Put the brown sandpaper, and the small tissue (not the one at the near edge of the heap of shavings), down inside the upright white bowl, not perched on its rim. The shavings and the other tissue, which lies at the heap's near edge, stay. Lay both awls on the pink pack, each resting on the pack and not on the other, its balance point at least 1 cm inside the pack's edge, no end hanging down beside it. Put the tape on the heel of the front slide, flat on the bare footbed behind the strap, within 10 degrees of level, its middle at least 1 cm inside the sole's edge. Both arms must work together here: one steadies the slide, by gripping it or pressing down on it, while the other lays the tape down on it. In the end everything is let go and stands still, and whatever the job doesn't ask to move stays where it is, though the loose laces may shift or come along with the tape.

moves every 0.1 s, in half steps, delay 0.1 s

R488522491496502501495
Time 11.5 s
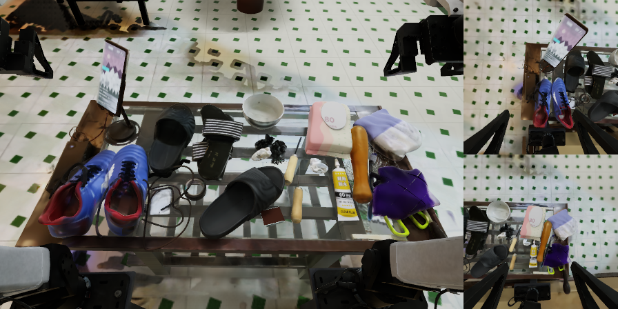C554 R578569337499588547600500501094 L416571333499588547600499504095

R474544481494504500495
R462564472491506502489
R456562470494510500491
R463554476496512501495
R464556478496514499492
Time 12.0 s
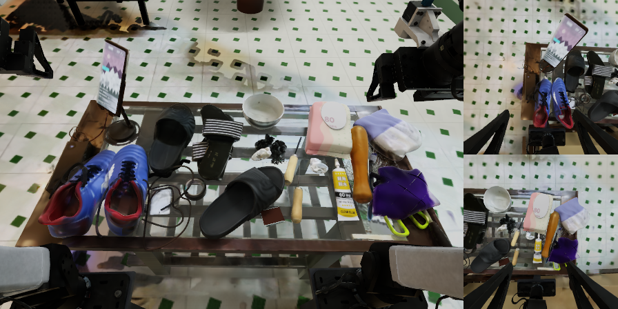C554 R572580332498592540600502501082 L416571333499588547600499504095

R465562477496516501492
R465562477496516501495
R465560477498518501491
R464560478498518501491
R464562478496518501500
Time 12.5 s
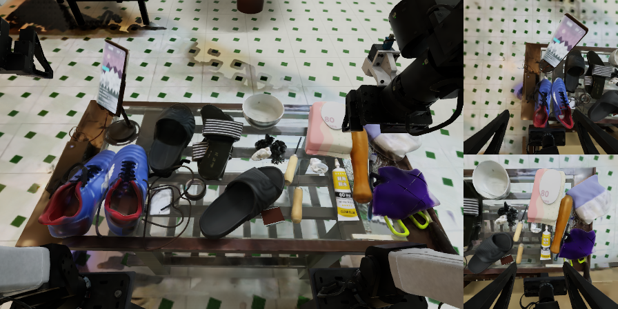C554 R563595326499595532600502497068 L416571333499588547600499504095

R464562478496518501492
R464564478496518501492
R465562477496518501495
R465562477498518501491
R463562476498518501492
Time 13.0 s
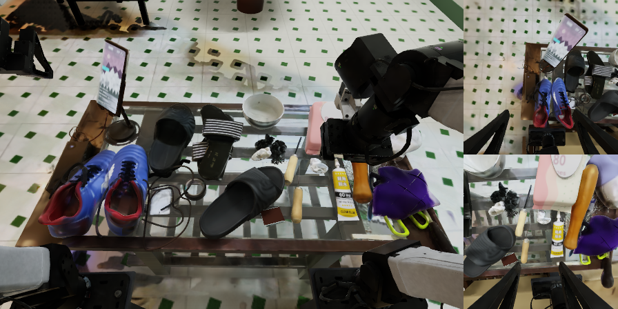C554 R553610319501597524600501491054 L416571333499588547600499504095

R463564476496516501500
R464564478496518501491
R468562481496516499491
R471556484496516499495
R476544488496514499500
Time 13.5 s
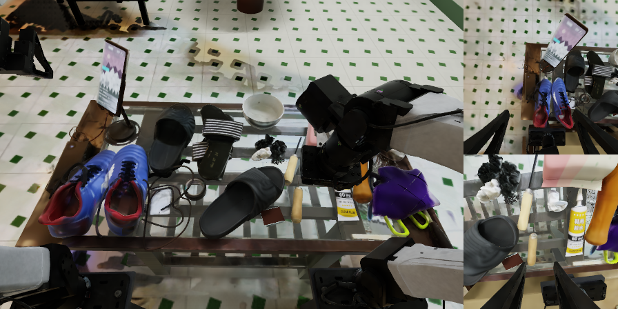C554 R546622314501598519599501487042 L416571333499588547600499504095

R487530495498512500500
R491526494500510500500
R494526492499508498500
R494526490499506498500
R496524491497506497500
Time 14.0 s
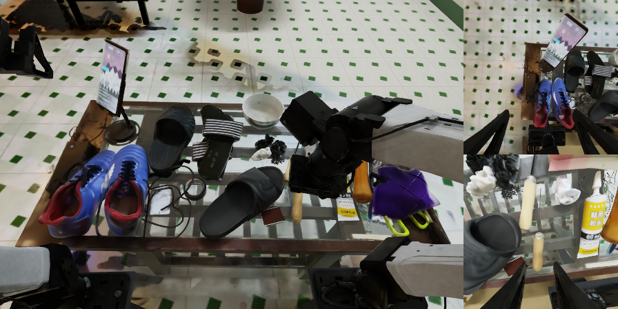C554 R542629313501598517598502482042 L416571333499588547600499504095

R498522491
R498522491
R499522489
R499520489
R502514490
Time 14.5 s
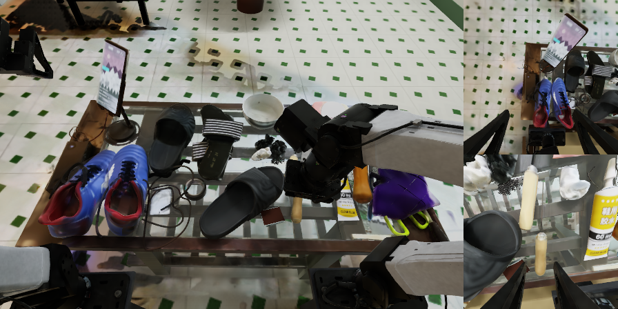C554 R541632312501599517598502481042 L416571333499588547600499504095

R504510493
R506508493
R506506491
R506506491497502495500
R509508490495502495500
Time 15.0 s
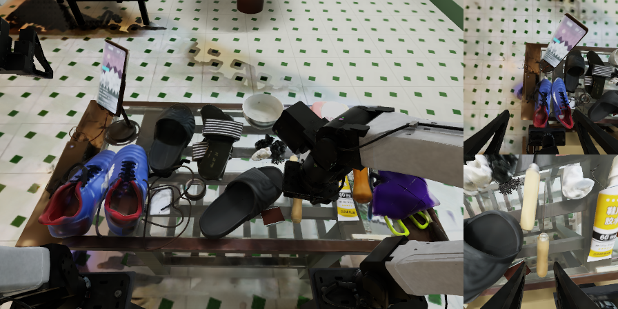C554 R540632312500598517598503480042 L416571333499588547600499504095

R508506492497500495500
R508504492
R505500495
hold
hold
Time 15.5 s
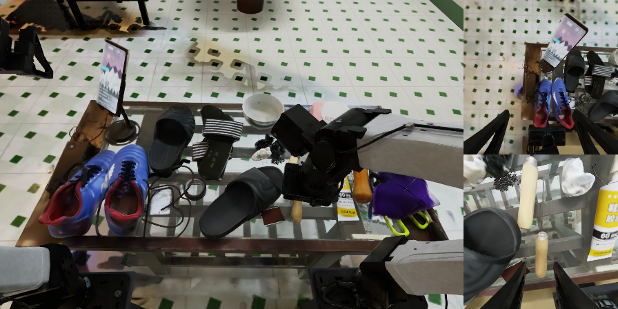C554 R541633312502599516598502480042 L416571333499588547600499504095

hold
hold
hold
hold
hold
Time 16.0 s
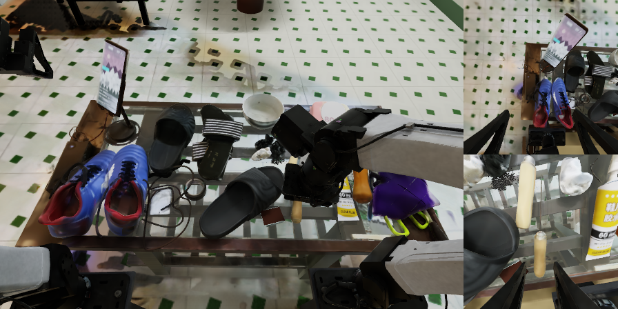C554 R541633311503599516598501480042 L416571333499588547600499504095

R502514500500502500500
R505528497500506500500
R504540499
R499544504
R493534511
R490526514
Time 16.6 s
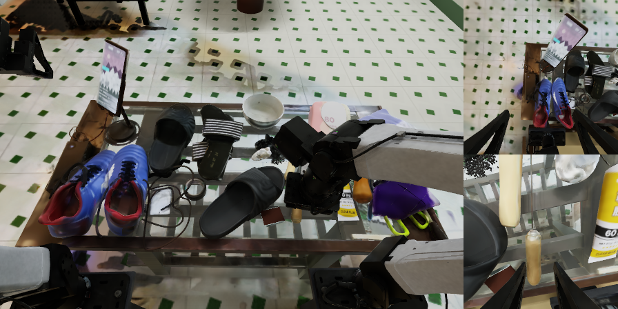C554 R543639309505599514598498478042 L416571333499588547600499504095

R490514516505500503495
R493508513503500503495
R496506509501500502494
R496506507501500502494
R497506505501500502494
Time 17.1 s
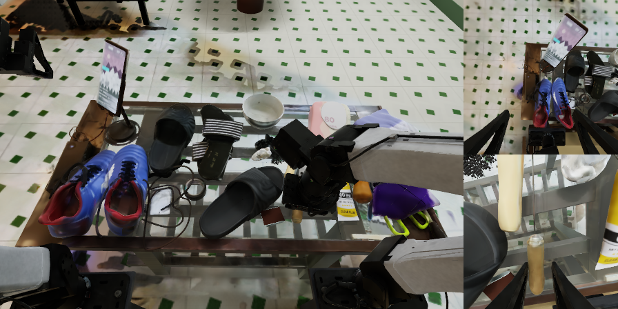C554 R542641310503599516598500478035 L416571333499588547600499504095

R497506505500500500494
R499504504500500500494
R499502504500500500494
R499498504500500502494
R498498501500500500494
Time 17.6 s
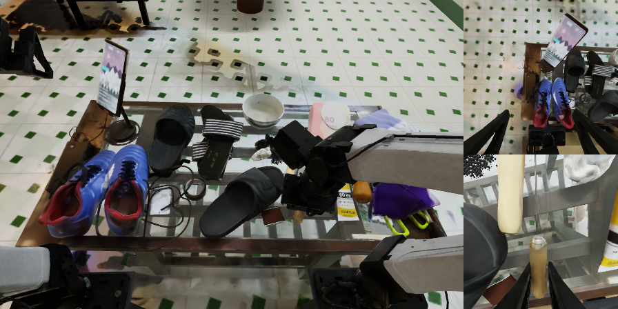C554 R542642310503599516598500478023 L416571333499588547600499504095

R498498500500500500494
R498498500500500500494
R500498502500500500495
R500498502500500500495
R500484502500500500507
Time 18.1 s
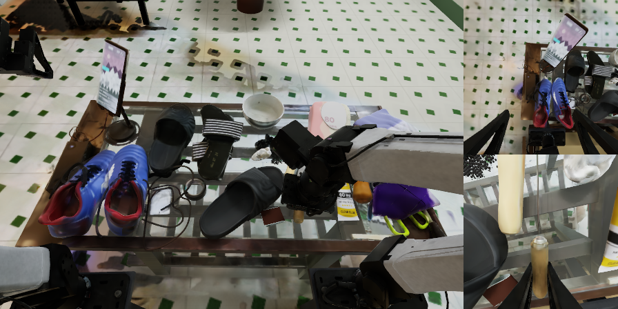C554 R542642310503599516598500478021 L416571333499588547600499504095

R498470501
R499430506
R502396509
R511386515
R521398514
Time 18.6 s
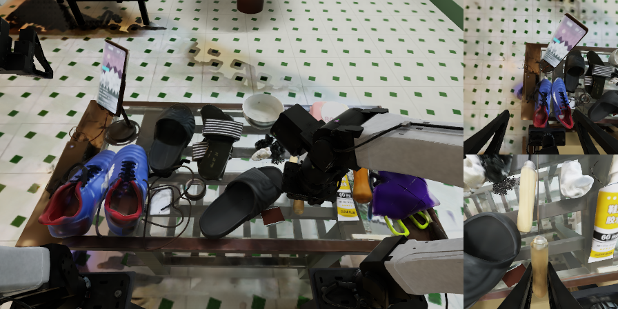C554 R540631314501598518597503478021 L416571333499588547600499504095

R526442496491498496500
R520474485491496496500
R511494480491496496500
R506496485494496499500
R502496492
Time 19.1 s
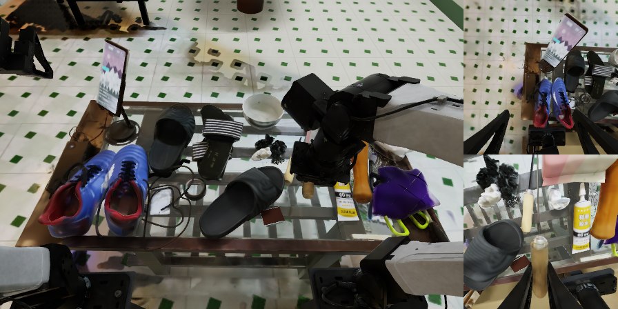C554 R543622315503599517597501477021 L416571333499588547600499504095

R500494494
R499494496
R496494499
R496494501
R498496501
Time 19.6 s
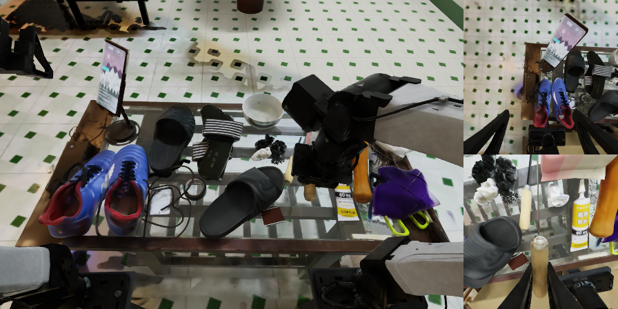C554 R544621314504599515598500478021 L416571333499588547600499504095

R498496501
hold
hold
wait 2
R513500522
R527500546
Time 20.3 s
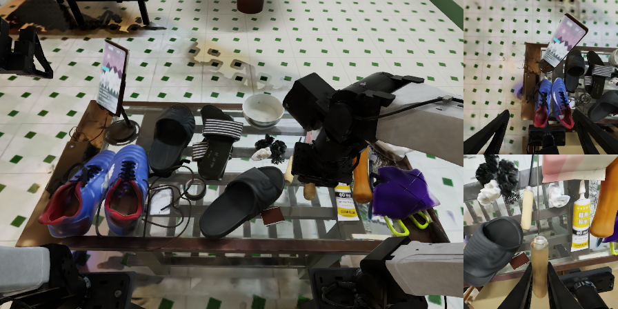C554 R544621315503599516598501478021 L416571333499588547600499504095

R540500568
R543504575
R537504575500490500500
R534504577502488500500
R536504579502488500500
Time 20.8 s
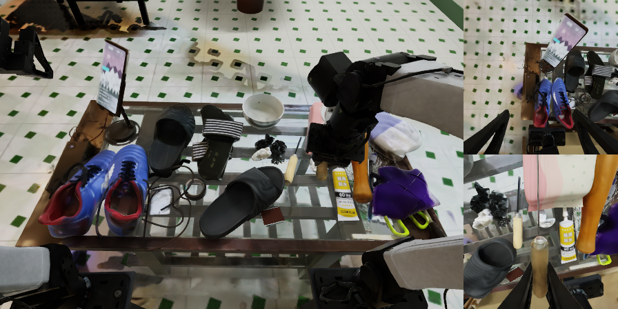C554 R554620328504599515597500474021 L416571333499588547600499504095

R536504579502490500500
R537504580502490500500
R537504582501492502500
R536506579501492502500
R537508580501492502500
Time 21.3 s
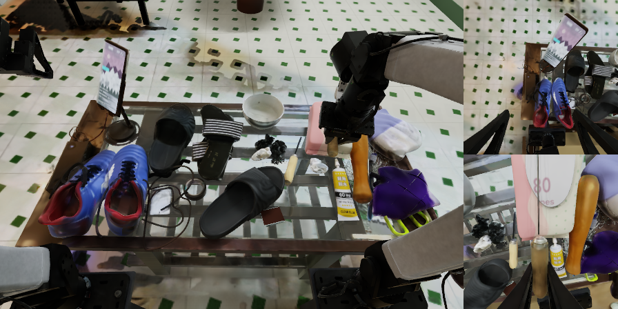C554 R562619342504599515597500475021 L416571333499588547600499504095

R538508578500492500500
R538508576500492500500
R538508576500494500500
R538510570498494501500
R536512563496494501500
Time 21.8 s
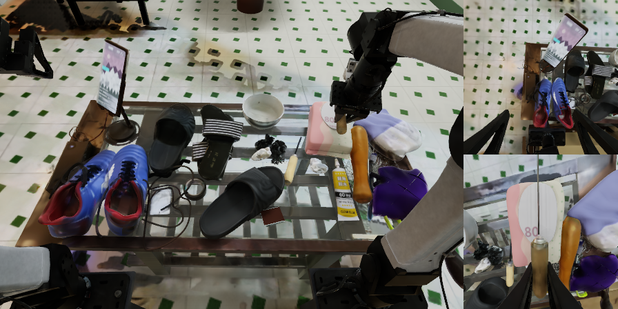C554 R571618358504598518597500476021 L416571333499588547600499504095

R524514543495494503500
R517524529493494502500
R511532521493496502500
R511536521493496502500
R512536519495498503500
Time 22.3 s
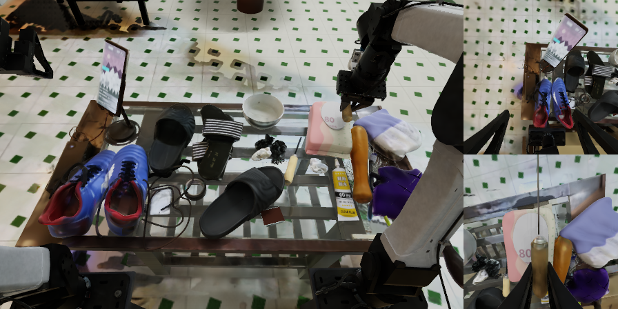C554 R576619367504598517598500478021 L416571333499588547600499504095

R510530519
R506522516
R500524515
R499528512
R498534510
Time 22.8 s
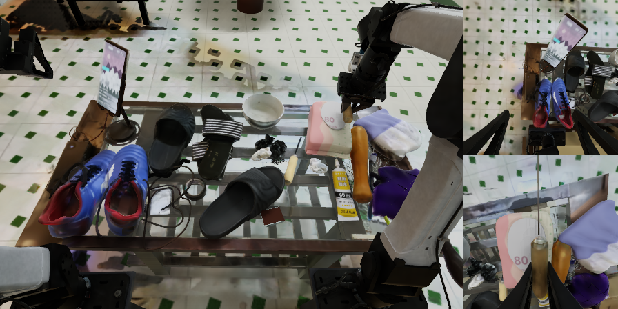C554 R578621369503599516598500478021 L416571333499588547600499504095

R498540508
R497540503
R498540500
R497536497495500503500
R497532497
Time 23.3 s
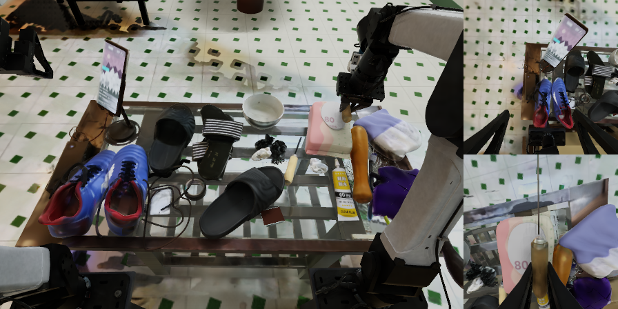C554 R578622370503598518598500478021 L416571333499588547600499504095

R497532497493500502500
R497532497495500503500
R499528498
R499516498
R500504502
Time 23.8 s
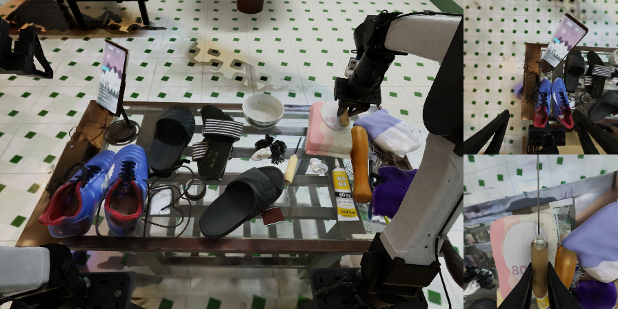C554 R578626370502599515598501478021 L416571333499588547600499504095

hold
hold
hold
hold
hold
R500500498498500500517
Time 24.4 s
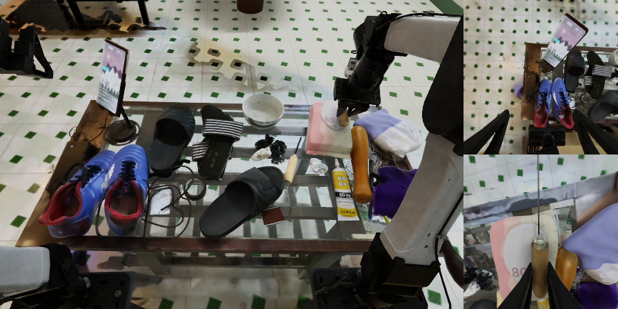C554 R578626370502599516598501478021 L416571333499588547600499504095

R500500498498500500517
R500498498498500500511
hold
hold
hold
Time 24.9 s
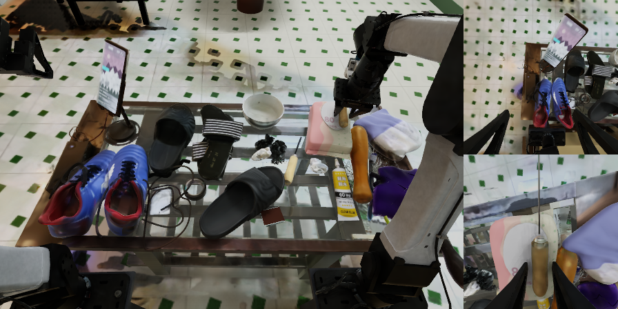C554 R578626370502599516598501478038 L416571333499588547600499504095

R500474500
R501450502
R483430487502504499500
R463426468502506499500
R446456443500508500500
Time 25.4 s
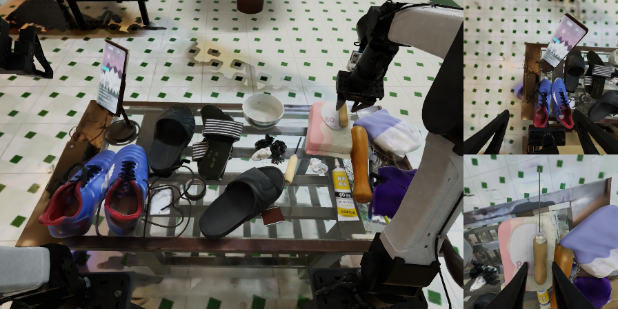C554 R577621369502599515597501477038 L416571333499588547600499504095

R432472435502510499500
R436496436502512499500
R442508444503514497500
R444512453507516496500
R446508459511514497500
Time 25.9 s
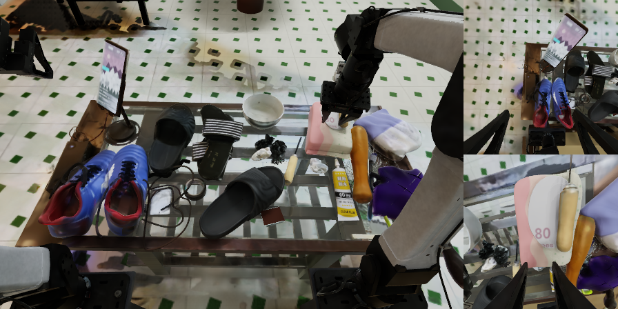C554 R564621357501599510597501475038 L416571333499588547600499504095

R446506461513516497500
R445506463515516498500
R447506464513516497500
R449508464513516497500
R454508470513516497500
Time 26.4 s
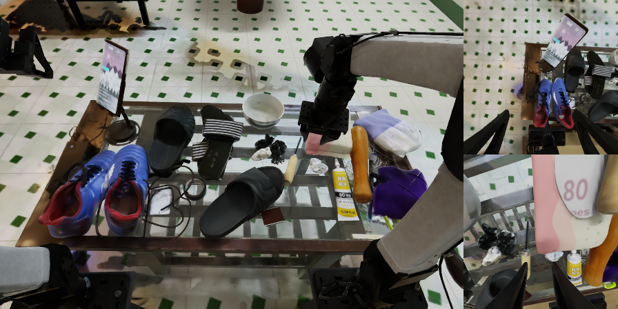C554 R552626346503600509596500472038 L416571333499588547600499504095

R461508474513516497500
R470504482513514499500
R480498491513512499500
R488500497513510499500
R494504500513508497500
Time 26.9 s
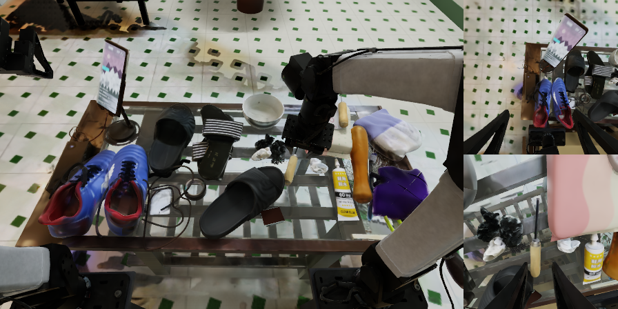C554 R544631340504599510594500466038 L416571333499588547600499504095

R496506501513506497500
R497506503511506497500
R497504505511504499500
R497504505511504499500
R498510501509504498500
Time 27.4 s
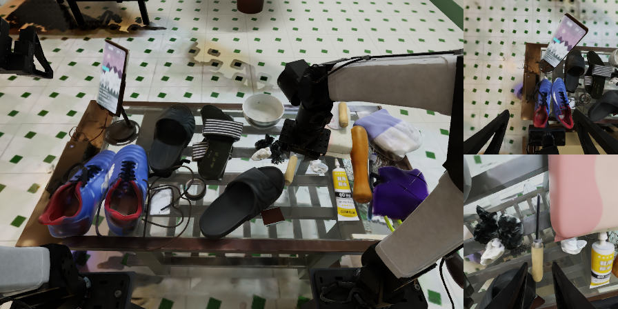C554 R543634339504599511593500464038 L416571333499588547600499504095

R498506500509504498500
R500502502509502498500
R499496504507502496500
R499494504507502496500
R501494504507502496500
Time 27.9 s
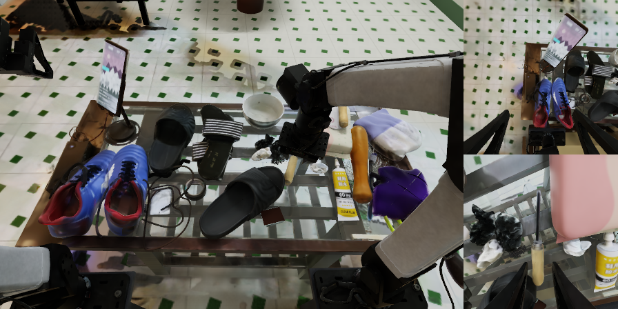C554 R543635339504599512593501464038 L416571333499588547600499504095

R501494504507502498500
R501494502507502498500
R502494500
R502494500
R501494502
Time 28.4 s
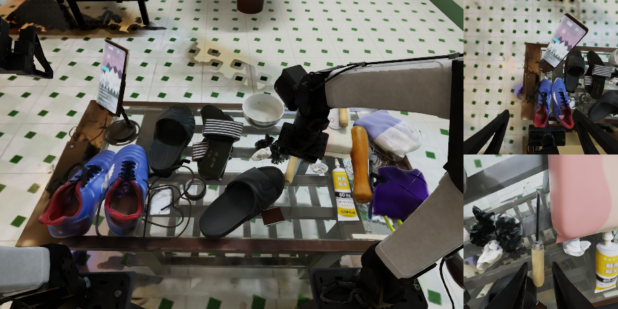C554 R543635339506599514593500463038 L416571333499588547600499504095

hold
hold
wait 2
R495512497500498500500
R489526493500496500500
R489536493
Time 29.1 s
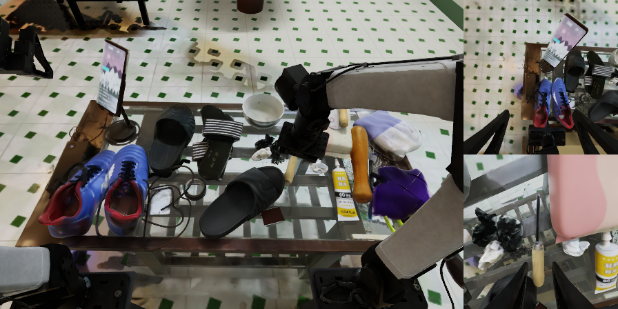C554 R543635339506599515593500463038 L416571333499588547600499504095

R492540498
R497534505
R497532505
R497524503496500499495
R500520500496500499495
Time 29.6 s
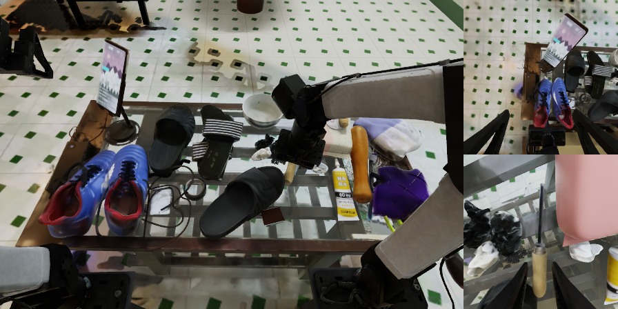C554 R542640338505598517593502464037 L416571333499588547600499504095

R500516500496500499494
R500516498496500499494
R501516496494500499494
R501516496494500499494
R501514496494500499494
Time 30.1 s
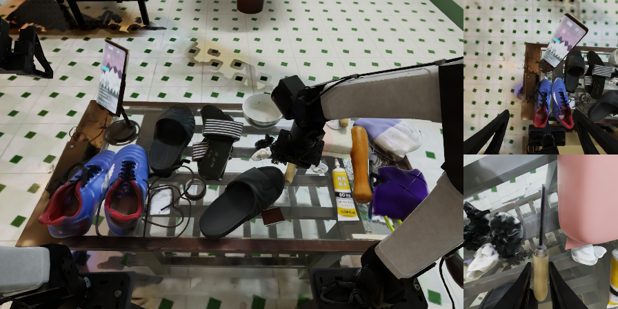C554 R542641339505598517593502464027 L416571333499588547600499504095

R500508498498500500494
R500502500500500500494
R500500500500500500494
R500500500500500500495
R500500500500500500495
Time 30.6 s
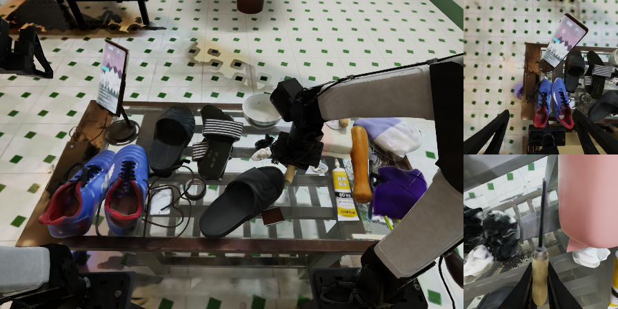C554 R542642338505599515593500464021 L416571333499588547600499504095

R509486498500500500507
R519474497
R520432501
R519390507
R516372517
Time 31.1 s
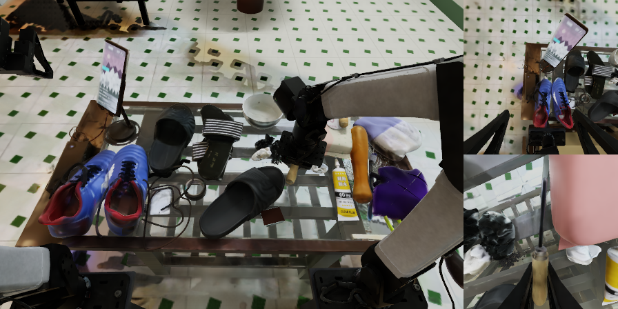C554 R544639338506599514593499463021 L416571333499588547600499504095

R520378519
R520424501
R516462486492496498500
R509480482492494500500
R505482489
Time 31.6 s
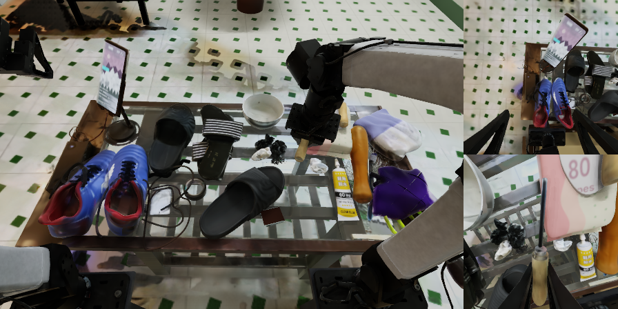C554 R546624342506599516593501463021 L416571333499588547600499504095

R499480496
R498480500
R498480501
R500484502
R500490502
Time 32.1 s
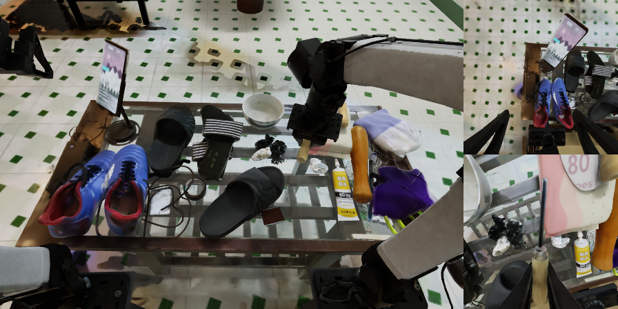C554 R547622341505599515594500465021 L416571333499588547600499504095

R500496502
hold
hold
R513500522502498499500
R525498541502496500500
R539498564500494500500
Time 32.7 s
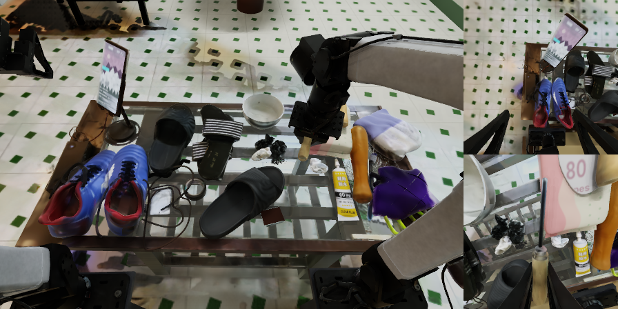C554 R547621342504599516594502465021 L416571333499588547600499504095

R543508573497490497500
R539516564495488497500
R538518561492484498500
R538514563494484499500
R537514565494484499500
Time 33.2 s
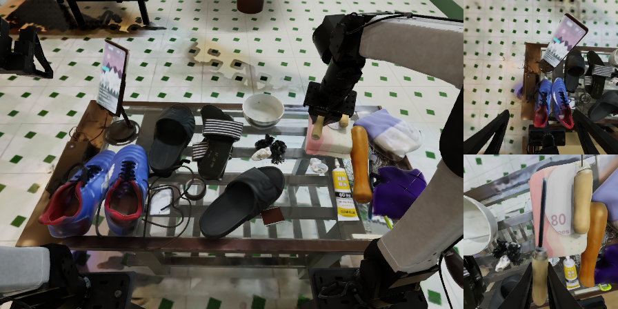C554 R558618358504598518595502468021 L416571333499588547600499504095

R538516563494484499500
R535518556492486500500
R532520552492486500500
R524522537492488500500
R514532524492490500500
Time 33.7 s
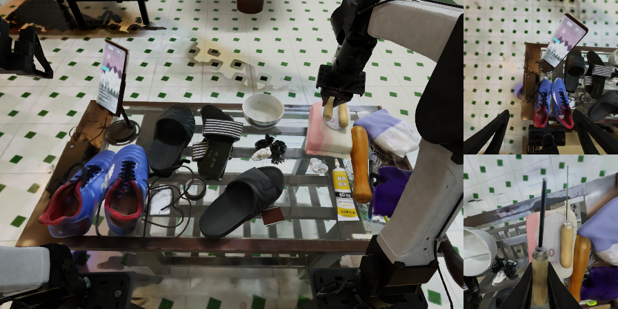C554 R565617371504598519596502473021 L416571333499588547600499504095

R508540517492492500500
R506544516492492500500
R508542517494494500500
R508538518496496501500
R504530516
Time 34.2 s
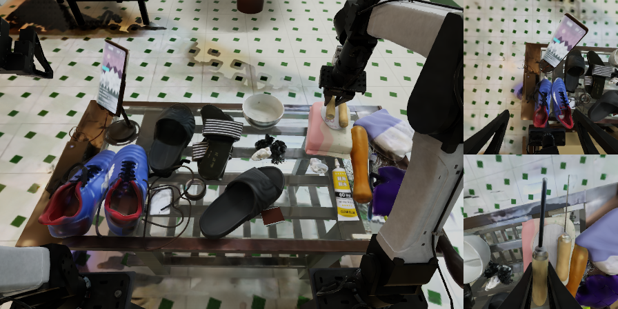C554 R568620374503599516597500478021 L416571333499588547600499504095

R500532515
R497536512
R495540511
R496544507
R497544503
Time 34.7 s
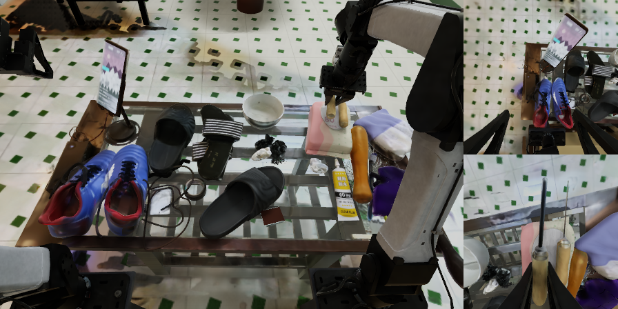C554 R569621376503598518598501478021 L416571333499588547600499504095

R496544499493498502500
R497542497493500502500
R497540497493500502500
R497540495492500500500
R499540498494500500500
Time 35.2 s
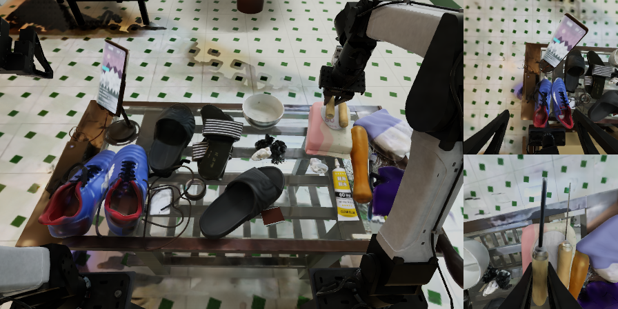C554 R569622376503598519598501479021 L416571333499588547600499504095

R499534496494500500500
R499520498
R500504502
R499498504
hold
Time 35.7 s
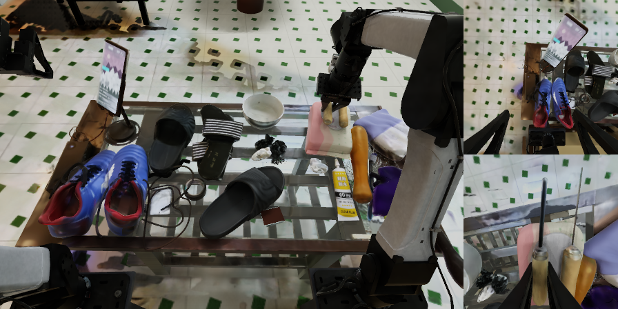C554 R568627375503599515598501479021 L416571333499588547600499504095

hold
hold
R499498498500500500514
R498498500500500500511
R500498498500500500506
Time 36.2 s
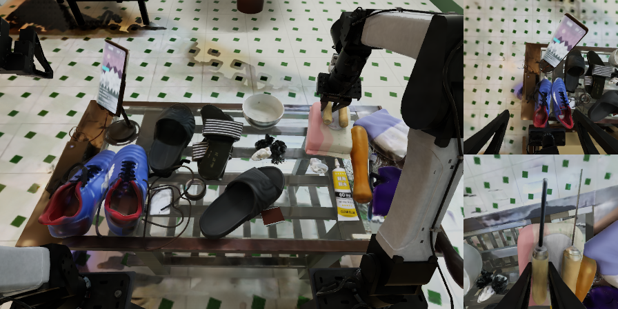C554 R568627376503599516598501479029 L416571333499588547600499504095

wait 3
R498472500
R498446500
R487420478502494500500
R475404454504490501500
R463428425502486500506
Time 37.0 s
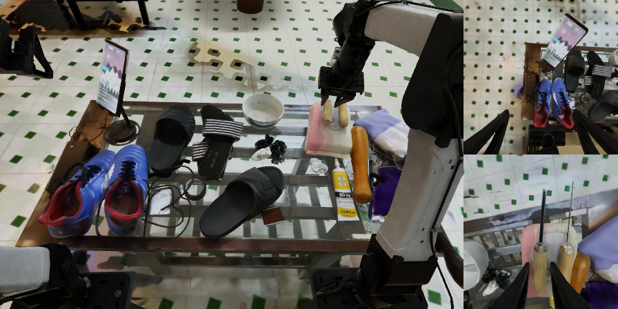C554 R568621375503599516598501479033 L416571333499588547600499504095

R450448411502484500506
R447476410500484500500
R451492417502484500505
R453494424504486501505
R455488433508488500500
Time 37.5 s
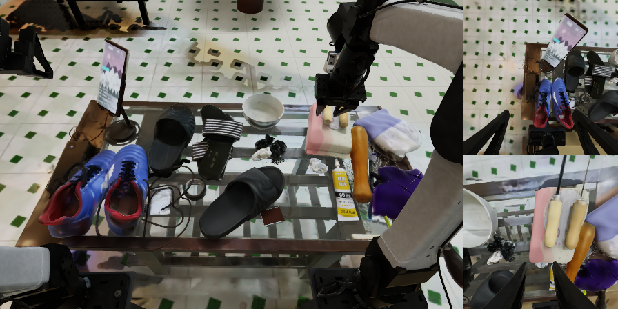C554 R560616358501599514599500489041 L416571333499588547600499504095

R452482438512488501505
R452486436512490501505
R455488435510492501500
R457490435510492501505
R457490435510492501505
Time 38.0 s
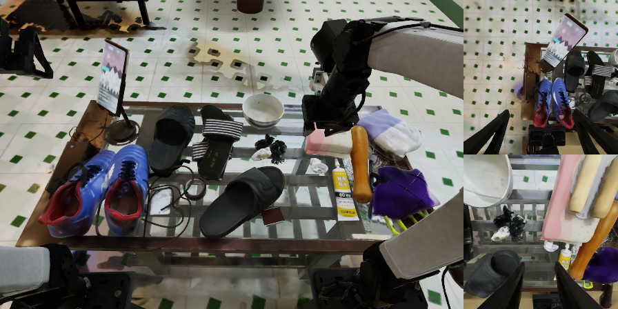C554 R550616342499599516600502500047 L416571333499588547600499504095

R461492434510494501500
R461492434510494501500
R463492435511494499500
R463494435509496498500
R465494433509496498509
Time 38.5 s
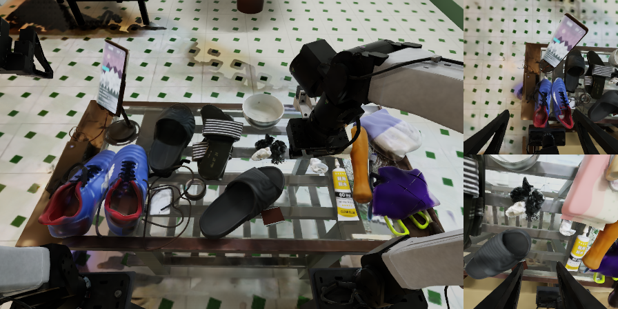C554 R539616325495598518599503511051 L416571333499588547600499504095

R468496432509498498509
R470498430507498496505
R472504431507498496500
R472512431507498496500
R478518434507500496500
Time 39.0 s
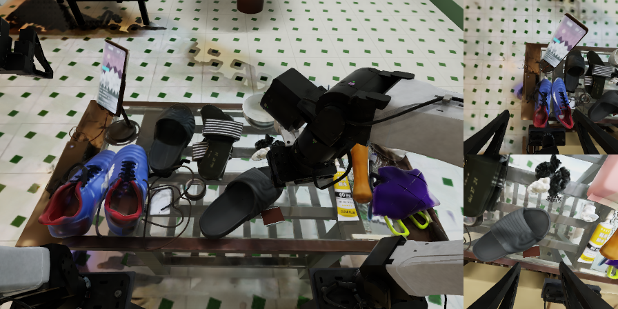C554 R530617311493598520598503520059 L416571333499588547600499504095

R483534452509502498506
R490544473508504500506
R493546488510506501500
R486536497512504503500
R484520504513502505500
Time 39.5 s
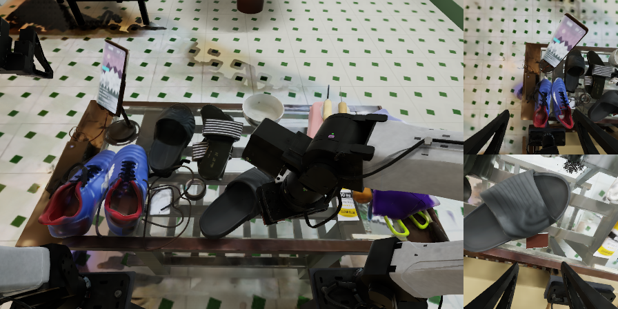C554 R528626300495598518597500524064 L416571333499588547600499504095

R489520510512504503500
R495520513510504502500
R497520512508502500500
R498518510508502500500
R497516512508502500500
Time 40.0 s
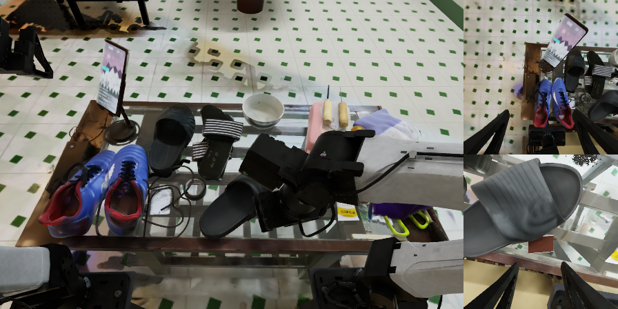C554 R526631300493598520597502524064 L416571333499588547600499504095

R499516510508500500500
R499516510509500498500
R499514510509500498500
R499508510509500498500
R499502510509500498500
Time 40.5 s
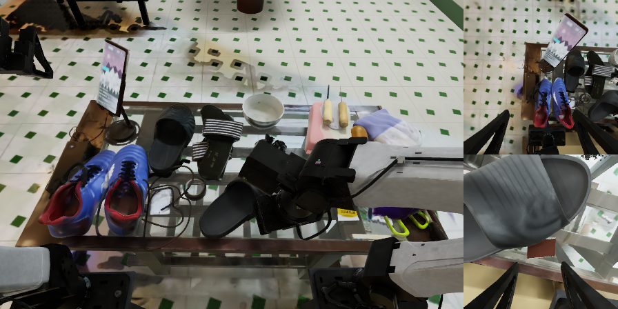C554 R526634300493598520597502524064 L416571333499588547600499504095

R500500508507500498500
R502498509507500498500
R502498507507500498500
R502498507507500498500
R502498507
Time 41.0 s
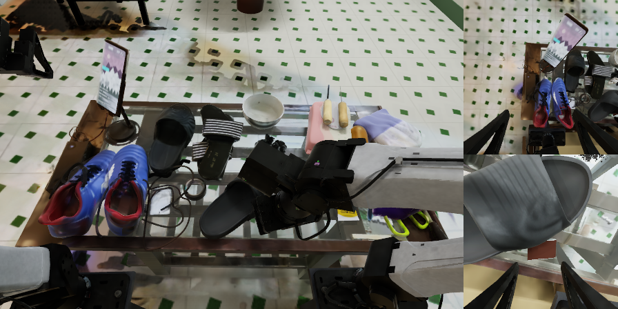C554 R526634300493597522597502525064 L416571333499588547600499504095

R503500505
hold
hold
hold
hold
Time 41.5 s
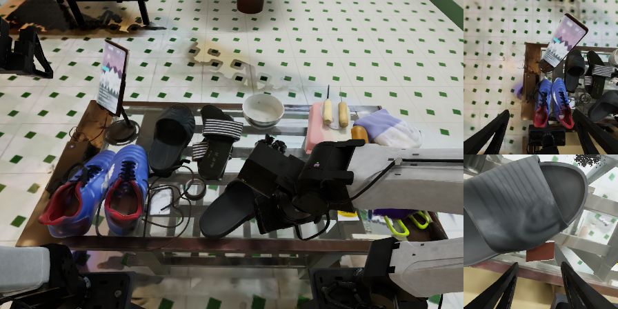C554 R526635301494597524597500525064 L416571333499588547600499504095

hold
R500504500
R502510500496502501500
R501514502
R501518502494502499500
R501520502492500500500
R501520502492500500500
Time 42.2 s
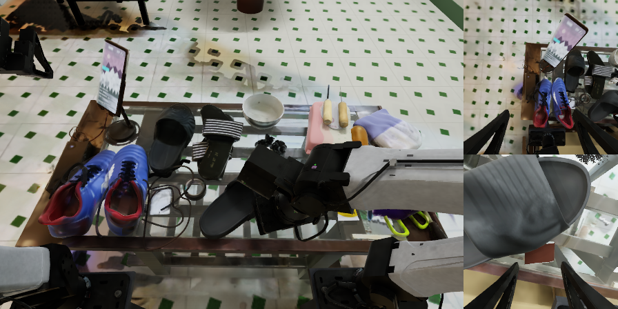C554 R527636301495597523597500524064 L416571333499588547600499504095

R500518502493500502500
R496520499495498503500
R495518497495498503500
R495516497
R494514499
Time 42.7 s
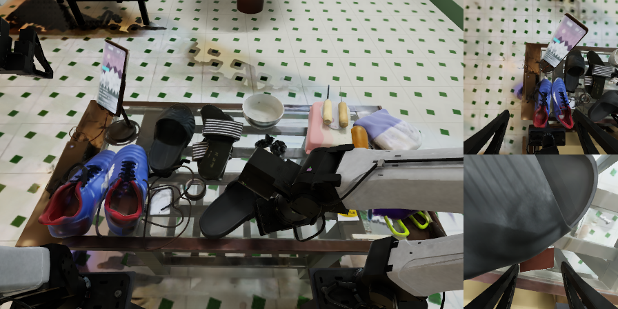C554 R527640302495597523597499523064 L416571333499588547600499504095

R497514497
R497514497
R497512497496498501500
R495510497496498501500
R497510497
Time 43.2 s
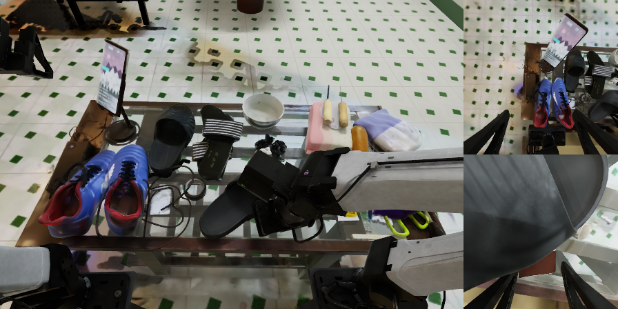C554 R527642302495597523597500523064 L416571333499588547600499504095

R499510498
R500500500500500500500
R500500500
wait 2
R502500500500500500495
R502500500500500500495
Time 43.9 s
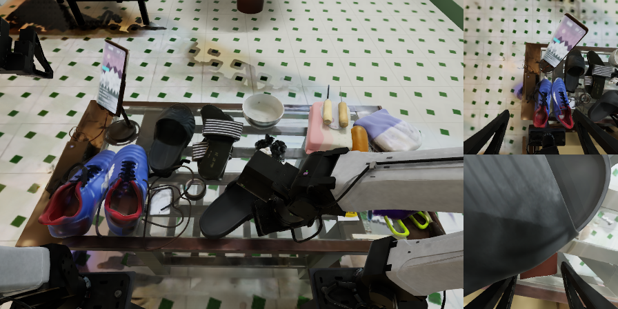C554 R526642302494597523597500523063 L416571333499588547600499504095

R502500500500500500495
R502500500500500500495
R502500500500500500495
R502500500500500500495
R502500499500500500495
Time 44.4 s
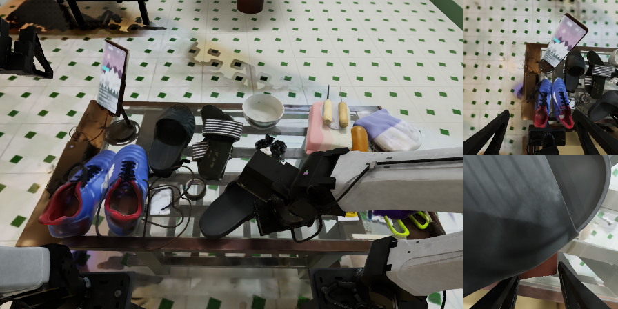C554 R526642302494597523597500523054 L416571333499588547600499504095

R502500499500500500495
R502500499500500500495
R502500500498500500495
R500500500498500500495
R500500498498500500495
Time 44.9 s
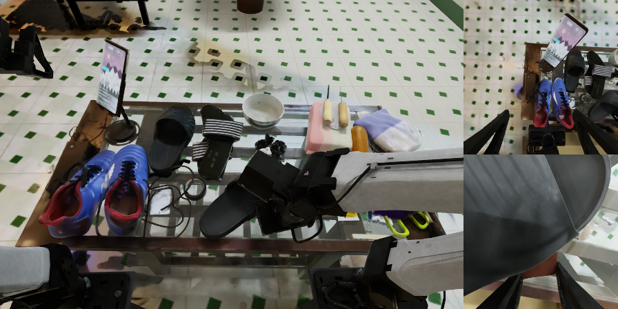C554 R526642302494597523597501523047 L416571333499588547600499504095

R500500498498500500495
R499500498500500500495
R500492498500500500508
R501482496
R503454497
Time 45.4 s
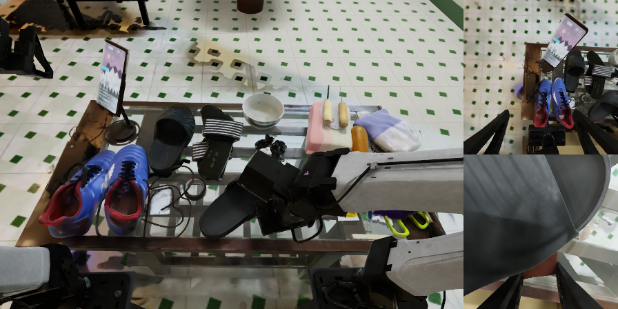C554 R527642302495597523597500523047 L416571333499588547600499504095

R499428498
R493400511501504502500
R497388520500508502500
R504404524497512497500
R511422521495514497500
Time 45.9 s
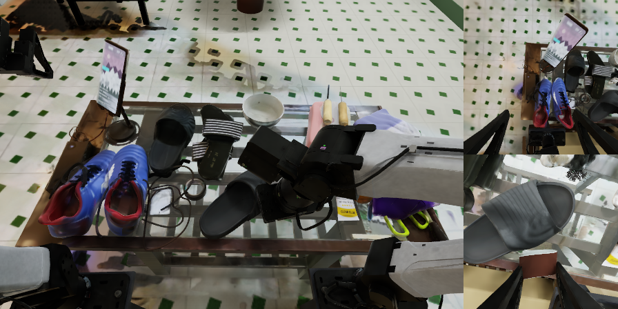C554 R525627304493597525598502521047 L416571333499588547600499504095

R513456507493508494500
R511480499493504494500
R506496493495502497500
R500496498
R496494501
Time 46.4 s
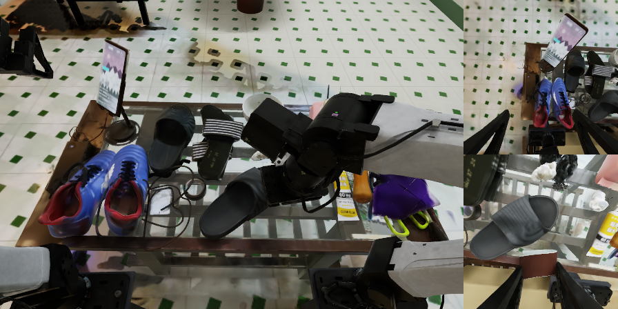C554 R528620306496597523599500516047 L416571333499588547600499504095

R493494502
R493494502
R493496502
R494498500
R496498501
hold
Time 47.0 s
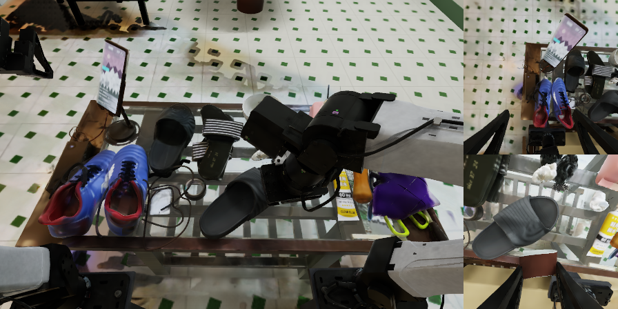C554 R527619306496597523599501516047 L416571333499588547600499504095

hold
hold
hold
R500502525
R499504551498502500500
R499506578496500499500
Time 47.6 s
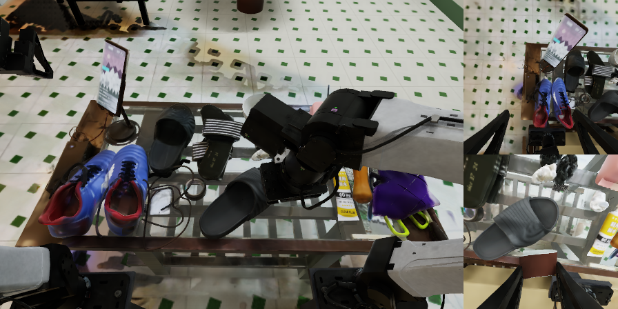C554 R527619308496598522599500514047 L416571333499588547600499504095

R492504589
R487502585500492502500
R485502585501490502500
R486504587500490502500
R488504588500492502500
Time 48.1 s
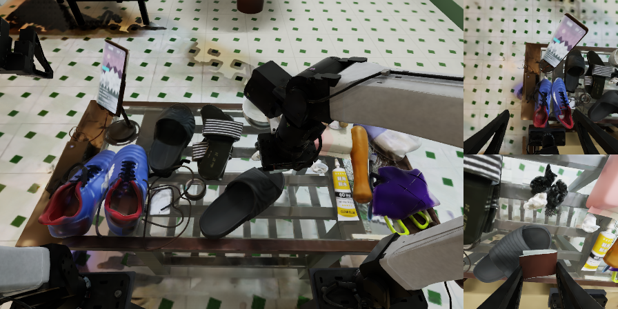C554 R527620326499598518600499510047 L416571333499588547600499504095

R490504588500492502500
R490504588500492502500
R491506584500492502500
R493508585500492502500
R493508583498494501500
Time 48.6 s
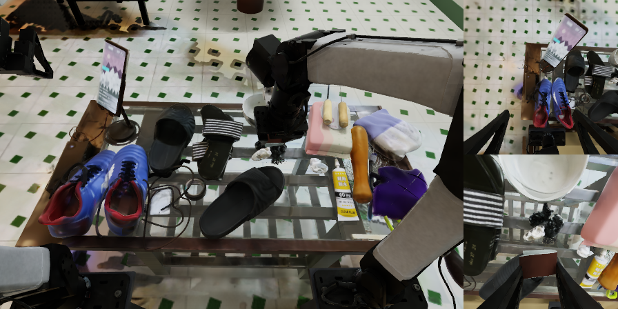C554 R527621345499598517600500509047 L416571333499588547600499504095

R494508581496494501500
R494508579496494501500
R497510576494494499500
R498512572492494498500
R500514572490494498500
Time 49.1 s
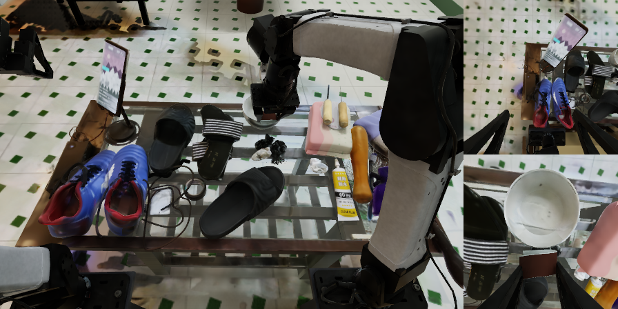C554 R525622363497598518600501508047 L416571333499588547600499504095

R501516570490496498500
R502518565490496498500
R504534542490496498500
R503546519488494497500
R503552505488494497500
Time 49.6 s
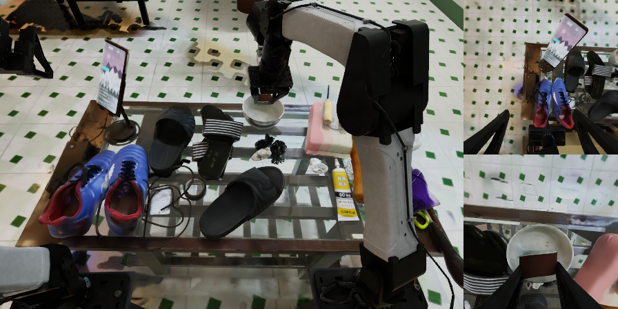C554 R525624379498599517600501507047 L416571333499588547600499504095

R499540504492494498500
R498534501496496499500
R498528501
R497530503
R498536500
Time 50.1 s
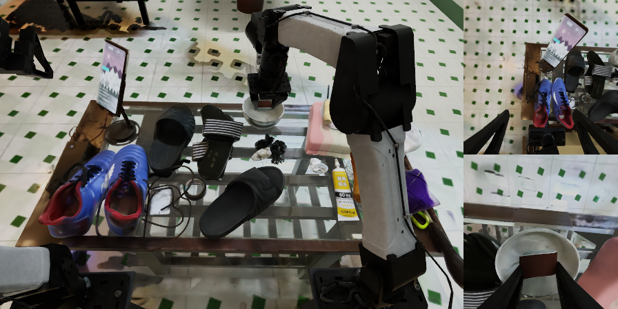C554 R525629379499599513600500507047 L416571333499588547600499504095

R500538498
R501536496
R499536496
R499536498
R499534496496496501514
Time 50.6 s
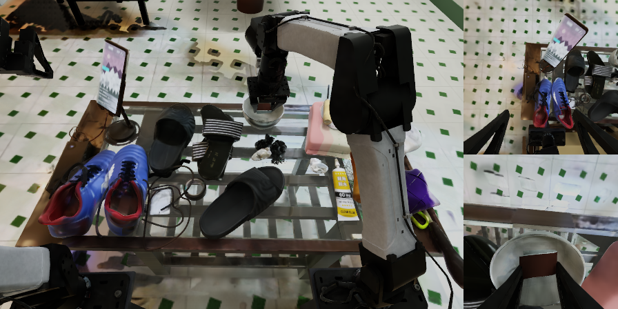C554 R525632380499599514600500507047 L416571333499588547600499504095

R501530496496496501511
R501528494496496499505
R501526494
R501526494496496499500
R501524494
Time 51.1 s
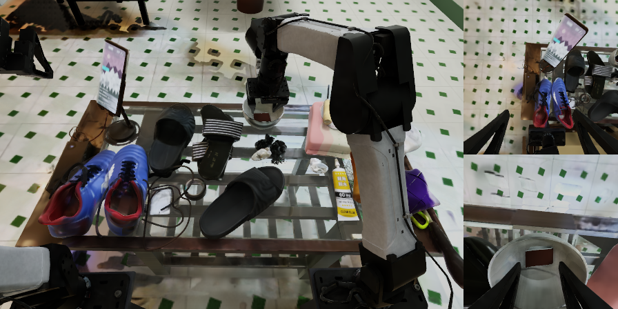C554 R525633380498599514600501507058 L416571333499588547600499504095

R501522494
R499514498
R498506500
hold
hold
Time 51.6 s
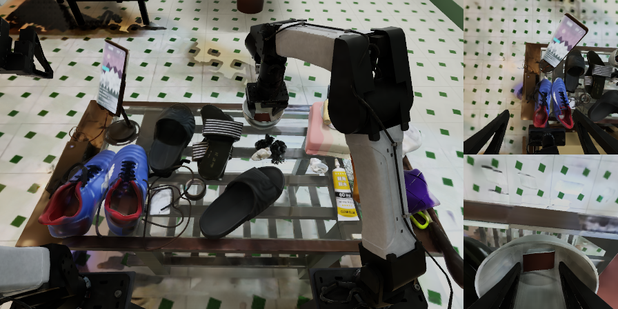C554 R525636379498599512600500509058 L416571333499588547600499504095

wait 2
R500472498
R500444498500502500500
R509410490502506500500
R518386480506510500500
R539408452506512500500
R556422436508514500500
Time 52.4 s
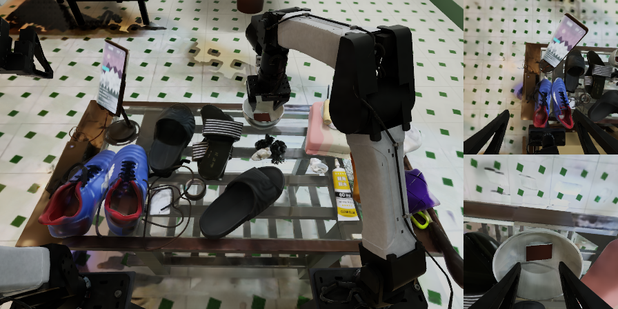C554 R526629378498599512600501508058 L416571333499588547600499504095

R563444429512516501500
R560460441516516502500
R556468450518516501500
R552470458520516501500
R554466458523516500505
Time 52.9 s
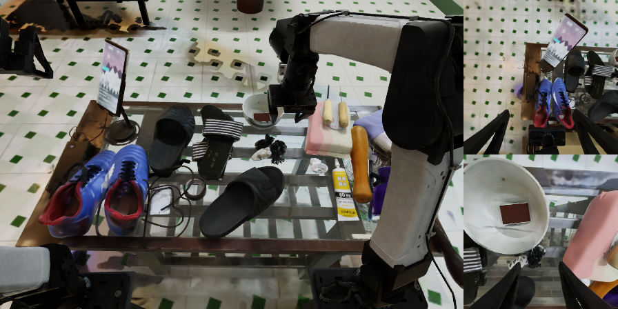C554 R539625359500599511600500501058 L416571333499588547600499504095

R558466457523516500505
R558468457523516500500
R558470457521516499500
R554474460519516499500
R548476467517514498500
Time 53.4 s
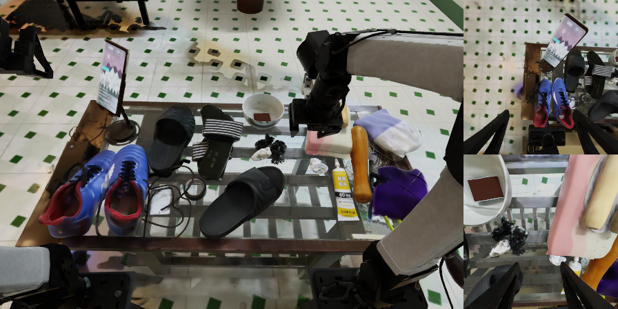C554 R549623348500599516600501494062 L416571333499588547600499504095

R539476475517512498500
R528478487515508498500
R525478490513508497500
R522480493513506497500
R523482489511506497500
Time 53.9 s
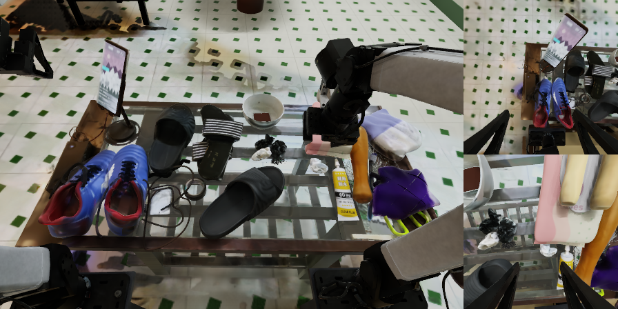C554 R555623342500598520599502489062 L416571333499588547600499504095

R523480491511506497500
R520480493511506497500
R520480495511506497500
R520482493511504497500
R518482494511504497500
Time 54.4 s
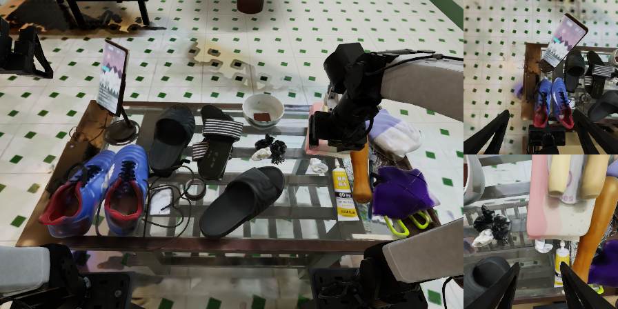C554 R558623338501598521599502486062 L416571333499588547600499504095

R515482500509502496500
R509482504509502496500
R509482506509502496500
R509482506509502496500
R509482506509502496500
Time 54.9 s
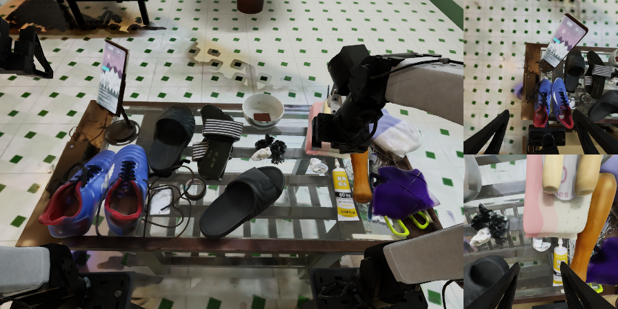C554 R559622337501598522599502485062 L416571333499588547600499504095

R507484506507502496500
R505490503505502497500
R503496503
hold
hold
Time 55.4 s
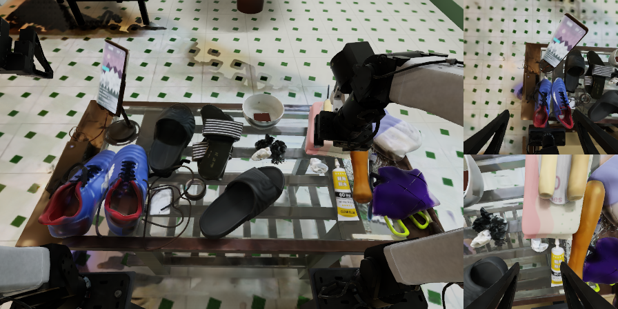C554 R560621338503597525599501485062 L416571333499588547600499504095

hold
R498508501500492500500
R498520500500482500500
R496538499498468501500
R495550497496458501500
R490554499495452503495
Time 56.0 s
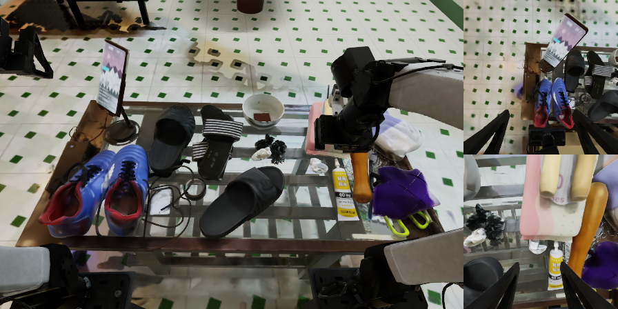C554 R561624338503597525600499492062 L416571333499588547600499504095

R485558502495448505495
R484564504493458504495
R483568502495468505500
R483564502497478505500
R485556502499486506500
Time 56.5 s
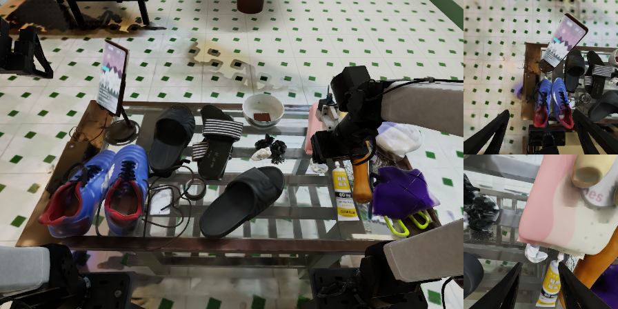C554 R561634338499597523599498514056 L416571333499588547600499504095

R486544505499490506500
R488534505499494506500
R489524501498494508495
R488520497496496507495
R489518493494496507495
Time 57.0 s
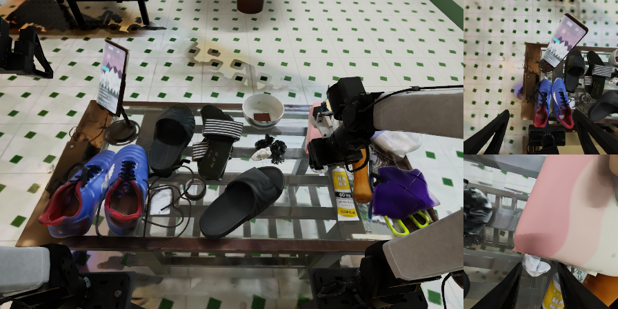C554 R561639339498597524598498518053 L416571333499588547600499504095

R490516491494496507495
R488518491492496506495
R488518489492496506495
R490514489493498504495
R494508492495498503495
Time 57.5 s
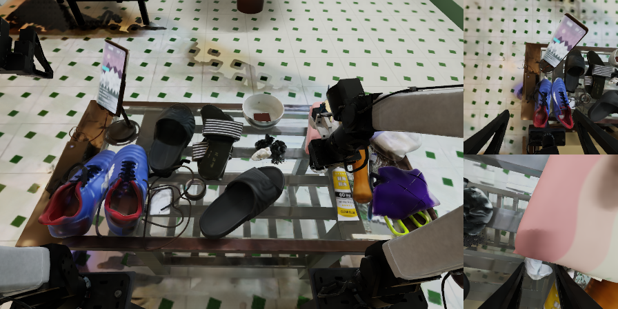C554 R560640339496597524598500519045 L416571333499588547600499504095

R498506493498498501495
R500506494498500501495
R500504494498500500495
R501504494496500499495
R501504494497500497495
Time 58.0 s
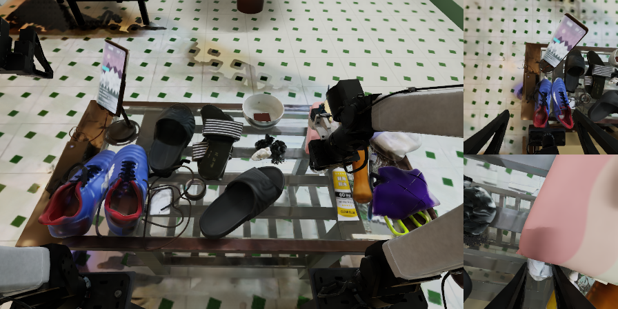C554 R559641339494597523598502519037 L416571333499588547600499504095

R503504495497500497495
R503504495497500497495
R501504494496500499495
R501504494496500499495
R501504494496500499495
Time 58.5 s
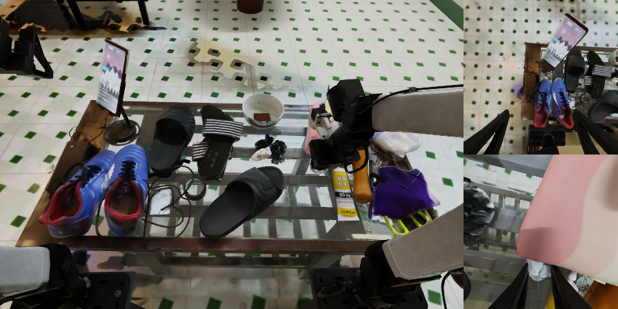C554 R559641339494597523598501519033 L416571333499588547600499504095

R500492485496500499508
R497482479
R495442480496496499500
R490402483496490499500
R488380499498484500500
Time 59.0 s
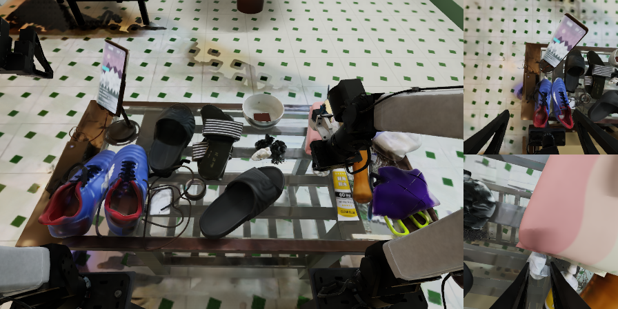C554 R559638336494598520598502520031 L416571333499588547600499504095

R484374513502480500508
R490418499498484500500
R493456486496488499500
R500500500500500500508
R500500500500500500500
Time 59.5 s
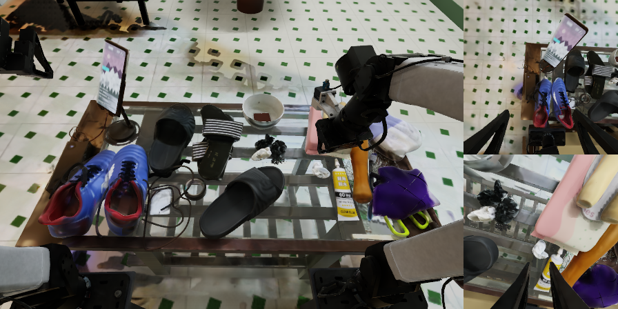C554 R558624338493598519596502527030 L416571333499588547600499504095

R499498506
R499494504502500500508
R499492506
R499492506
R499492506504500501508
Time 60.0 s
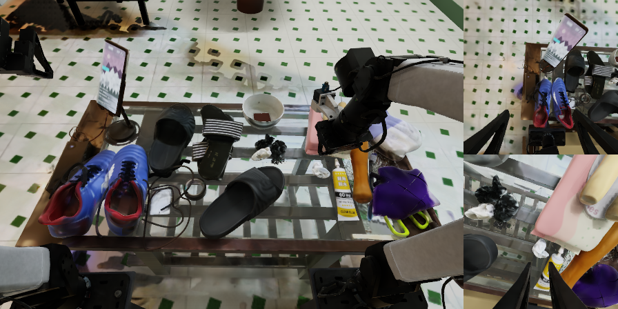C554 R558625337493598518596502527027 L416571333499588547600499504095

R499492506
R499492506
R499492506504500501508
R499492506
R499492506
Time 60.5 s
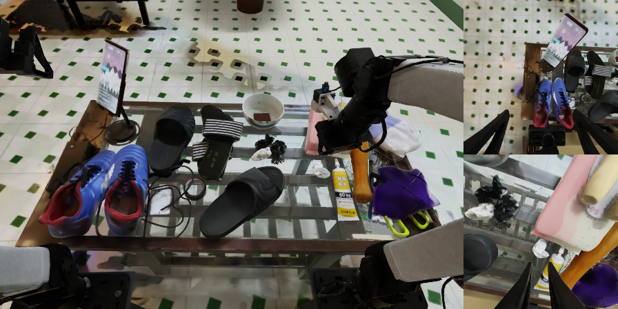C554 R558625337493598518596502527025 L416571333499588547600499504095

R500492506504500501508
R500492506
R501492504
R499492504502500499508
R499494504
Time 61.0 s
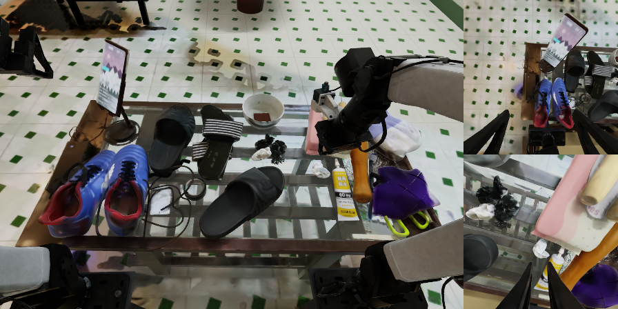C554 R558625338493598518596502527023 L416571333499588547600499504095

R501496504
R501496502502500499508
hold
hold
R502500500500502500508
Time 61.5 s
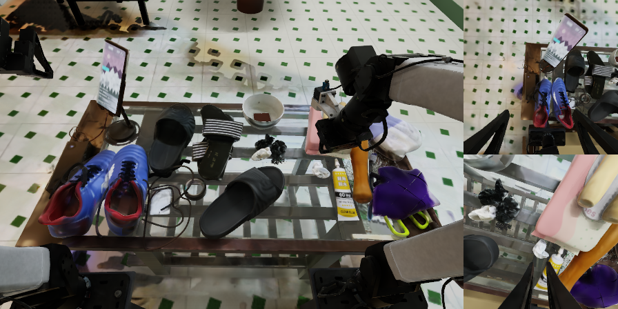C554 R558624338493598519596502527021 L416571333499588547600499504095

hold
hold
R502502500500500500508
hold
hold
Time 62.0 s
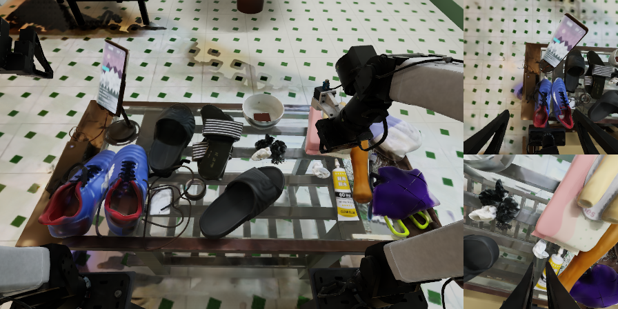C554 R558624338493598520596502527018 L416571333499588547600499504095

R500502500498500500508
hold
hold
hold
R500502498498500500508
R501516494498492500539
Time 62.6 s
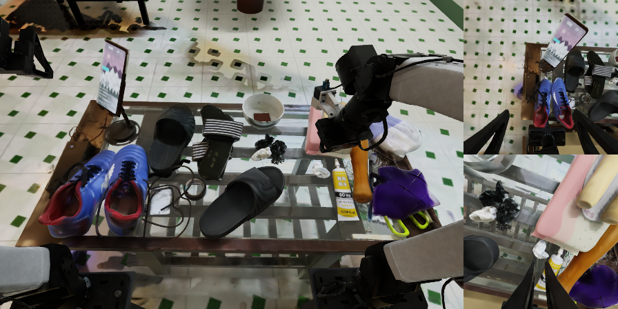C554 R558623338492598520596502527016 L416571333499588547600499504095

R502530490497482497540
R502548486497472497521
R501566482495464497500
R500554484494472499500
R498548491496480501500
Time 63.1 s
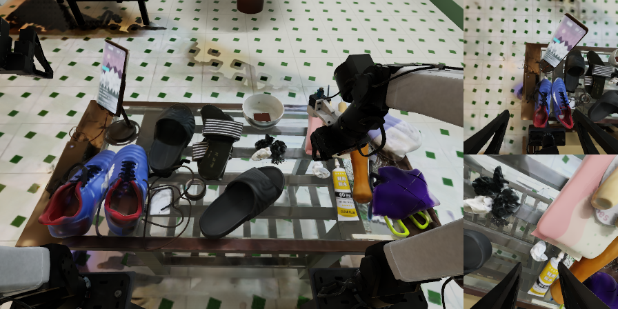C554 R559630337493598517592499540055 L416571333499588547600499504095

R494542499499486504500
R495546495497490503500
R494546492497494505500
R494538492497496505500
R494534492
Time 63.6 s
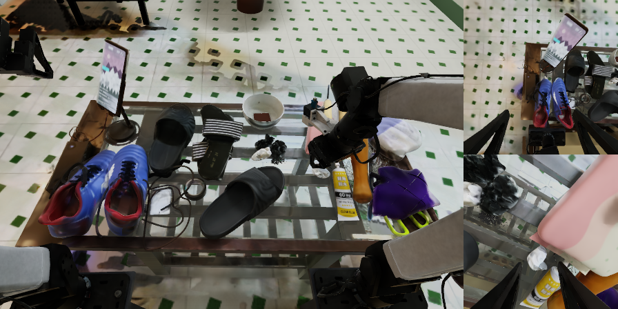C554 R559635338492598518590499544055 L416571333499588547600499504095

R494532492
R494528490
R495530488497498503500
R495530486495498503500
R496528484495498503495
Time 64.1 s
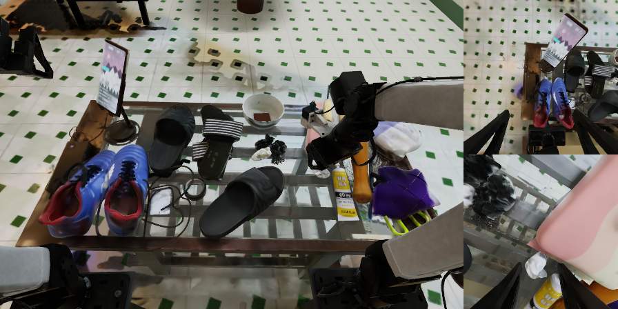C554 R559638339492598519590499544055 L416571333499588547600499504095

R495522486495498503495
R495518486495498503495
R496518484495498503495
R494518482493498504495
R494518482493498504495
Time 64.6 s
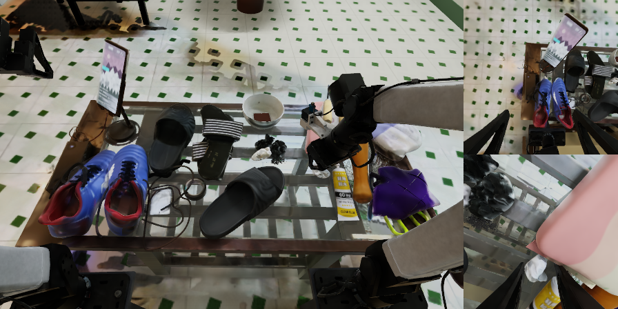C554 R559639339492598519590499544047 L416571333499588547600499504095

R496514484495498503495
R496508491497498503495
R497504495500498502495
R498500501500500502495
R500500500500500500495
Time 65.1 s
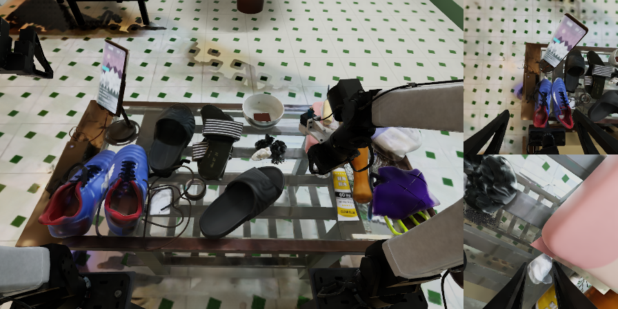C554 R558641337490598516589501545038 L416571333499588547600499504095

R500500500500500500495
R502500500500500500495
R502500500500500500495
R502500500500500500495
R500500500500500500495
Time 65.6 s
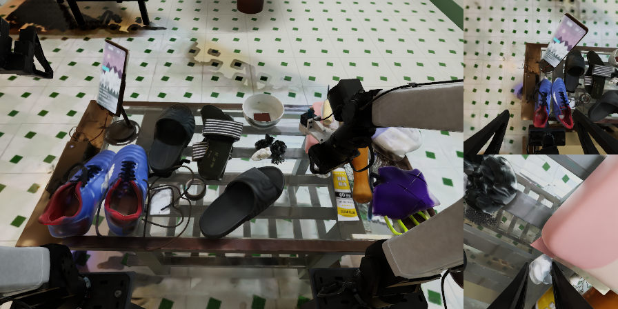C554 R558641337490598516589501545034 L416571333499588547600499504095

R500500500500500500508
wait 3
R499492498
R499484496
R500460494
R498436493
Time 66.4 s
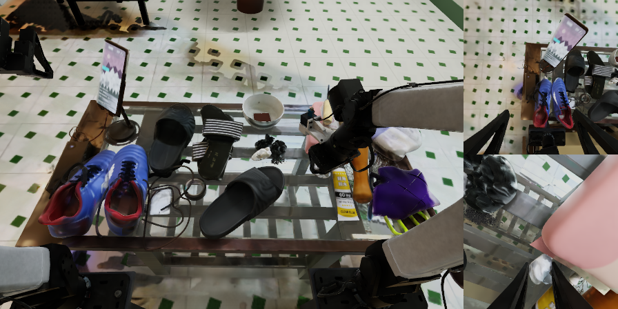C554 R558641336490598516589502545034 L416571333499588547600499504095

R493408504502498499500
R487394511504496499500
R485404509
R484420498496494499500
R488448489494496499500
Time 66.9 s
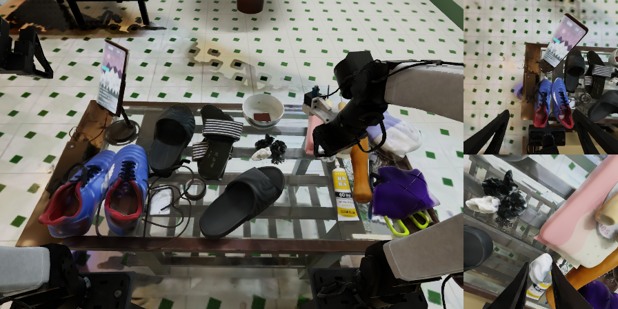C554 R557626340490598518588501547034 L416571333499588547600499504095

R493470486
R495484486
R496486491
R495484497
R494484499
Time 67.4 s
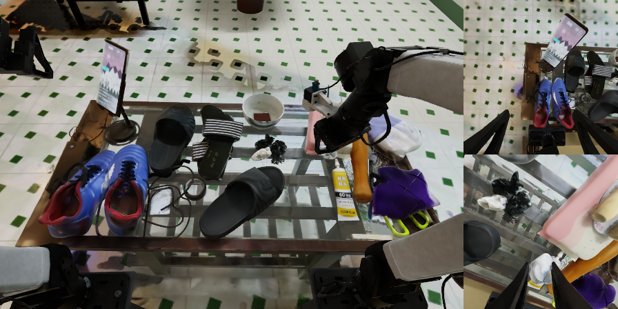C554 R556623338490598515588502547034 L416571333499588547600499504095

R496484501
R500486502
R501490502
R501494502
hold
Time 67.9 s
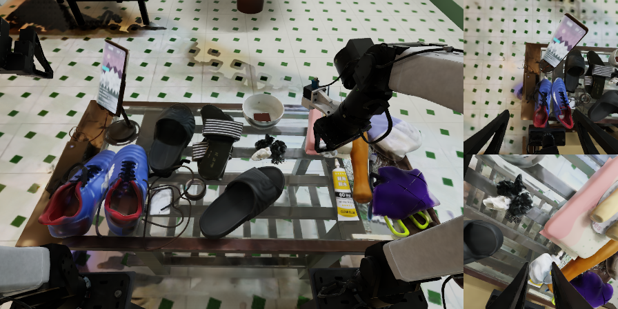C554 R556621338490598516588502548034 L416571333499588547600499504095

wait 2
R486500523 L519518497498504501500
R470500544 L541538494496510501500
R455504565 L559554488495514503495
R451514570495502497500 L561554489497512503495
R456518569493504496500 L555548493499510504500
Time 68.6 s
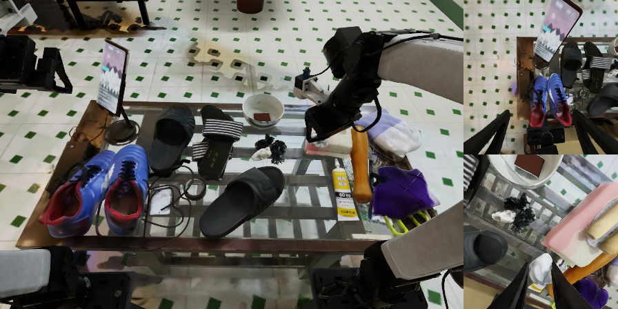C554 R550619345489598517587501550034 L423578331503591542600498497092

R457516570493504496500 L554548497501508504500
R458516566493504496500 L554552497501508504500
R458518561493504496500 L554554497501508504500
R456520559491504494500 L554550497501506504493
R456522559489504493500 L556550500501506504493
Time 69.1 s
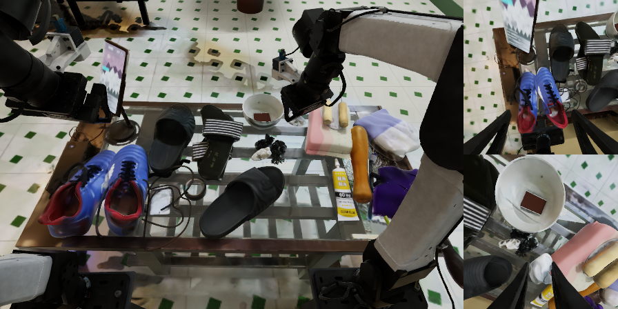C554 R540618361489598517587501550034 L437590328507593537599499485089

R458524559489504493500 L556552500501506502500
R460526558489504493500 L554552499501506502500
R461528554487504493500 L556552500501506502500
R461530554487504493500 L558552500500508502500
R473546534487504493500 L558556500499508504493
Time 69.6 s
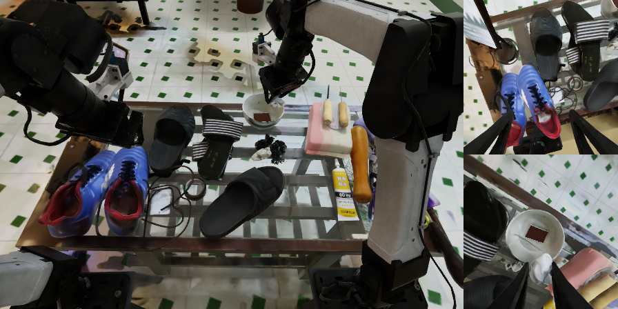C554 R529617377489598517587501549034 L450602326509594533597500474084

R485564517485502492500 L558562500497508503493
R495576505485502492500 L558562498497508503500
R499574504489502493500 L560562501497508503500
R501570504493502496500 L560560501499508504500
R501566502 L560562499499508504500
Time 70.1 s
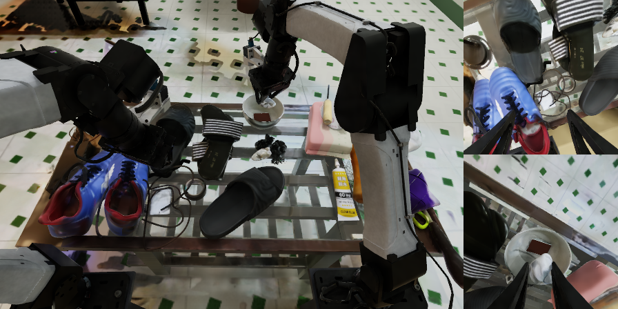C554 R525624381491599513587502549034 L463614324511596528593500464077

R502564500495502497500 L560562499499508504494
R504558501495502497500 L562562499498508501494
R503552503 L560560499498508501500
R504550501495500495514 L554564497498508501500
R505548497493500494511 L549566496500508502500
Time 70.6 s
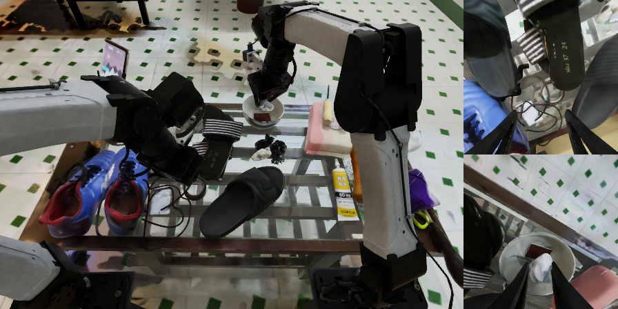C554 R524627381491599514587502548037 L476626322511597523589500455072

R505526497493500494506 L529548499
R505508497493500496500 L514526502
R503490495493504496500 L503506505
R504482491495506497500 L499504504
R506488485491508494500 L494506500
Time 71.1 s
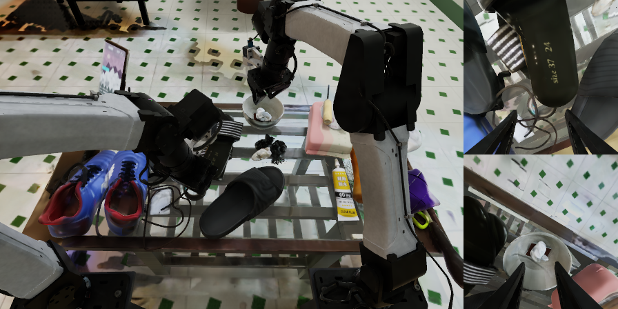C554 R524624382490598515588501548046 L482632322512597522588500452072

R506494483491506494500 L494506499
R505492487493506494500 L494506499
R504502491493504494500 L494504499
R505504489493506496500 L494504499
R505504489495508497500 L496504499
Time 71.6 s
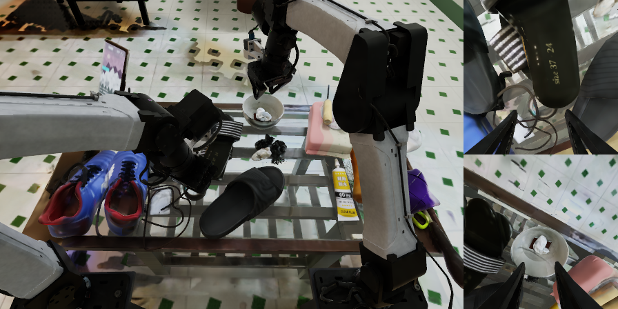C554 R524618381491599514589502545046 L481633322512597523588500453072

R503506488495510497500 L497504497
R503502488495510497500
R503498488497510495500
R504498493499508496500
R503500497499504496500
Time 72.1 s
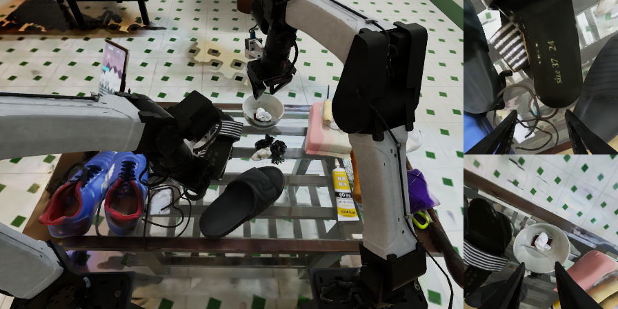C554 R524618379492599512591502541046 L481633322511597523588501453072

R505498497
R504498499
R504502499
R504500501
hold
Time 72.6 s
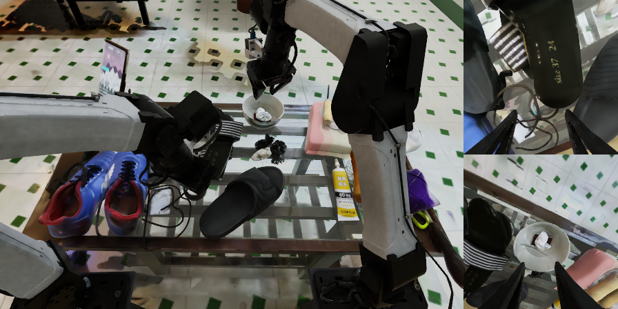C554 R524617379493599512592502540046 L481633322511597523588501453072

hold
hold
hold
hold
R501510471498502500495 L502502499498508500500
R504516445498502500495 L503504497498518500500
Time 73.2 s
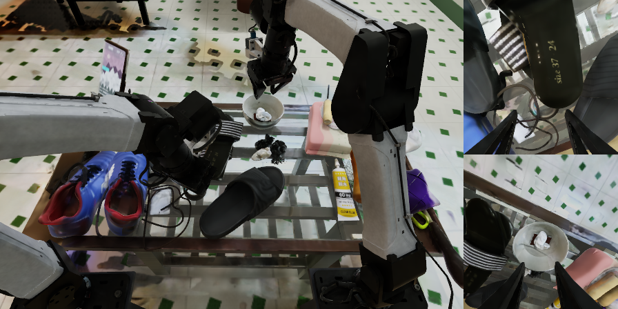C554 R524618378494599512592501539044 L481633322511597523588501453072

R506520419498502500495 L505508495498526500500
R501510422503502503495 L508508494498532500500
R499506432509504504495 L511508497500536498500
R497504462509504504495 L512504501501528496500
R498510460507504504495 L510512502501526494500
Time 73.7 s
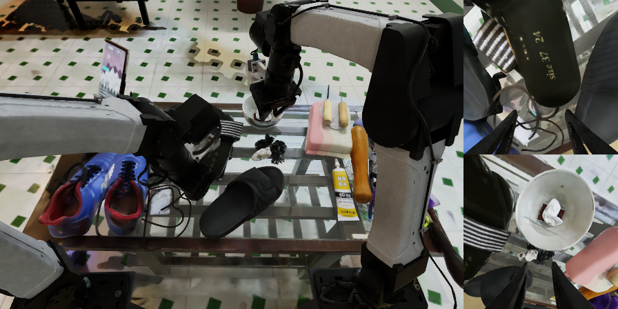C554 R526621359496600507592501539035 L481635320512597520579503439072

R500516452505504503495 L509522504500524494500
R505522425502504500495 L509530504500526494500
R501512447504502501495 L511520507500520494500
R500510452505504503495 L512512509502514492500
R501516447505504503495 L512506511504510493500
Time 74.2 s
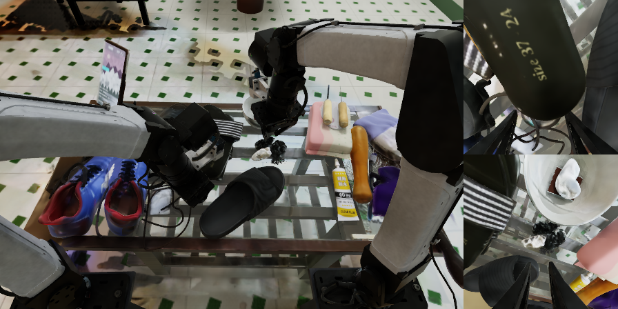C554 R526623348496600507592501539027 L480640319513598517572502431072

R507524423502504500495 L510510509502506492500
R504518445502504500495 L508508508501504494500
R502518451501504502495 L508502508501504494500
R503522447501506502495 L508498508501502494500
R509530426500506500495 L505498505500502494500
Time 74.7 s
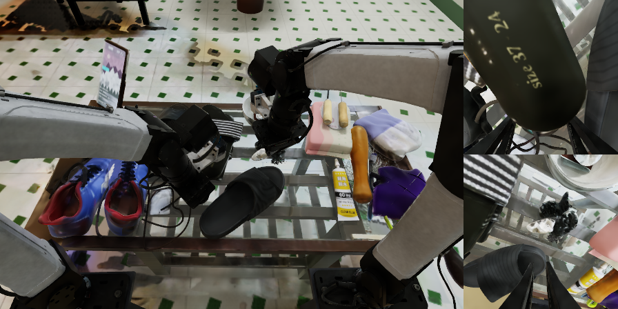C554 R527627335496600508593501537018 L481641320515597518570503428072

R504544443500504500495 L505500505500502494472
R503558472502504500495 L505500505500502494472
R501556496502506500495 L496486501499498496482
R501548502502504500495 L485474492500494498488
R499540504502502500495 L485450492500480498474
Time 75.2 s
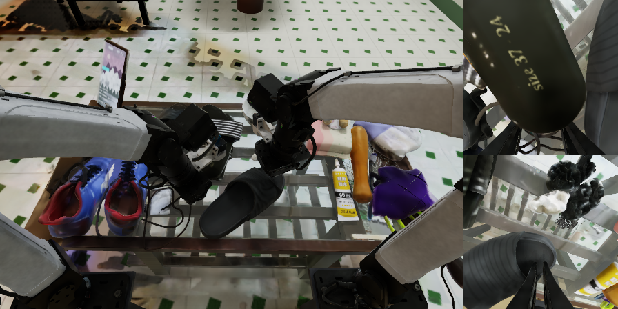C554 R528633327496600507593501536010 L481641320516597517570501428053

R502540500500500500495 L489424493500466498474
R505536497499500498495 L497412497500454498461
R505528497 L502404500502448499461
R505524495 L504420491502446500460
R506522493 L504434484501444502490
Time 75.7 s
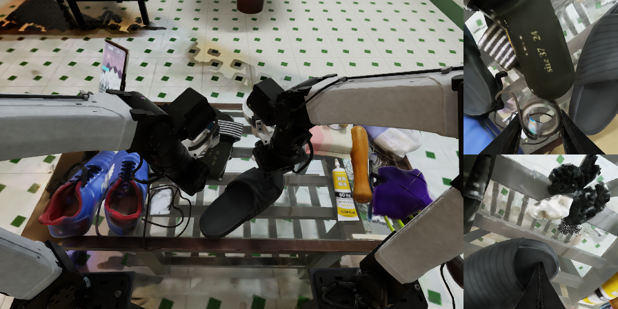C554 R527635328495599509593502536000 L481630319515597520582499443053

R506522493497500497508 L510456476501442502490
R506522493 L515470473503440503490
R506520493 L522486469503440503490
R506518493 L529500468503438503490
R506516493 L531510469505438503490
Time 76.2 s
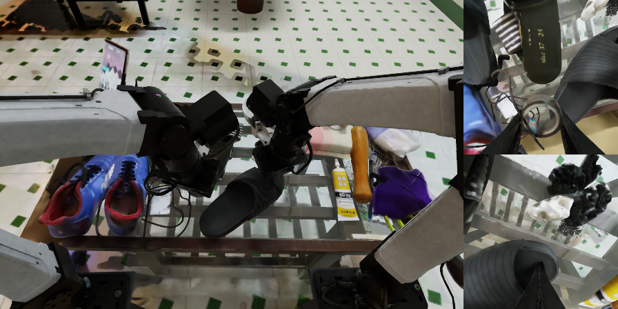C554 R527636328495599510593501536000 L486625313507597522595500470053

R506516491 L530512471506438501490
R506514491 L521502483508450500490
R506514491 L517498490508456500490
R506514493 L517496492508460500490
R506514491 L519498490508464500490
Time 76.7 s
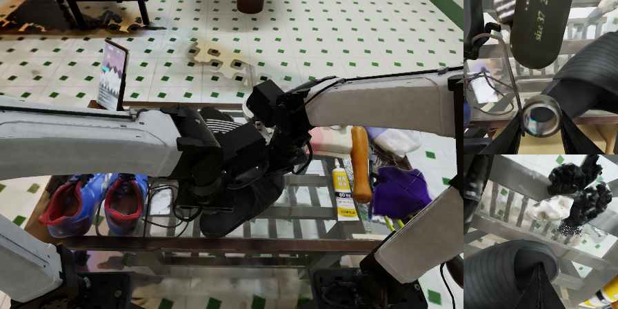C554 R527636328495599510593501536000 L493630306500597522600500499053

R506514491 L516498487508470502490
R506514491 L508494494508476502490
R506514491 L507490498508480502490
R506514491 L504490499507482504490
R506514491 L507492496507482504490
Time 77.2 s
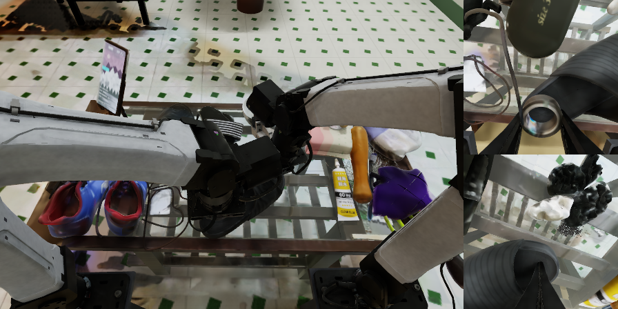C554 R527636328495599510593501536000 L496632304498597523599500512053

R506514491 L508494494505482503490
R506514491 L503494495505484503490
R506514491 L500492498507488504490
R506514491 L498490501507492506490
R506514491 L497488503507496506490
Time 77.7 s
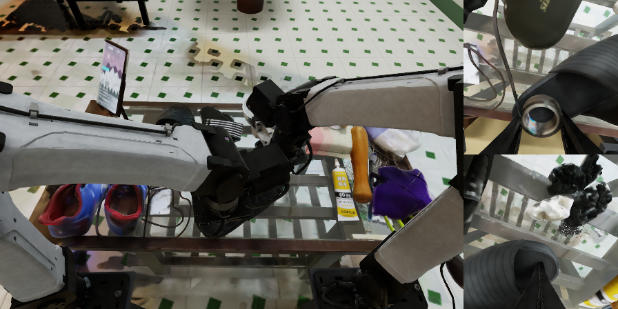C554 R527636328495599510593501536000 L497633302496597523598500519053

R506514491 L497488505507496506490
R506514491 L495486505507498506490
R506514491 L495486505505498505490
R506514491 L495490503505498503490
R506514491 L495494503
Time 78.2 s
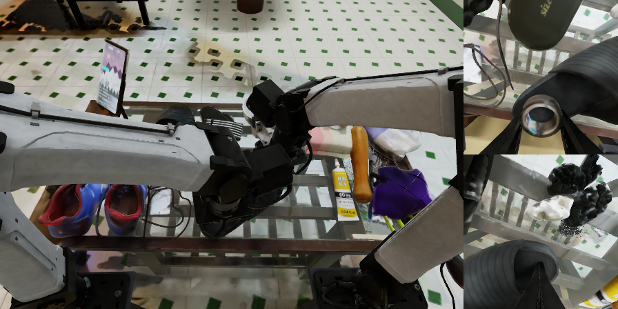C554 R527636328495599510593501536000 L497631303495597524598500520053

R506514491 L496498501
R506514491
R506514491
R506514491
R506514491
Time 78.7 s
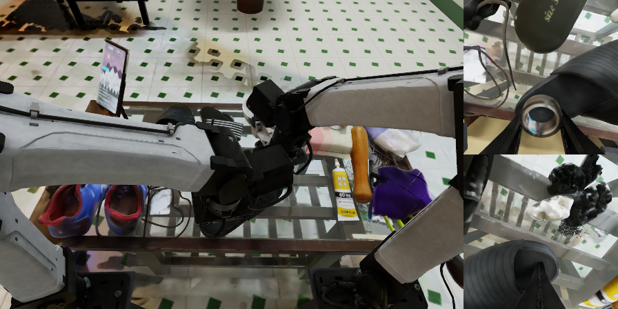C554 R527636328495599510593501536000 L497631303493596525598501521053

R506514491 L500506498
R506514491 L499512496
R506514491 L500518494
R506514491 L498522493
R506514491 L495526495
R506514491 L497528497
R506514491 L497524497
R506514491 L499518498498500501516
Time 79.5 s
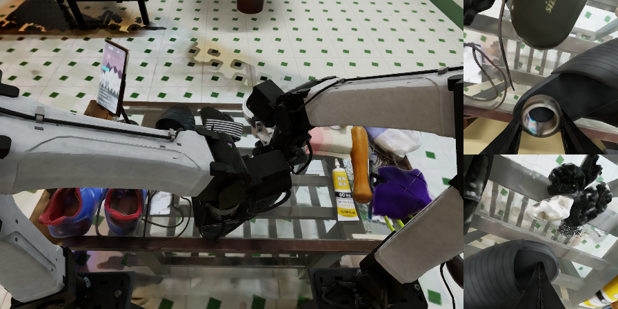C554 R527636328495599510593501536000 L497634302494596526598501521053

R506514491 L499514498498500501516
R506514491 L497512497498500501515
R506514491 L497510497
R506514491 L499508498
R506514491 L497510497
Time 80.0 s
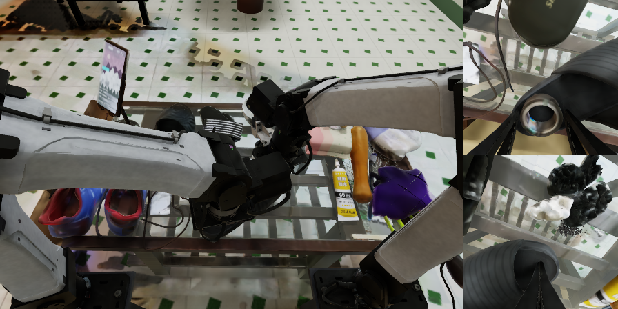C554 R527636328495599510593501536000 L497635302493596526598501521068

R506514491 L497508497
R506514491 L497506497
R506514491 L497504497
R506514491 L497504497
R506514491 L499502498
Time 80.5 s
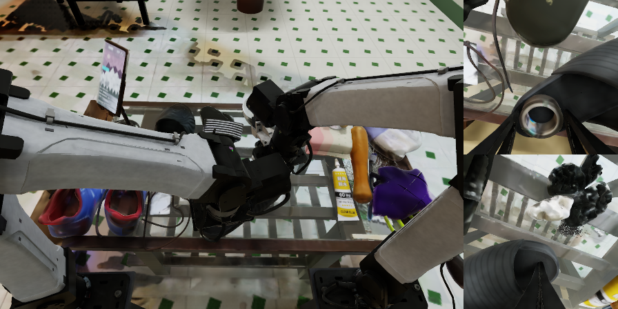C554 R527636328495599510593501536000 L497635302494596526598501521068

R506514491 L499502496
R506514491 L499502496
R506514491
R506514491
R506514491
R506514493
R506514491
R506514491
R506514491 L499488498500500500511
R506514491 L498476500500500500511
R506494491 L500446500500500498510
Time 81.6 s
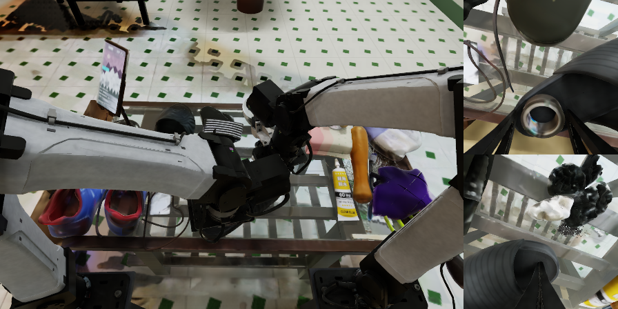C554 R527636328495599510593501536000 L496636302492597525598502521075

R506472491 L504416501
R508436492495500497514 L490382491503500495510
R508402494497500497507 L474360481506500493508
R517380504500500500540 L459368473505500495509
R531372510500500500540 L455388474505500497505
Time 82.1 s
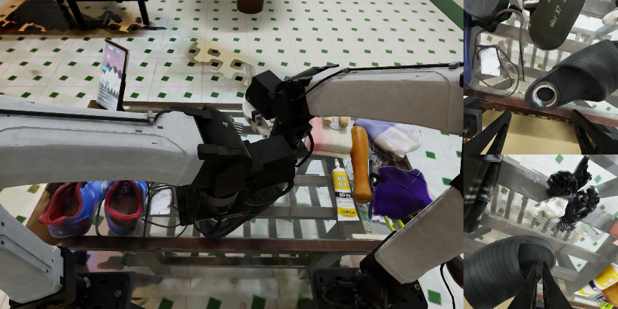C554 R527629329496600508593501536016 L494621299493597524598502521091

R536402503498500500540 L465430485
R536434495495500497540 L479458495
R526460486495496497539 L494474500
R519464488496496499520 L503476505505500495500
R515460498500496502505 L507476506506500493500
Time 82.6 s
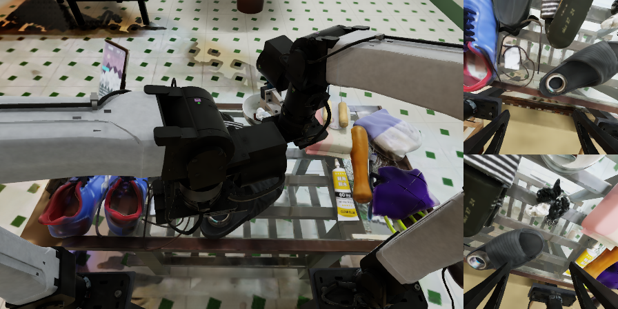C554 R530616330497600507594500534093 L488612296490597523598505520094

R514458503 L511476507506500491500
R512460503 L509480506506500491500
R508466502 L505484505506500493500
R506474500 L503490505505498495500
R504476499 L502494507
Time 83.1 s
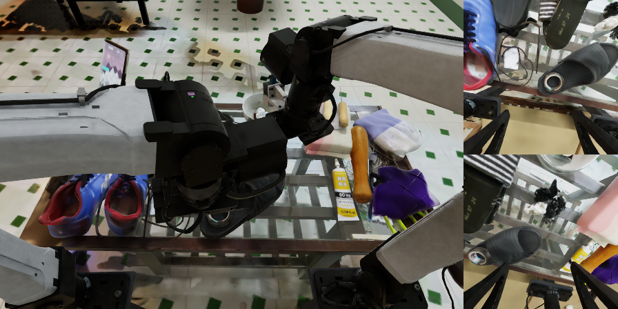C554 R532614331498600507594500535093 L489610296493597524598502520094

R504476499 L502498507
R504476501 L503500505
R502478500 L501500504
R500484500
R499492498
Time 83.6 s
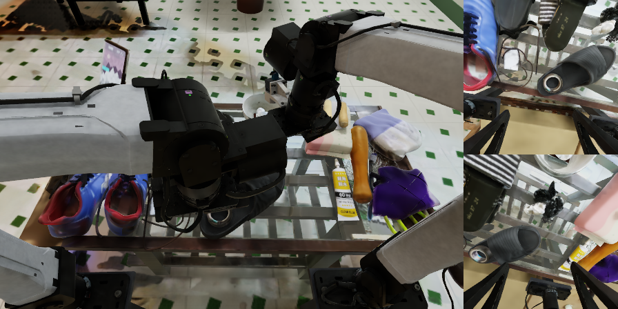C554 R533611331497600508593500536093 L489609297493597525598501521094

hold
hold
hold
hold
hold
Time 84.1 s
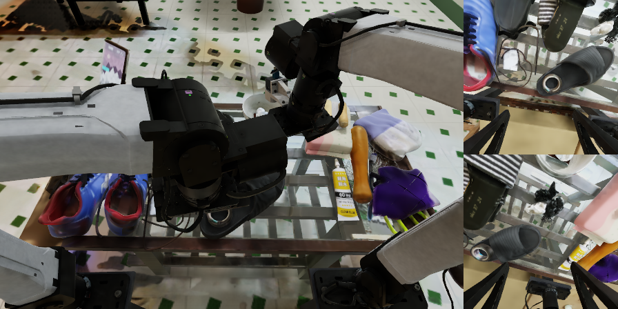C554 R532611331496600508593501536093 L490609297494596526598501521094

hold
hold
hold
hold
hold
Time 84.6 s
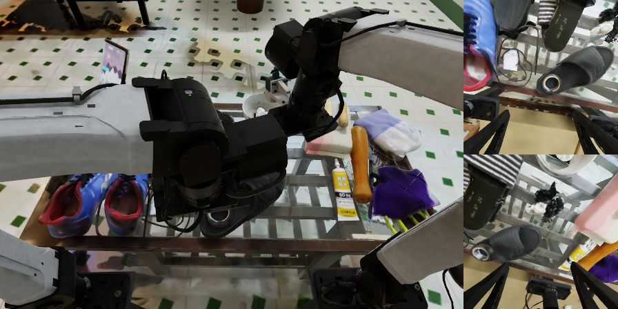C554 R532611331496600508593501536093 L490609297494596526598501521094

hold
hold
hold
hold
hold
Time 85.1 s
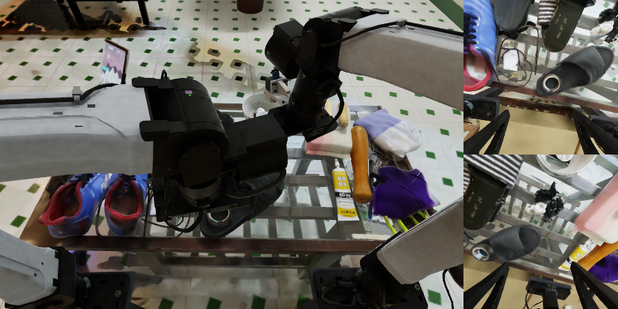C554 R532611331496600508593501536093 L490609297494596526598501521094

done
